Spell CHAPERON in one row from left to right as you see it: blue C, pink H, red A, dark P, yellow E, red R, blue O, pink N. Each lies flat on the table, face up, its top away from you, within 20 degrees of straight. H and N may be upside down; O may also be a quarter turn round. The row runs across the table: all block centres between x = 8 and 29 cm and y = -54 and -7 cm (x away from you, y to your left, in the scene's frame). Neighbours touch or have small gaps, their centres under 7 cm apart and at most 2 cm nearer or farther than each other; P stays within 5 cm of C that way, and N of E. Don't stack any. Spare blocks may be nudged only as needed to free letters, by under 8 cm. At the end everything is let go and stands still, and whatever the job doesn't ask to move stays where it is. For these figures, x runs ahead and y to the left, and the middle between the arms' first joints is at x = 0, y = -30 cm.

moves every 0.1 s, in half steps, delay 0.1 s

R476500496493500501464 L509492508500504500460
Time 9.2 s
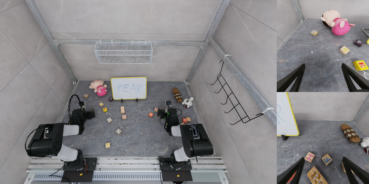C551 R558702376499541591600497503094 L403706373491551585599496513094

R454498493484500500464 L518484516497510500460
R435498492479500499482 L527480525497514500466
R435488495479504499500 L537472534500520500486
R444494493476508499500 L544474537500524500493
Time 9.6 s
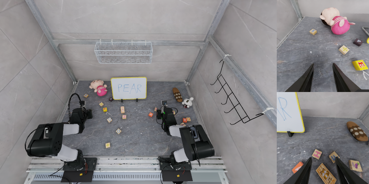C551 R549702375495547588600497507058 L404706374493554584599496511045

R447504488473512498500 L546480535498524501500
R448506485472512497500 L546488535496526501500
R448506485472512497500 L547494534494526502500
R449508484472512497500 L546496533494526502500
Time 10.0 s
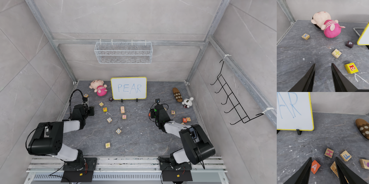C551 R537701374495556582600497508058 L410703380502554584600496501041

R451516483469512496500 L547494534494526502500
R450520481468512495500 L547494534497526502500
R450518481468512495500 L547494534497526502500
R447514481469510493500 L549496533497526502500
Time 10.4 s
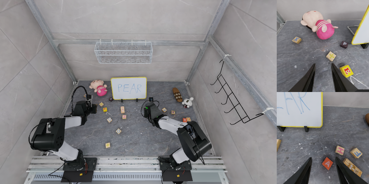C551 R526702373496567575600498508058 L415703385510557581599496490041

R448514479469510493500 L549496533497526502500
R448514479469510493500 L549494533497526502500
R450516478469510493500 L549494533497526502500
R449514477471510492500 L549496533497528502500
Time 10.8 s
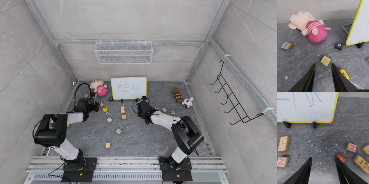C551 R513702371496577564600499507058 L422703390519559578598496479041

R449514477471508492500 L549496533497528502500
R447514475471508492500 L549498530496528501500
R447514475469508493500 L549498530494528502500
R446516474468506492500 L551500529495528504500
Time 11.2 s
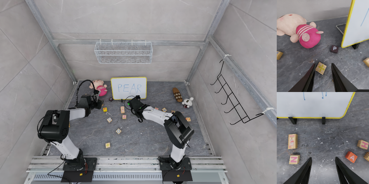C551 R501703370498584555600498506058 L428703395528561574595496468041

R445516472467506493500 L551502529495528504500
R445518469467504493500 L551504526495528504500
R446518466467504493500 L549504527497526502500
R470516468474504493500 L536500517498520501500
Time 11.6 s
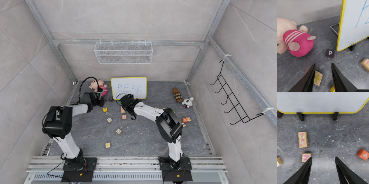C551 R490704369498590544600499506058 L433704400534564569591497458041

R474516470475504491500 L535500516498520501500
R479514470475504491500 L534500514498520501500
R471512477477504493500 L536500520498520501500
R481512476481502492500 L531500514498516501500
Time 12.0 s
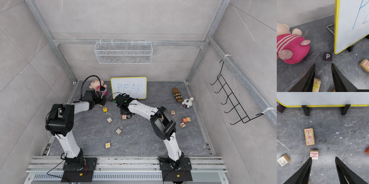C551 R484705367499593537600499505058 L436705402538565566588497453041

R489514473483502491500 L527500509497514500500
R491514476484502492500 L526500507497512500500
R490514480484502492500 L525500509500512500500
R489514483487502493500 L525500509500512500500
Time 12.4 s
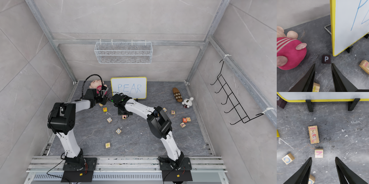C551 R480706366499595531600499504058 L439705404540566564586497449041

R491512482487502493500 L523502510500512500500
R492512481487502493500 L523500513500512500500
R490512480487500493500 L524498511502512499500
R496512482489500493500 L522498508502510499500
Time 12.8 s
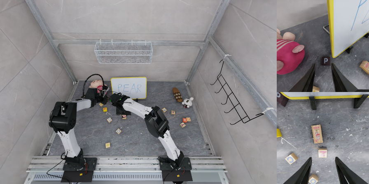C551 R477706365499596528600500504058 L440706405542566562584497447041

R502510483491500492500 L519496505502510499500
R508510484492502493500 L517496505502508499500
R507508487494502492500 L515494503502508499500
R506508488495502494500 L514494505502506499500
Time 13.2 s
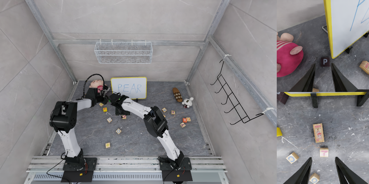C551 R476707365500596527600499504058 L440707405542566562584497445041

R506508488495500494500 L514494505502506499500
R505506491495500494500 L514494505
R505504493 L510498503
R503502498 L504500499
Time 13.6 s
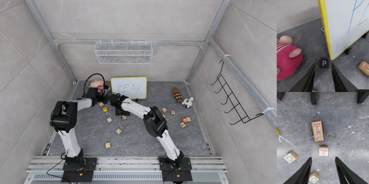C551 R477707364502597525600497504058 L442706406544566561583497444041

hold
hold
hold
hold
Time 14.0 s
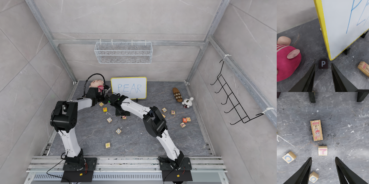C551 R477708363503597524600496504058 L442706406545566561582497443041

R498516501 L500518503
R497530502501502502500 L502532503500498500500
R496542501 L504540505
R500540500 L502530503
R500538500 L501522502
R498532501 L498520501
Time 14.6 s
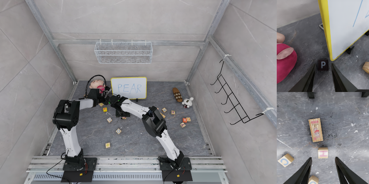C551 R477712363503597523600496503058 L443711406545567560582496443041

R498530501 L499524498
R500532500 L498528497500496500500
R502532499 L499528496
R502532499 L499526498
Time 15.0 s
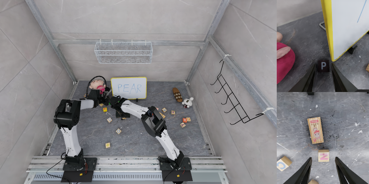C551 R477715363503597524600497503058 L443714406545566560582496443041

R502528499 L498524497
R502522499 L498520497
R503518500 L498516497
R504514499 L498510497
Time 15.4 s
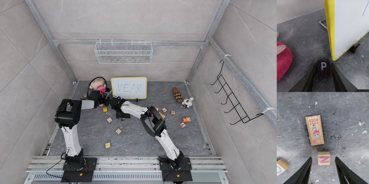C551 R477717363502597524600497503058 L443716407545566560582497443041

R503514498 L498510497
R505514496 L498510497
R505514496 L498510497
R505512496 L498508497
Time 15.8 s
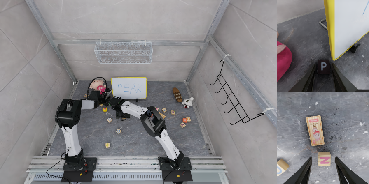C551 R477717363502597524600497503058 L443716406545566560582497443041

R502506499 L498506497
L497502500
hold
hold
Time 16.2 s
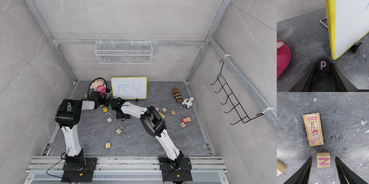C551 R477719363502597524600497503058 L443717406544566561583497444041

hold
hold
R500500500499500498460 L500500500500500500476
R502500499499500498460 L500500500500500500476
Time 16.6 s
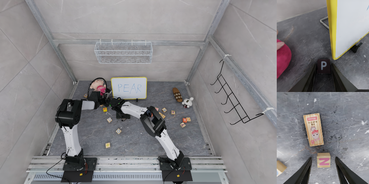C551 R477719363502597524600497503049 L443717406544566561583497444036

R501500502500500500478 L500500500500500500487
R500498503500500500489 L500500500500500500489
R498498501500500500489 L500500500500500500489
R500498503500500500489 L500500500500500500489
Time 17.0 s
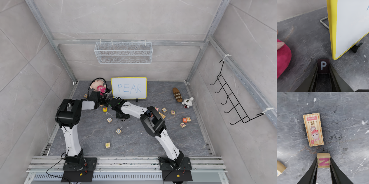C551 R477719363503597524600497503029 L443717406544566561583497444029

R500478503 L493476498
R498456501 L488454497
R501436502 L490432497
R503426500 L490408497
R513424495500494500490 L500392497504498499490
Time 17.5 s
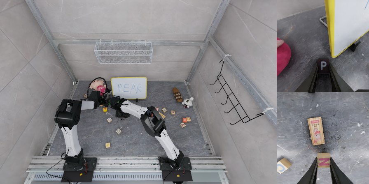C551 R476715364503597524600497503029 L443716405543568559583495444029

R525420490500488500490 L505384496507496499490
R539422485500476500490 L513402477507490499490
R548412483502464503490 L526420462504488499490
R556418481504456505490 L535442447502484499490
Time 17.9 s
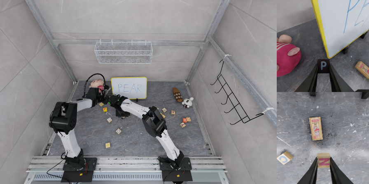C551 R479708361503597522599494511029 L445702403542566562584497446029

R562432485503452508490 L533460438500482500490
R557448486503448508490 L529470439500478500490
R551456488505446509490 L525468445503476500490
R546460487505442509490 L525464450506474498490
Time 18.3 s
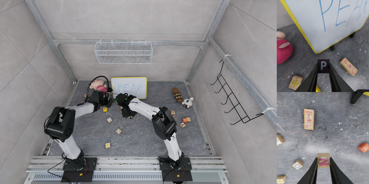C551 R491703358500598520595494532029 L452701391537569562587497452029

R543460487506442511490 L524462453509472498490
R543462487507442512490 L524462456510472497490
R544466485507442512490 L524464456510472497490
R544470485507442512490 L522466457510472497490
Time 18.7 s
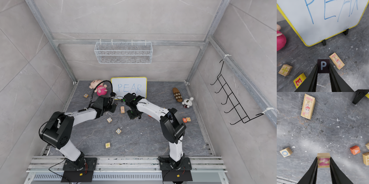C551 R499702355495598518586495551029 L459701382532570564591497458029

R544474485506442511490 L521470458510470497490
R543478484506440511490 L519472457510470497490
R545480483506440511490 L518476455510470497490
R545482480505440513490 L517478454510470497490
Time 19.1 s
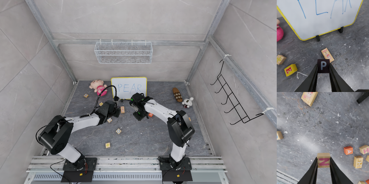C551 R510702353490598514569497573029 L466701371525569568594499467029

R545484480505440513490 L515480455509470498490
R544486478507440512490 L514486453506468498490
R543490477507438512490 L511490453506468498490
R543494477507438512490 L509496450504468499490
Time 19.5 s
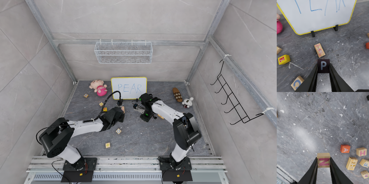C551 R518703351485598510552499586029 L473701363520567571597499474029

R543496477504440512490 L507502451504468502490
R543502477504440512490 L507510451504468502490
R541506475505440513490 L510514454504468505490
R539512472504444512490 L512514457505468503490
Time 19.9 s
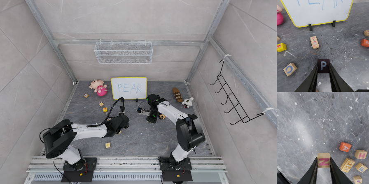C551 R529706348482598504526501596029 L479705352513568573599499484029

R533516474507446512490 L513512462507470502490
R515504483507460512490 L500502480507474502490
R506510488507468512490 L493510488507478502490
R499512493507476512490 L491512495507480502490
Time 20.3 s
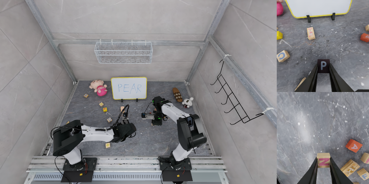C551 R534710345481598500509502600029 L483708346507567574600499492029

R500522490504482512490 L497516492505484503490
R498514491503488510490 L498506494505488503490
R493512495503492510490 L495502504507490502490
R492512496503494510490 L492500509508492504490
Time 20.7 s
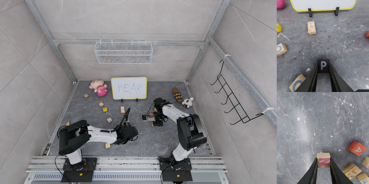C551 R535714345479598501502500600029 L483713343503568574600498497029

R492516493500494510490 L492504509507494505490
R493516491499496508490 L492506509507496505490
R494514492499496508490 L492506509507496505490
R494512492499498508490 L491508507507496505490
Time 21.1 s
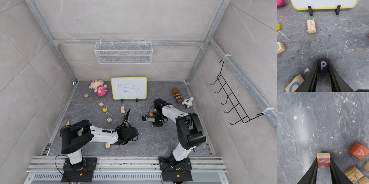C551 R535717345479598501501499600029 L484715344503567574600498498029

R494514492499498508490 L488512507507496505490
R494510492499498508490 L485506507505496506490
R494504489499498508490 L485500507507496505490
R493498491499498508490 L487496505505496506490
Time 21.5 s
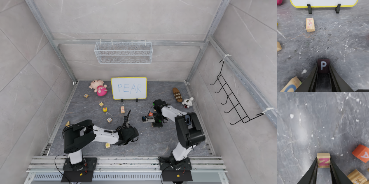C551 R535719346479598502501499600029 L484717344503567574600497498029

R494498489497498510490 L484498505503496508490
R494498489497498510490 L484496505503496508490
R494498489497498510490 L484496505503496508490
R494498489498498507490 L485498504503496508490
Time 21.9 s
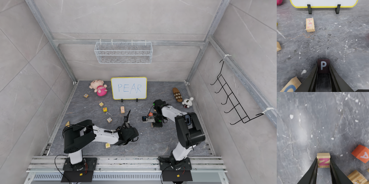C551 R535719346478597502501498600029 L484717344503566575600497499029

R496498488 L487498503503496508490
R497498490 L490498503
R498498491 L494500502
R499498493
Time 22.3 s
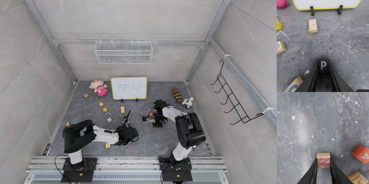C551 R534719345475597502500498600029 L482717344500565576600501500029

R501498494
R502498496 L504498502
R502498496 L504498502
R502498496 L504498502
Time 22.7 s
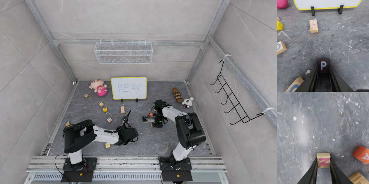C551 R534719345475597501500499600029 L482717344499565576600501500029

L506498501
L506498501
L503498500
hold
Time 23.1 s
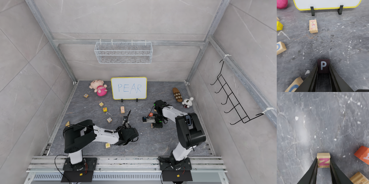C551 R534719344475597500500500600029 L482717344499565576600501500029

R501500504
R501498504
R501500504
R502500506503500500514 L500498500499502498514
R501500504503500500510 L500500500499502498512
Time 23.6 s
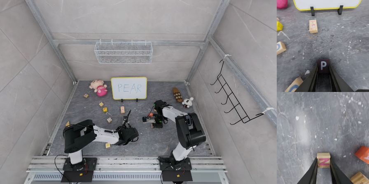C551 R534719344475597500500500600031 L482717344499565576600501500031

R501500504503500500507 L502500499499502498509
R499498506
R499498508
R499498508
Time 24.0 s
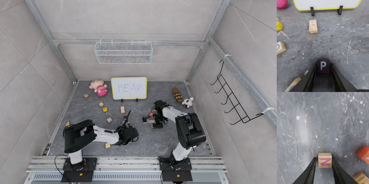C551 R535719343475597499500501600039 L482717345500565576600500500040

R498498507
R498474507 L500480497
R499450506 L500460497
R507432505 L500440500
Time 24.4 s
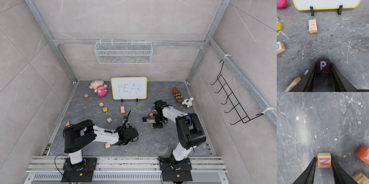C551 R534718344475597500500500600039 L482716344500565576600500500040

R515426506500500497500 L501430502
R537442502495502494500 L492436506490510500500
R557462498493502491500 L478448507482518504500
R572478497491502489500 L465466510474526505500
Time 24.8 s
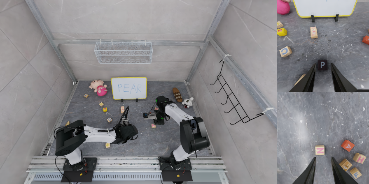C551 R537707347474597504501496600039 L482707345503566575600498498040

R574484498493502488500 L459482509469530509500
R574484503496500488500 L461500502464536513500
R573486506496498488500 L465508497463540514500
R573490509497498490500 L468510495464542513500
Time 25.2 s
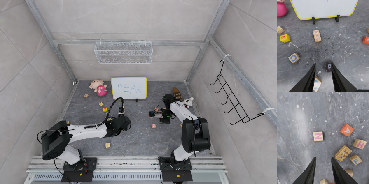C551 R548705348479598503505498600039 L475702349510575565599498488040

R572494507494498489500 L469508493463544511500
R572500504494498489500 L471506495465544510500
R573504506491498489500 L475500497465544510500
R573508506491498489500 L480492500468544507500
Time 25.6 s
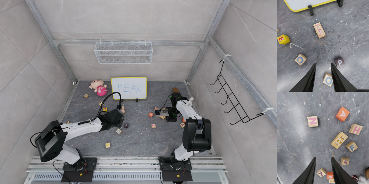C551 R560703350484599506507496600039 L467704350513586548596501472040

R572510507491498489500 L481490502471542508500
R572512507491498489500 L477498500470542511500
R573512506490500490500 L473508498467542513500
R573512506490500490500 L470514498465542517500
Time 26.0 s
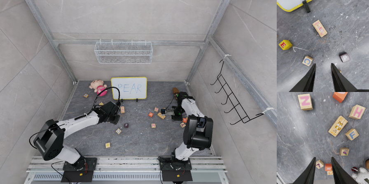C551 R573704353490599505510496599039 L462703353517593533589500455040

R573512506491500492500 L469514496465542517500
R572514504491500492500 L468512495466542519500
R571516506491500492500 L465512494466540519500
R548514503491498495500 L477510490474530513500
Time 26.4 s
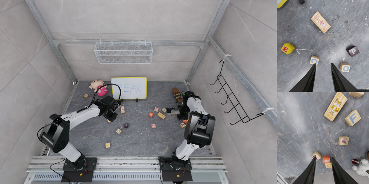C551 R585705354494600505512496599039 L456704356512598517580501440040

R544514504491498495500 L477510490476528511500
R542514505492498493500 L479508489479526512500
R545514505492498493500 L479508496479524512500
R537514502492500496500 L485506497483516508500
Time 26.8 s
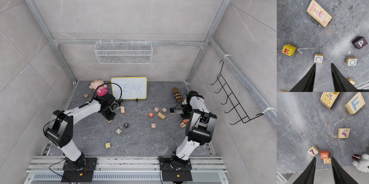C551 R591705355497600504513497599039 L452705356507599508572500431040

R530514502493498498500 L486508495483514508500
R525516503493498498500 L488508494485512507500
R525516503493500498500 L488508497486512508500
R527516505495500497500 L486508498488510507500
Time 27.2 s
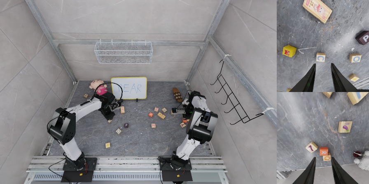C551 R594706356498600503513497599039 L451706356504600503568499427040

R525516506 L486506498488508507500
R525516506 L487506500488508507500
R525516506 L487508500489508509500
R519514505 L490506497489506506500
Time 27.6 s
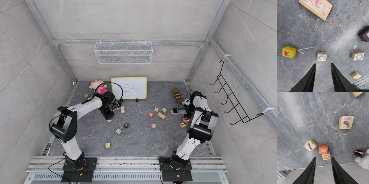C551 R597707356499600503513497599039 L450707357502600500564499423040

R514512505 L492504496492504503500
R510510503 L495502497492500503500
R507512502 L496502498494500502500
R508512501 L496502498494500502500
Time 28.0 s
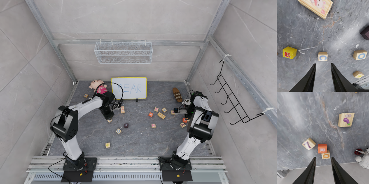C551 R598707356500600503513497599039 L449707357500600499563499422040

R506510501 L498502497494500502500
R504506499 L498502497
L498502497
hold
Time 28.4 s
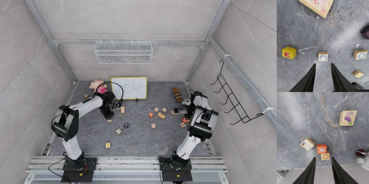C551 R599709357500600501512499599039 L449707356499600497563498422040

hold
hold
hold
hold
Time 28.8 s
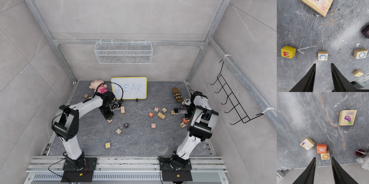C551 R599709357500600501512499599039 L448707356499600496563498422040

R498516494497504500500 L500516503500502500518
R498528491497506500500 L500528503500502500518
R499538488497508500500 L498536501500504500510
R497534490500508500500 L499532498
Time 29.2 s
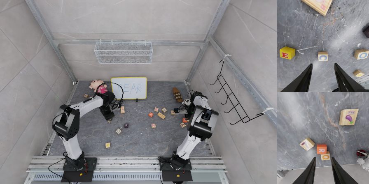C551 R599710357500600501513499599039 L448709356499600495562497422057

R498532494500506500500 L498530497
R499528498 L499528498
R500528500 L498528497
R498530497 L498530497
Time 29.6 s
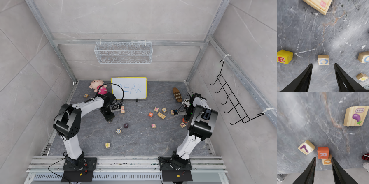C551 R599714356500600500514500599039 L448712357499600496561497421057

R498530497 L499528496
R498528497 L499528496
R498526497 L498526494
R498520497 L498520494
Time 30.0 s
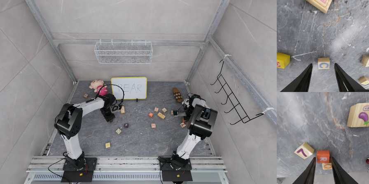C551 R599717356500600500514500599039 L448715357499600496561497421057

R496514495 L498514494
R496510495 L498512494
R497510492 L498510494
R497510492 L497510492
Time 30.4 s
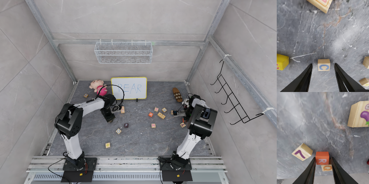C551 R600718356500600501514499599039 L448716357499600496561497421057

R497510492 L498508494
R496508495 L499506496
R499504498
hold
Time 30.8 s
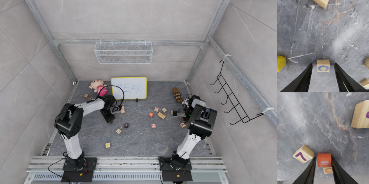C551 R599719355500600500515500599039 L448717356499600495561497421057

hold
hold
hold
R499498498500500500478 L500500500500500500460
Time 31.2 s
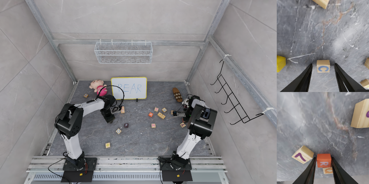C551 R599719355500600500515500599039 L448717356499600496561497421057

R499498498500500500478 L500500500500500500460
R500498500500500500488 L500500500500500500478
R500498500500500500489 L500500500500500500489
R500498500500500500489 L500500500500500500489
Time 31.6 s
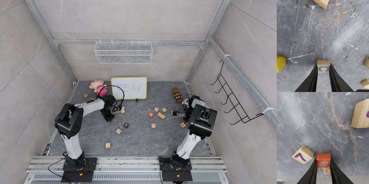C551 R599719355500600500516500599029 L448717356499600496561497421028

L500498500500500500489
R496476501 L500476500
R491454502 L500452500
R491432502 L500436500502490499490
R495414504 L502424503503480498490
R485410504 L500432500506464498490
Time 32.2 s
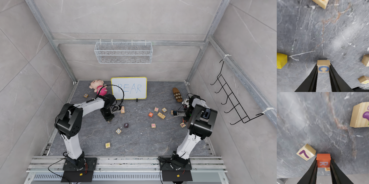C551 R599714355499600499517501599029 L448714356498600494563497422028

R469418496 L499442496506452498490
R447436491500496500490 L498454491504446499490
R435450488 L499460493504442499490
R430460489 L499464493506440498490
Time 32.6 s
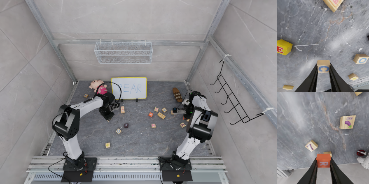C551 R595706355500600500515500599029 L447710355498600494577497436028

R428470486500498500490 L499464496506438498490
R427478481 L501466494506438498490
R428482483500498500490 L498470491505436496490
R429484484 L500474490505436496490
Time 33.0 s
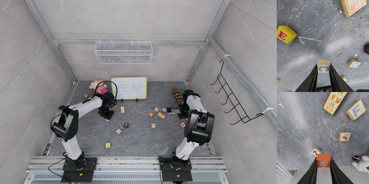C551 R583703354500600500512500599029 L447708354499600495591499459028

R430484486502500499490 L499474488503438498490
R429484487502500499490 L499476488503438498490
R429486487 L499478488503438498490
R430488486502500499490 L499478486503436498490
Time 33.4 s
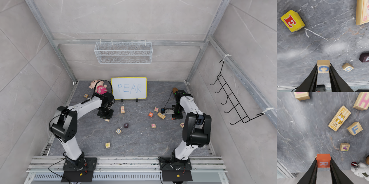C551 R572703353500600500510500600029 L446707353500600495599500487028

R432488485 L500478487505436496490
R433488486503500500490 L500478487505438496490
R433490486 L501478489505438496490
R432490487503500500490 L503480490506438498490
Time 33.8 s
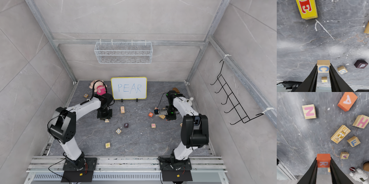C551 R560703351501600499507501600029 L445707352500600495599501515028

R431492490 L503480490506438498490
R431492490 L503482490506438498490
R433494492503502500490 L503482490506438498490
R433496492 L504482492506438498490
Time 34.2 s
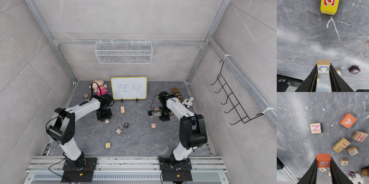C551 R549703349501600499505501600029 L444707350500600495590502543028

R431498493503500500490 L504484492506438498490
R429502497 L505484491506440498490
R429504500 L505484491506440498490
R428504506504500502490 L505484491506440498490
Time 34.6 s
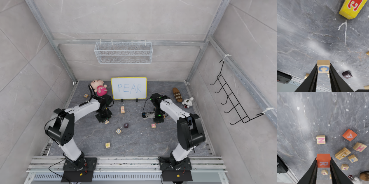C551 R538704345502600498503502600029 L444708349500600496572503569028

R426502510507500502490 L505486491508440497490
R425502511508500504490 L504488489506438498490
R422504510507500502490 L504488489506438498490
R422508510507500502490 L504488492506438498490
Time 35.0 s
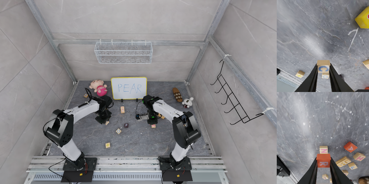C551 R527706344503600498501502600029 L443708347500600497549503587028

R422508510507500502490 L503490490506440498490
R425512508508500504490 L504492489506440498490
R425516508507502505490 L504494489506440498490
R433524509507502505490 L505502491506444498490
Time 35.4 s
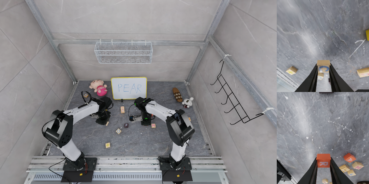C551 R518708343503600498499502600029 L443710346500600497527503596028

R441526513507502505490 L505506493506448498490
R451524513507500505490 L503506495506458498490
R464522516507500505490 L506508498505470496490
R472518517507500505490 L507510499505482496490
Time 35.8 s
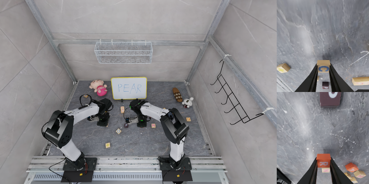C551 R512713342504600498500502600029 L442713344500600498504502600028

R478518514507500505490 L508510501503490498490
R483518511505500503490 L506510501503494498490
R488520507 L506512498
R490524503 L503516495
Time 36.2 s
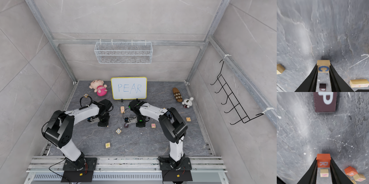C551 R510716344502600500500500600029 L443715345501600500499500600028

R490524503 L503516495
R490518503 L505512496
R488512504 L505508496
R490508503 L503502495
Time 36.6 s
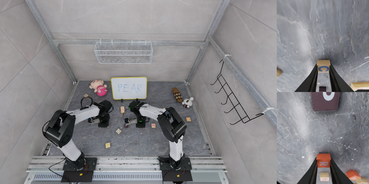C551 R510718344502600500501500600029 L443717345501600501499499600028

R491506502 L502500493
R491506502 L502500493
R493506501 L501500492
R493506501 L501500492
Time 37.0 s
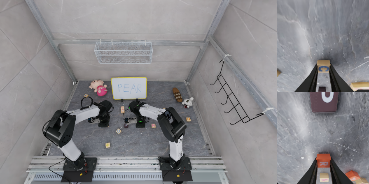C551 R510718344502600500501500600029 L443717345502600501498499600028

R496504501 L502500493
L501500492
L499500493
L499500496
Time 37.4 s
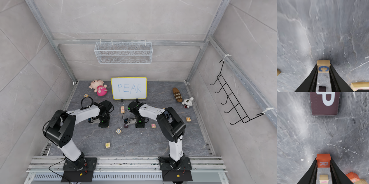C551 R509719344502600501500499600029 L443717345502600501498499600028

hold
hold
hold
R500500500500500500530 L499500498498500501530
R500500500500500500530 L500500500500500500530
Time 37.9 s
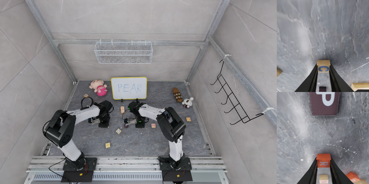C551 R509719344502600501500499600034 L443717344501600500498500600033

R500500500500500500520 L500500500500500500520
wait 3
R500476500 L502482503
R500452500 L501464502
R502436503501508502500 L501448504
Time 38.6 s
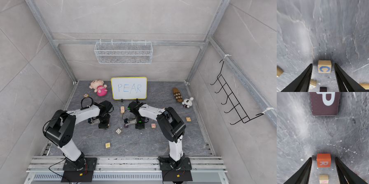C551 R509719343503600500500500600058 L443717343500600498498502600057

R503422510501518504500 L502434509
R510428515503532508500 L493430508506506498500
R515438519505544509500 L482430504506510498500
R519450521505552509500 L466440502503516498500
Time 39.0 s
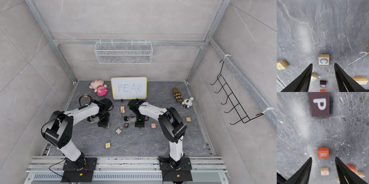C551 R510712345502600500511500599058 L443710344501600499499501600057

R519458524503556510500 L454450503503522498500
R516462523504556512500 L445458508504526499500
R511460524505556513500 L445462508504530499500
R510460525508556514500 L447466506506534498500
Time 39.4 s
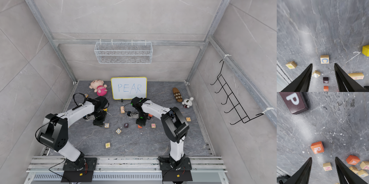C551 R514711347502600500533499594058 L437706344501600497507503600057

R510462525510558515500 L445468508506536498500
R511466527511558514500 L443472509506536498500
R511470527511558514500 L444474506506536498500
R511474527510558513500 L444478506506536498500
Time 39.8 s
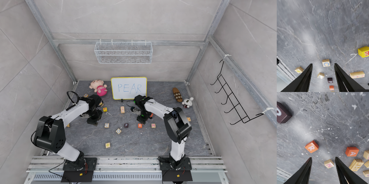C551 R516709350500600502558498582058 L428703345501600497520503598057

R512476529511558511500 L444478506506538498500
R513476530513558513500 L444480503506538498500
R515474532514558512500 L444482503504538499500
R516472533516558510500 L444482503507538499500
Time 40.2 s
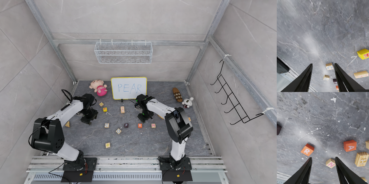C551 R519710352499600504580498560058 L419702345502600496536503593057

R516472536517558509500 L442482504507538499500
R517474535516558508500 L442482507507538499500
R518476536518560506500 L442482507507538499500
R521476537518560506500 L443482509507538499500
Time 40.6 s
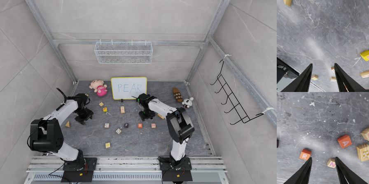C551 R521710355499600507592498540058 L411702345503600495548503588057

R521476537517560505500 L443482512510538500500
R522474538518560504500 L443482514510538500500
R524474540518560504500 L441482516510536500500
R524476540520560502500 L441484518510536500500
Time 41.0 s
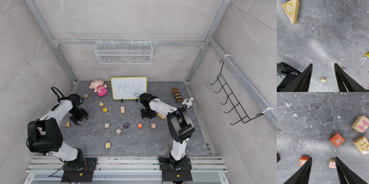C551 R524710358503599511599496509058 L402701344504600495562501579057

R525478541520560502500 L441486518508538501500
R523480543518560501500 L441490516507538502500
R523482543517560499500 L441492516507538502500
R517482538517544499500 L456492515507528502500
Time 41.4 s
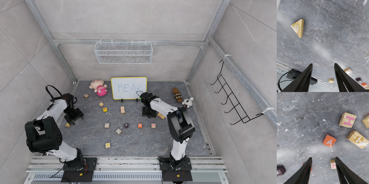C551 R526710360506599514599496485058 L395701345504600496572500570057

R517484538514542499500 L457490516507526502500
R517484535513538497500 L458490518507526502500
R518486536513538497500 L455490517507524502500
R516486530512528499500 L465490514507518502500
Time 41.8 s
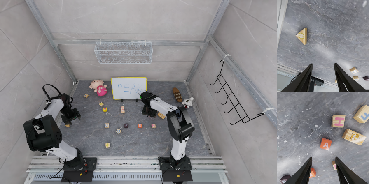C551 R528710363510598515594496466058 L389701345504600495579499561057

R517486528510526497500 L470490513507516502500
R515486526510524497500 L473490514507514502500
R514488527510524497500 L468490515508512504500
R515488526509524495500 L468492515508512504500
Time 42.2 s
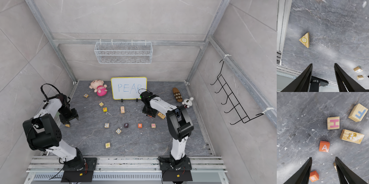C551 R529710364512598516589496455058 L386701345504600495584499555057

R517488528509524495500 L468492515508512504500
R515486526509522495500 L468492517508512504500
R514486522508516497500 L472490517508508504500
R512484519508510497500 L478490517508506504500
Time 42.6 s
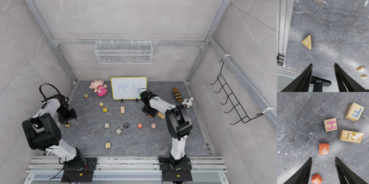C551 R530711366515598516585496447058 L384702345505600495586499551057

R512484519508506497500 L481490518508504504500
R512484519508504497500 L482490516508502504500
R511484517506504498500 L482490516508502504500
R510486515506504498500 L484490515508500504500
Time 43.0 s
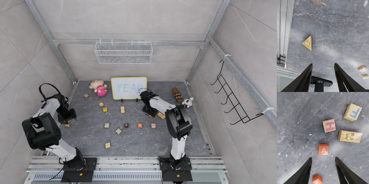C551 R530710366515597516584496446058 L383701345505600495587499550057

R505490509 L485490514508500504500
R502494503 L490494510507500502500
L495496507
L497498505
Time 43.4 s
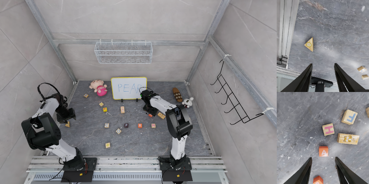C551 R531709368517597518583496444058 L382701346504600497587498550057

L498498504
hold
hold
hold
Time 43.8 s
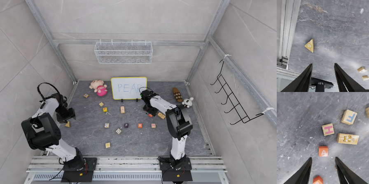C551 R531709368517597518583496444058 L381701347503600498587498549057

hold
R498514501
R500526503500502500500
R502536503500504500500
R503536500
R505542496
R506542495
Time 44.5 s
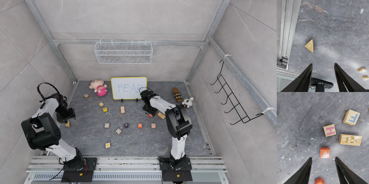C551 R531711369516597519582498443058 L381701347503600498587498549057

R505542493
R505542493
R506542495
R505542496
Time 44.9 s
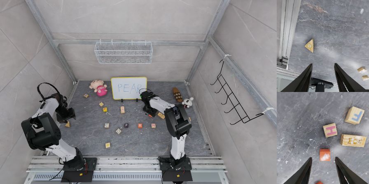C551 R531714369516597519582498443058 L381701347503600498587498550057

R505536493
R505530493
R505524493
R505524493
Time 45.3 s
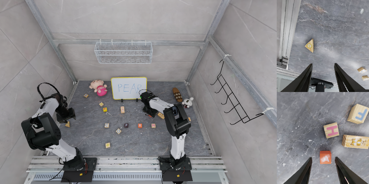C551 R531716369516597519582498443058 L381701347503600498587498550057

R507524492
R507524492
R507520492
R503512495
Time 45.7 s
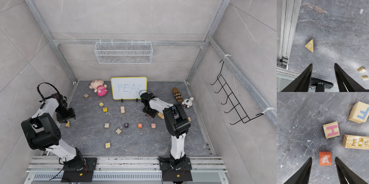C551 R531717369517597518582497443058 L381700347503600498587498549057

hold
hold
hold
hold
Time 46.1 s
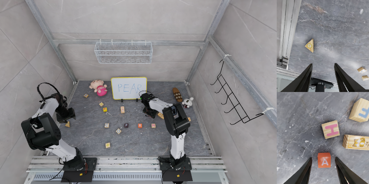C551 R531718368517597518582496443058 L381700347503600498587498550057

hold
R500500500500500500460
R500500500500500500460
R500500500500500500478
R500500500500500500490
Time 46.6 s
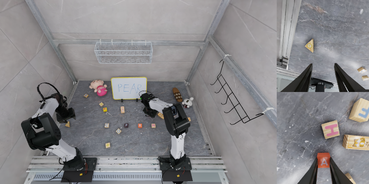C551 R531718368517597518582496443028 L381700347503600498587498550057

R500500500500500500490
R500500500500500500490
R500474500 L516500508501516502500
R500450500 L532502518504530502500
R489430496500498500490 L544504527504542502500
R478414497501494502490 L553506532505550503500
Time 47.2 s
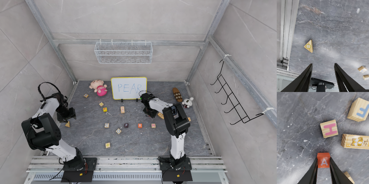C551 R532717368518597516582494443028 L384700349503600499591498541057

R459418489504488502490 L553510529504552502500
R443428479504484502490 L551512529506552501500
R430442469504480502490 L552512528506552501500
R427450468502480503490 L552514528506552501500
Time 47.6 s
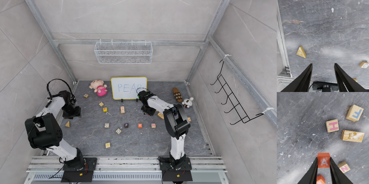C551 R526710367517597517585494447028 L391700353502600502598498520057

R428454473504480505490 L555516528506552501500
R427456476505480503490 L555518528504552499500
R426460477505480503490 L555520528503554498500
R425466475502480503490 L556522530503554498500
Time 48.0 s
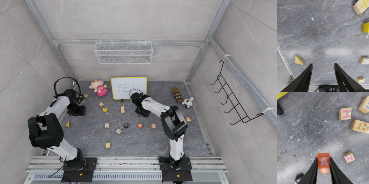C551 R515707362515597519590495457028 L398700358501600506600499496057

R426474474502480503490 L557522531502554496500
R428482473501482502490 L558524536503554495500
R428492470500480500490 L560522537503554495500
R427494471499480498490 L559518540506554495500
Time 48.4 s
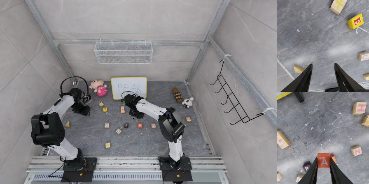C551 R503704358511597522595497467028 L406701361504600508596499471057

R426494474500480500490 L560518542506554495500
R426494474500480500490 L560518542505556493500
R428498473500480500490 L559520540504556492500
R428498473500480500490 L561520539504556492500
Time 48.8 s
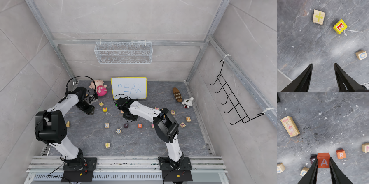C551 R492705353509597523597497478028 L413702366507599509585499448057

R428502473500480500490 L564520536504556492500
R428504473500478500490 L566520535504556492500
R428508473500478500490 L567522537503556490500
R429510472499478498490 L566522535501556489500
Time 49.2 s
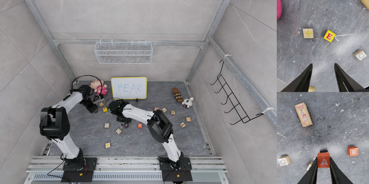C551 R481707349506597524599497487028 L420702371512599510569499428057

R451506480499484498490 L551522523500542490500
R459512484499484498490 L549522517498538491500
R468518485500486500490 L547522511497536492500
R465522487500486500490 L550522515497538492500
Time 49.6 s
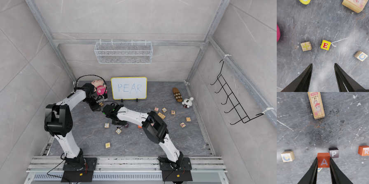C551 R474710346505597524600496494028 L426703376516598510554499416057

R469514489501488502490 L541524506495528494500
R475514494501490502490 L537526502494524492500
R480510500502494503490 L533526500494522492500
R483514501502494503490 L535524503494522492500
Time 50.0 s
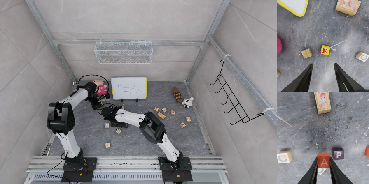C551 R471714345505597524600495497028 L429703378519598509542500409057

R487518500501494502490 L535524503492522493500
R490522497 L534524501492520493500
R493524495 L533526500492518493500
R493526495 L533526497492518493500
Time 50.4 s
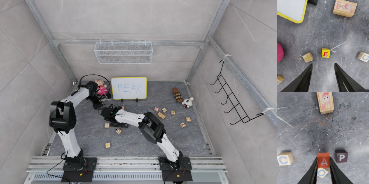C551 R470716345504597524600496497028 L432704380521598508536500407057

R493520495 L530526497492516493500
R492514496 L528524496492512493500
R492508496 L523522494492510496500
R493504495 L522522493492508496500
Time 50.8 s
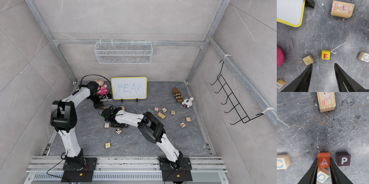C551 R470718345504597524600496497028 L433704380521597507532500405057

R495506494 L522522493492506496500
R495506494 L521524491492506496500
R495506494 L517520492492504496500
R496504495 L511512494495502497500
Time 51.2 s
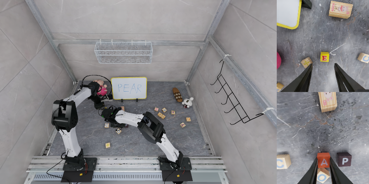C551 R470718345504597524600497498028 L434706380522597505530498405057

L504502499
hold
hold
hold
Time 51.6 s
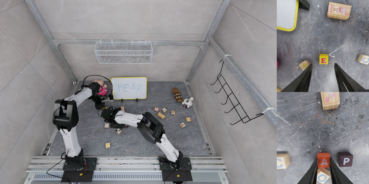C551 R470718345504597524600496500028 L436707380524597504529496404057

hold
hold
R500498500500500500514
R500500500500500500513
R500500500500500500509
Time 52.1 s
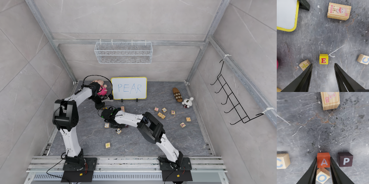C551 R470718345504597524600496500035 L436707380524597504529496404057

hold
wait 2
R500474500 L500520497500504500500
R500450500 L501540494500508500500
R504428502 L499560493500508500500
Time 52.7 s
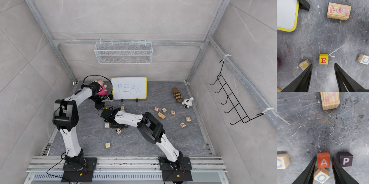C551 R470717345505597524600495500040 L436708380524597504528497404057

R508416507500502503500 L499574493
R530422512500504503500 L500554497
R550424519500508503500 L500530503
R565430528501508504500 L499510506
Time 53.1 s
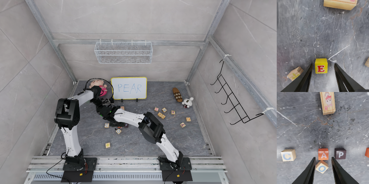C551 R470712345506597524600494500040 L435716378523597501526494404057

R574438533501510504500 L500504503
R577452531501510504500 L499506498
R572462527501508504500 L499506496
R569468527501508504500 L499504496
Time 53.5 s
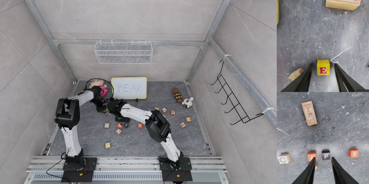C551 R481706351508597523600493494040 L436717379524597502526496403057

R562466530503508508500
R560466534505508509500
R560468534505508509500
R558470536506508511500
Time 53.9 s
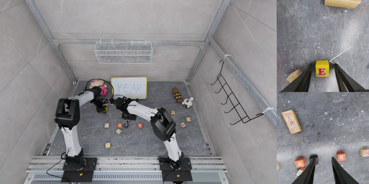C551 R493706355511597522599491489040 L436718379524597502526496403057

R557472534504506512500
R559474533504506512500
R557474534506506511500
R557474534506506511500
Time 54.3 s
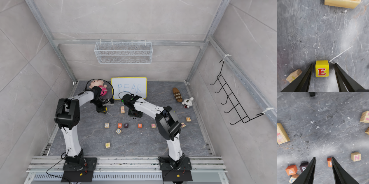C551 R504706361512597521598492483040 L436718379524597502526496403057

R557476534506506511500
R557478534506506511500
R557478534506506511500
R557480534507506509500
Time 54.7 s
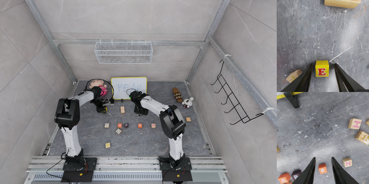C551 R515707366513597520597492478040 L436718379524597502526496403057

R556480532507506509500
R556480532507506509500
R556480535507506509500
R556480535507506509500
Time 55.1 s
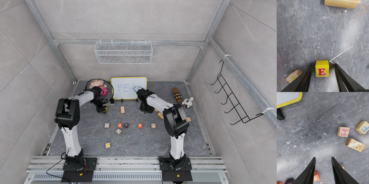C551 R525708371513597519596492473040 L436718379524597502526496403057

R556482535507506509500
R536484523506502508500
R532486521506502508500
R529490518505502506500
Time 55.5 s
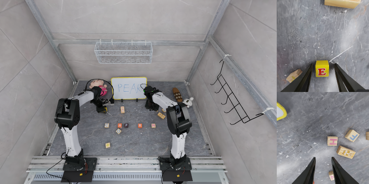C551 R535708376514597519595493469040 L436718379524597502526496403057

R530492519505502506500
R522492516505502506500
R521496514505502506500
R514498512505502506500
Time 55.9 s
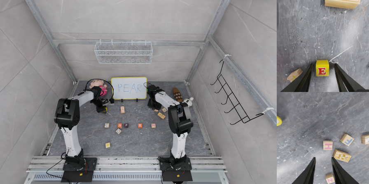C551 R540708378513597520594494467040 L436717379524597502526496403057

R513500510502502506500
R516500510502502506500
R516502510502502506500
R514504512502502506500
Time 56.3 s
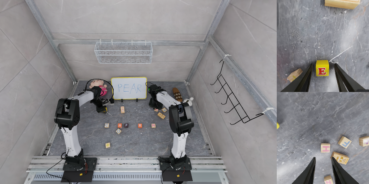C551 R542708379513597520594494466040 L436717379524597502526496403057

R513504510
R509506508
R502502506
R499502506
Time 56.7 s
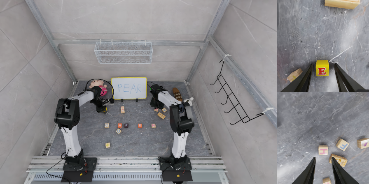C551 R544708380513597520594494466040 L436717379524597502526496403057

R498500504
R498500504
R498500504
hold
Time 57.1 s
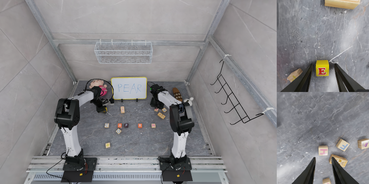C551 R544709380513597520594495466040 L436717379524597502526496403057

hold
hold
hold
hold
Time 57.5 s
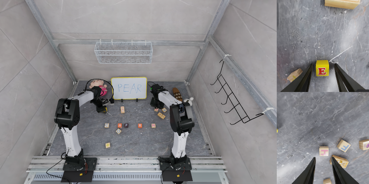C551 R544709381511597521594497466040 L436717379524597503526496403057

hold
hold
hold
R500496500500500500518 L500500500500500500460
R500496500500500500518 L500500500500500500460
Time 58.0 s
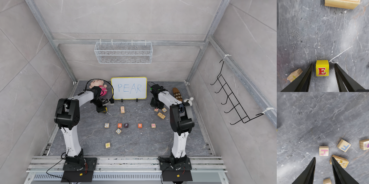C551 R544709381511597521594497466044 L436717379524597503526496403048

R500496500500500500510 L500500500500500500479
L500502500498500501490
L500502500498500501490
L498502501500500500490
R501518502502504499500 L498478501
R502538503 L500454503
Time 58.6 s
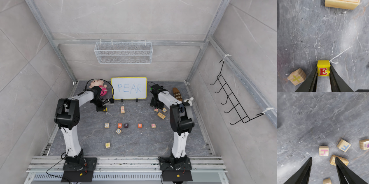C551 R544709381511597521594497466058 L436717379524597502526496403028

R504556502 L507432499500496500490
R502568503500506500500 L512414503503492500490
R502554506 L528422491503480500490
R502534509 L547440476500472500490
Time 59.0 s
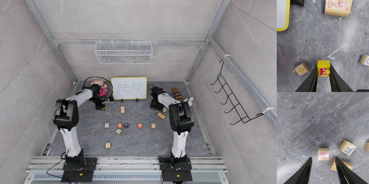C551 R544717380511597520594496465058 L436707379524597504529497404028

R500516510 L560462466498464501490
R501510507 L562478462497458502490
R501512504 L557488466498452504490
R501512502 L557490476501448504490
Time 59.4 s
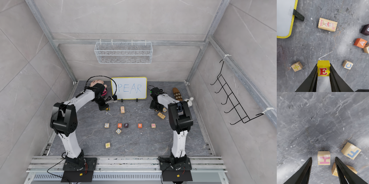C551 R544717381511597521594497465058 L447702371523597504542494410028

R502512499 L556490481505446503490
R502510499 L558490483505444503490
R502506499 L556492484507444502490
R502504499 L557494486507442502490
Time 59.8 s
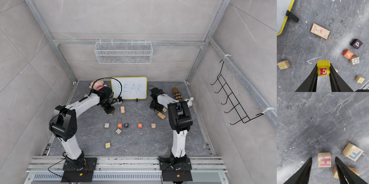C551 R544719381511597521593497463058 L456701365520598507559494419028

L557496486507442502490
L559496487508442501490
L559498487508442501490
L556500487510442503490
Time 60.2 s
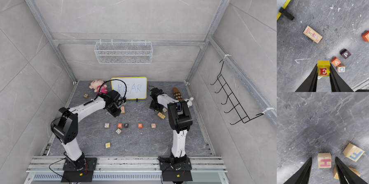C551 R544719381511597521593497463058 L468701359516598511577494437028

L556502487510442503490
L557504488510444503490
L558508490510444503490
L561512493510442503490
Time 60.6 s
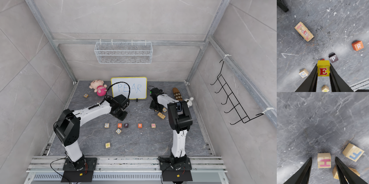C551 R544719381511597521593497463058 L476701353513598515588496453028

L561520490508442504490
L557526488507444505490
L556530487505444506490
L551532488505446506490
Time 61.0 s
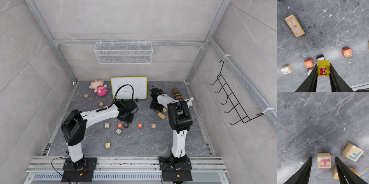C551 R544719381511597521593497463058 L487703349509598518596496474028

L533526497507458505490
L523532500508464507490
L515536503508470507490
L519540505509472508490
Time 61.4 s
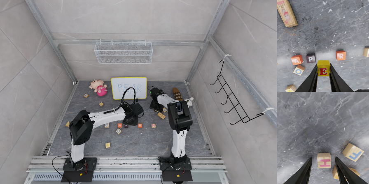C551 R544719381511597521593497463058 L493707345505598519600497493028

L515534506508480507490
L513530513509488505490
L508528517511492504490
L506530521511494504490
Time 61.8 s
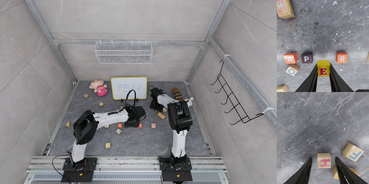C551 R544719381511597521593497463058 L495710344503598519600497500028

L502536516509496505490
L500542513508496507490
L496544511507496509490
L496544511507498509490
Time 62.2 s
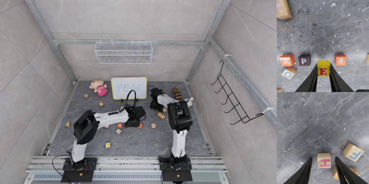C551 R544719381511597521593497463058 L496712344504598520600496500028

L496538511507498509490
L496532511507498509490
L496526511507498509490
L496524511507498509490
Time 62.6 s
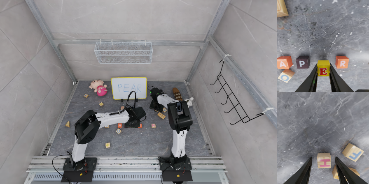C551 R544719381511597521593497463058 L496714345503598520600496501028

L496524511506498508490
L496524511506498508490
L496520508506498508490
L497512505504498505490
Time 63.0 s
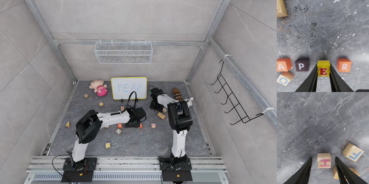C551 R544719381511597521593497463058 L495716345501598521600499501028

hold
hold
hold
hold
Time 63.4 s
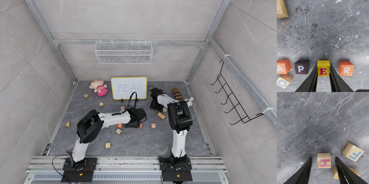C551 R544719381511597521593497463058 L495717346500597523600500502028

hold
R500498500500500500460 L500500497500500500514
R500498500500500500460 L500500497500500500513
R500500500500500500478 L500500497500500500510
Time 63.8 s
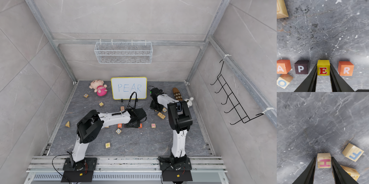C551 R544719381511597521593497463034 L495717346500597523600500502034

R500498500500500500489 L499500498
R500498500500498500489
R500498500500500500489
R500476500 L500474500
R500454500 L501450502
R494434499502496499490 L498426501
R488416504504492499490 L497408502
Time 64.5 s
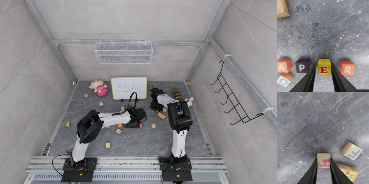C551 R544718380512598518593496463029 L495716346498598522600502502039

R470416498507482502490 L474408503
R457422491507472502490 L453412501
R441436480506462501490 L434426503
R432448477504458502490 L421444503
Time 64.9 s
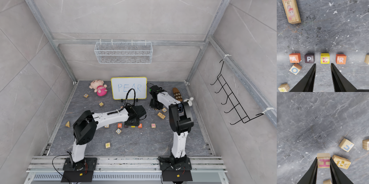C551 R542711379511597519595495470029 L493706345500597523600500502039

R430454479505456503490 L414462504
R430456479505456506490 L418468503
R430458479505456506490 L424470504
R427462476505454506490 L428468506501506494500
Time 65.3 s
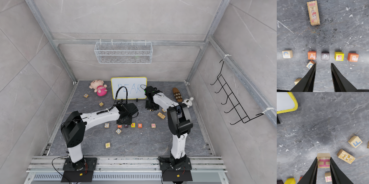C551 R531707375507597521600494493029 L477702345497598522600503504039

R426466474505454506490 L431470506502506493500
R426466474503454508490 L432472505502506493500
R428468473503454508490 L435474505502506493500
R429468474503454508490 L435476505501506492500
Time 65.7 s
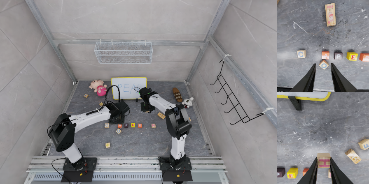C551 R522707371503598522599495512029 L466700345496598522600503504039

R426468474503454508490 L434478506501506492500
R425466475505454509490 L434480503501506492500
R423466476505454509490 L437480504504506492500
R423466479505454509490 L437482504504508492500
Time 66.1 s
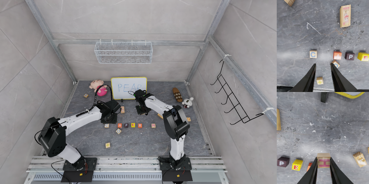C551 R512707366498598520594495533029 L454699346496598521600503504039

R421468480505454509490 L437484504504508492500
R422474478505452509490 L435484505504508492500
R422482475502452509490 L438484505504508492500
R422488475499452506490 L438486505504508492500
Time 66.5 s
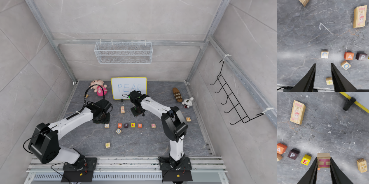C551 R501704362492597521583495555029 L440699346497598521600502505039

R422492475499452506490 L438486505504510492500
R421496473499454506490 L438488505504510492500
R424498471497454505490 L438488505504510492500
R422496472497454505490 L441488506504510492500
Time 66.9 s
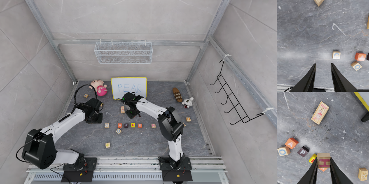C551 R492704359488597519571495570029 L430699346497598520600502506039

R422496472498452507490 L441488506505512493500
R424498468497452505490 L441488506505512493500
R424500465497452505490 L439488507507512492500
R423500466497452505490 L439490507508512494500
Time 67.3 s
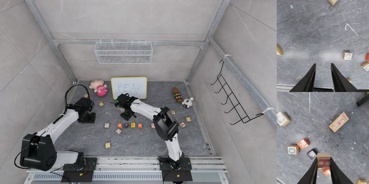C551 R481705355484598515552496585029 L416699346498598519600501506039

R424502465497452505490 L441490508508512494500
R424502465497452505490 L441490508508512494500
R426504464497452505490 L440488511509512493500
R428508463495454504490 L439490513511512494500
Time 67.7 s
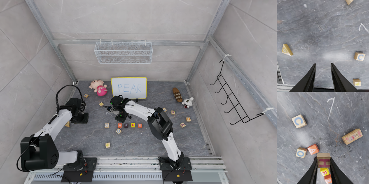C551 R472706352481597512535496594029 L406700345498598518600501507039

R429512462494454505490 L440490514509514495500
R430514463494454505490 L440492517509514495500
R443522466494460505490 L444492519509512495500
R454526470494466505490 L449486525512512496500
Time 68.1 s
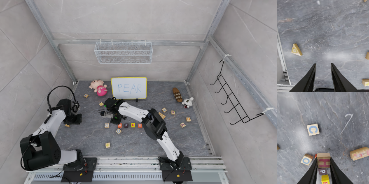C551 R461710348478597507512496599029 L393702343499599517600500507039

R463524473494474505490 L457480529515512496500
R468514482495482507490 L474480528515512496500
R473510488495488507490 L479480524513510497500
R475508491496490508490 L480482523512508496500
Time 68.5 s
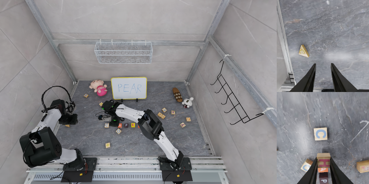C551 R459714345480598503504497600029 L388702344500598517600499504039

R478510492496492508490 L477482523512506496500
R478514492496494508490 L477482523512504496500
R481518489495494507490 L480482523512506496500
R485524487494494505490 L480480523513506497500
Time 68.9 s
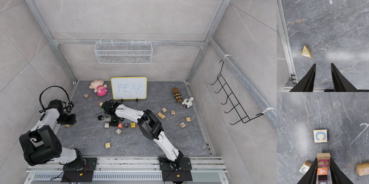C551 R458715346478598504503496600029 L384702344501598517600499503039

R488528484494494505490 L480480523513504497500
R488524484494494505490 L484480522513504497500
R489516486494496505490 L490482523512504496500
R486508488494496505490 L494482522512504496500
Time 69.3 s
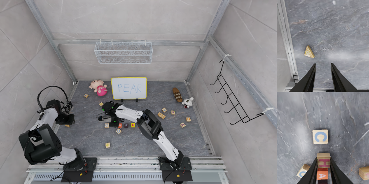C551 R458718346479598504502496600029 L382702344501598518600499503039

R486508485494496505490 L497480522512504496500
R486508485494496505490 L497480522512502499500
R487508487494496505490 L496480521512502499500
R490508487494496502490 L496484518510502497500
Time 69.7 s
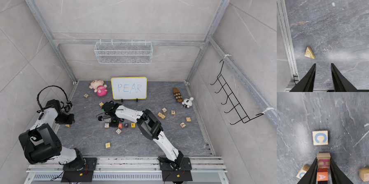C551 R457718345477597503502497600029 L382701346501598519600498502039

R493506491 L497488512508502497500
R495502494 L501494507
R498498497 L502498503
hold
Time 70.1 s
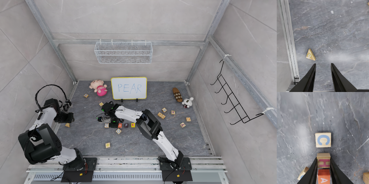C551 R457719344477597501501499600029 L382700347503597523600497501039

hold
hold
hold
hold
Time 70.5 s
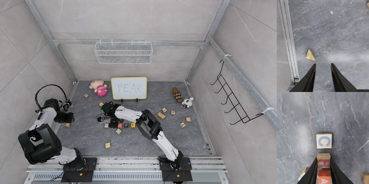C551 R456719344476597501501499600029 L382700347503597523600496501039

hold
R501498502500500500530
R501498502500500500530
R501498502500500500520
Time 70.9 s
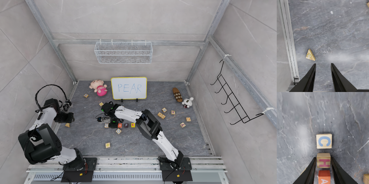C551 R456719344477597501500499600057 L382700347503597523600496501039

hold
R500496503
hold
R500474503
R501450502
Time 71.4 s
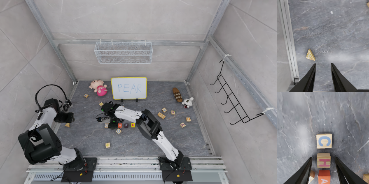C551 R456719344477597501500499600058 L382700347503597523600497501039

R501430502501502502500
R506422498500504500500
R520426487500518500500
R528428478500534500500
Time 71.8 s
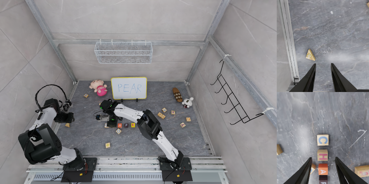C551 R455712345476597501501499600058 L382700347503597523600497501039

R536438472500548500500
R538446470504554502500
R537462473507560502500
R535476480507562502500
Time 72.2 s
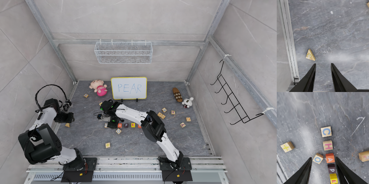C551 R460706339480598503519501598058 L382700347503597523600497501039

R529484488509564505500
R523486494511560507500
R517484499512550509500
R509482505510540510500
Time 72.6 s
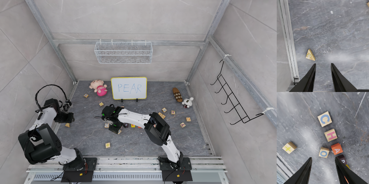C551 R466708333485599508545500589058 L382700347503597523600496501039

R506482508510534510500
R508484507510528510500
R508486504511524507500
R507486502511522507500
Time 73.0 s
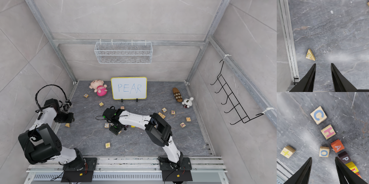C551 R468711332486599510556500583058 L382700347503597523600497501039

R505484503512522509500
R505482506512518509500
R502476509512514509500
R499472511512510509500
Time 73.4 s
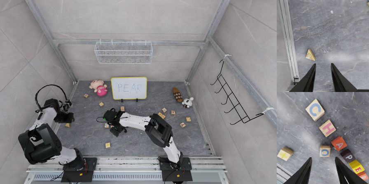C551 R469712331487598511561499579058 L382700347503597523600497501039

R499472511511508507500
R502472509511508507500
R502472509511506507500
R501474507508504507500
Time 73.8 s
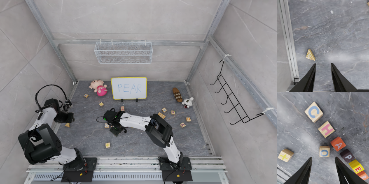C551 R469711332486598513563499578058 L382700347503597523600497501039

R499484506505504503500
R501496504
R501506502
R502506499
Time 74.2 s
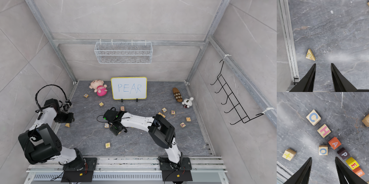C551 R468708333483597517564498577058 L382700347503597523600497501039

R502506499
R502506499
R502506499
R502506499
R502506499
R502506499
R502506499
R499522498
R497534500
R494542499
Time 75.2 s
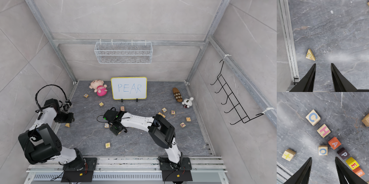C551 R469709333483597517564497576058 L382700347503597523600497501039

R493536501
R493534501
R496530501
R496530501
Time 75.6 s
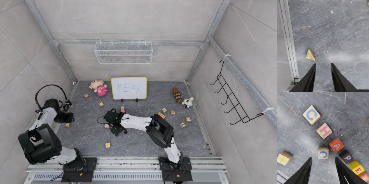C551 R468713333484597517564497576058 L382700347503597523600497501039

R497532500
R496532501
R497532500
R497528500
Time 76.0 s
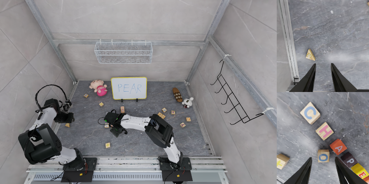C551 R468716333484597517564497576058 L382700347503597523600497501039

R497522500
R497518500
R497514500
R499514498
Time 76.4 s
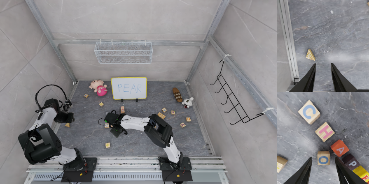C551 R468717333483597517564497576058 L382700347503597523600497501039

R500514497
R500514497
R500514497
R502508499
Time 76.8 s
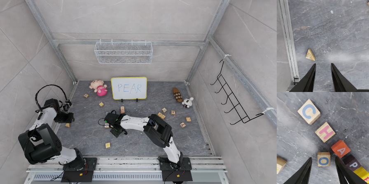C551 R468718333484597517564497577058 L382700347503597523600497501039

hold
hold
hold
R498498501500500500460
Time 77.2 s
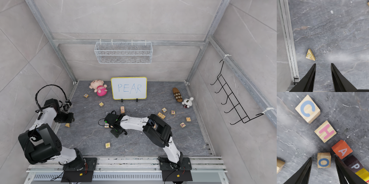C551 R468719333484597517564497577058 L382700347503597523600497501039

R498498501500500500460
R498498501500500500478
R498498501500500500489
R498500501500500500489
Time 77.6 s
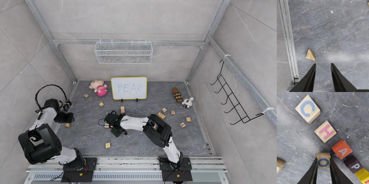C551 R468719333484597517564497577028 L382700347503597523600497501039

R500500500500500500489
R498474501
R498450501
R501426502
R504410502501498502490
R522408503502492503490
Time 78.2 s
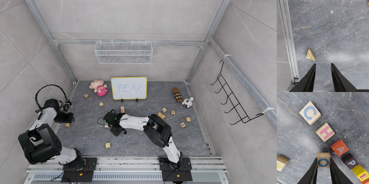C551 R467715333485598516564497577028 L382700347503597523600497501039

R541404506502486503490
R559412510502478506490
R572428514501472504490
R583452511501468502490
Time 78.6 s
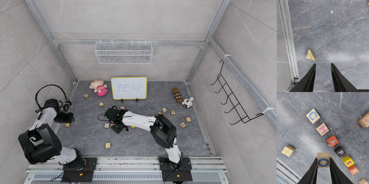C551 R472705334483597516560497580028 L382700347503597523600497501039

R582468507500464500490
R578476502498462501490
R575476505500462503490
R575478508501462504490
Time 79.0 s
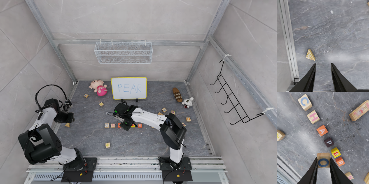C551 R487702338483598512548497588028 L382700347503597523600497501039

R573480506502460506490
R572486504502458506490
R571490503502458506490
R569494504502458506490
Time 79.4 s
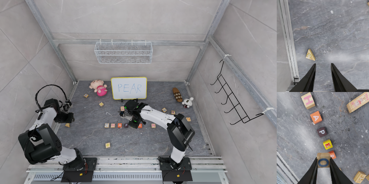C551 R499703340482598508534498594028 L382700347503597523600497501039

R566498504501460507490
R565502505502460509490
R564504503502460509490
R558512503503460508490
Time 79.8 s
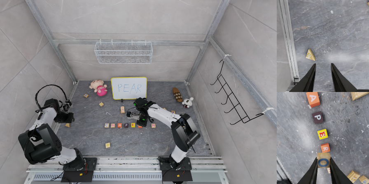C551 R510705342481598505522500598028 L382700347503597523600497501039

R554516504505460509490
R532506498505470509490
R522512498505474509490
R512516499505478509490
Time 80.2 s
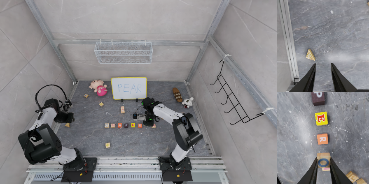C551 R519710344480598501509501600028 L382700347503597523600497501039

R512524499503482510490
R509516498502488509490
R503516498501492507490
R496518495499494506490
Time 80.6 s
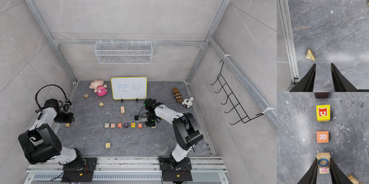C551 R521713344478598502502498600028 L382700347503597523600497501039

R497524492497494505490
R498524491497496505490
R498520491498496504490
R498518491499498506490
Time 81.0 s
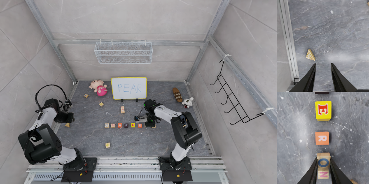C551 R521716344478597502501498600028 L382700347503597523600497501039

R497518492498498504490
R498514491497498505490
R498510491497498505490
R498504491
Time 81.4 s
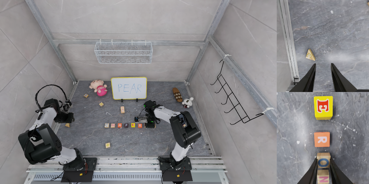C551 R521719345478597502501498600029 L382700347503597523600497501039

R500502490
R500500490495498504490
R499500488495498504490
R500500490
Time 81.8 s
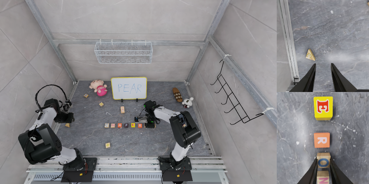C551 R521719345477597502501498600029 L382700347503597523600497501039

R501500492
R502500493
R503500495
R502500496
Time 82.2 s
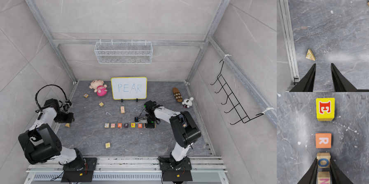C551 R521719344475597501500499600029 L382700347503597523600497501039

R502500496
R502500496
R502500496
R502500496
R502500496
R502500496
R502500496
R502500496
R502500496499500498530
R502500496499500498530
R502498499500500500520
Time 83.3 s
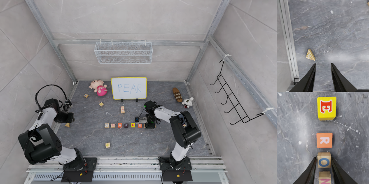C551 R521719343476597500500500600047 L382700347503597523600497501039

R499498508
R499498508
R497498510
R499476508
R499452508
R502430509
R501414514507500502500
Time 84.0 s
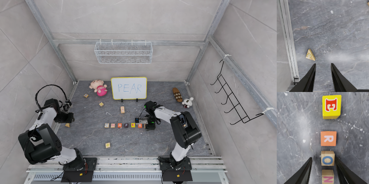C551 R521717342476597498500502600057 L382700347503597523600497501039

R520420512506500501500
R541434506
R558452503
R564460503
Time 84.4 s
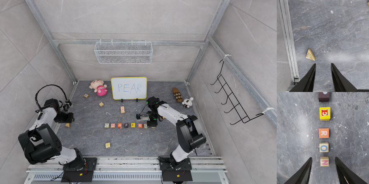C551 R525707343475597500502500600057 L382700347503597523600497501039

R565464505
R563466506504494502500
R563470506505492503500
R561474506505492503500
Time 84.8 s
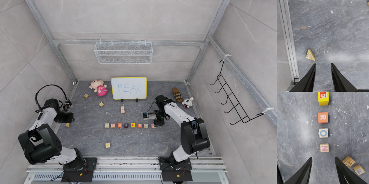C551 R537704344477597500504501600057 L382700347503597523600497501039

R561478503505492503500
R560482502504492505500
R560484502504492505500
R560486502502492503500
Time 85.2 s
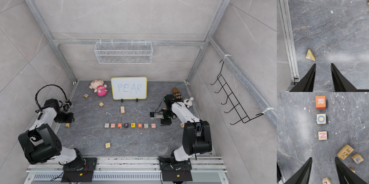C551 R548703344477597501504500600057 L382700347503597523600497501039

R554486501502490503500
R547488501504490505500
R538488503504490505500
R521488507502492503500
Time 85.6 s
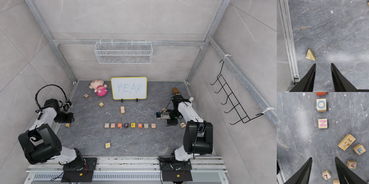C551 R559702344477597501504500600057 L382700347503597523600497501039

R515490509501492504500
R515490509501494504500
R516494508
R517494505
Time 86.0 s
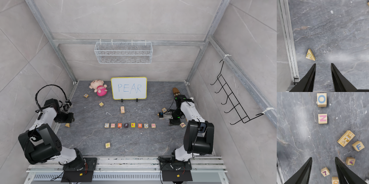C551 R562702344477597501502499600057 L382700347503597523600497501039

R515494506
R515494506
R515494506
R508494507
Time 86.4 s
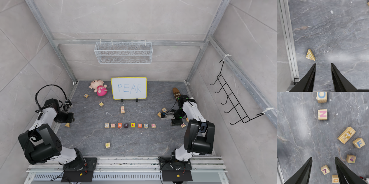C551 R565702344476597501501499600057 L382700347503597523600497501039

R502494506
R498494507
R498494507
R498494507
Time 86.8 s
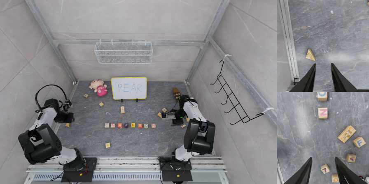C551 R566702344476597501501499600057 L382700347503597523600497501039

R498494507
R498494504
R498498501
hold
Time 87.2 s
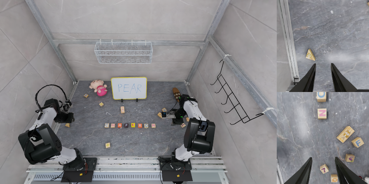C551 R566701345475597501500499600057 L382700347503597523600497501039

hold
hold
hold
hold
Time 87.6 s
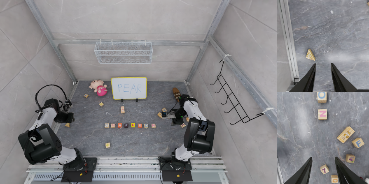C551 R566701345474597501500500600057 L382700347503597523600497501039

hold
hold
hold
hold
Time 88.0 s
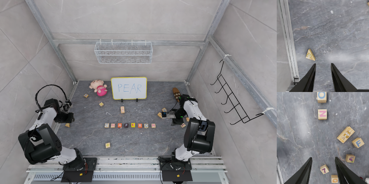C551 R566701345474597501500499600057 L382700347503597523600497501039

hold
hold
hold
hold
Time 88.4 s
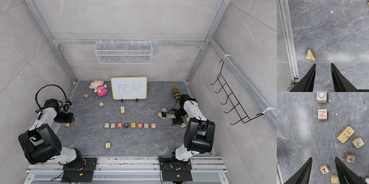C551 R566701345474597501500499600057 L382700347503597523600497501039

hold
hold
hold
hold
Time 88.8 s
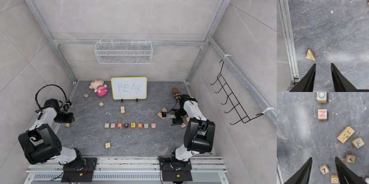C551 R566701345474597501500499600057 L382700347503597523600497501039

done
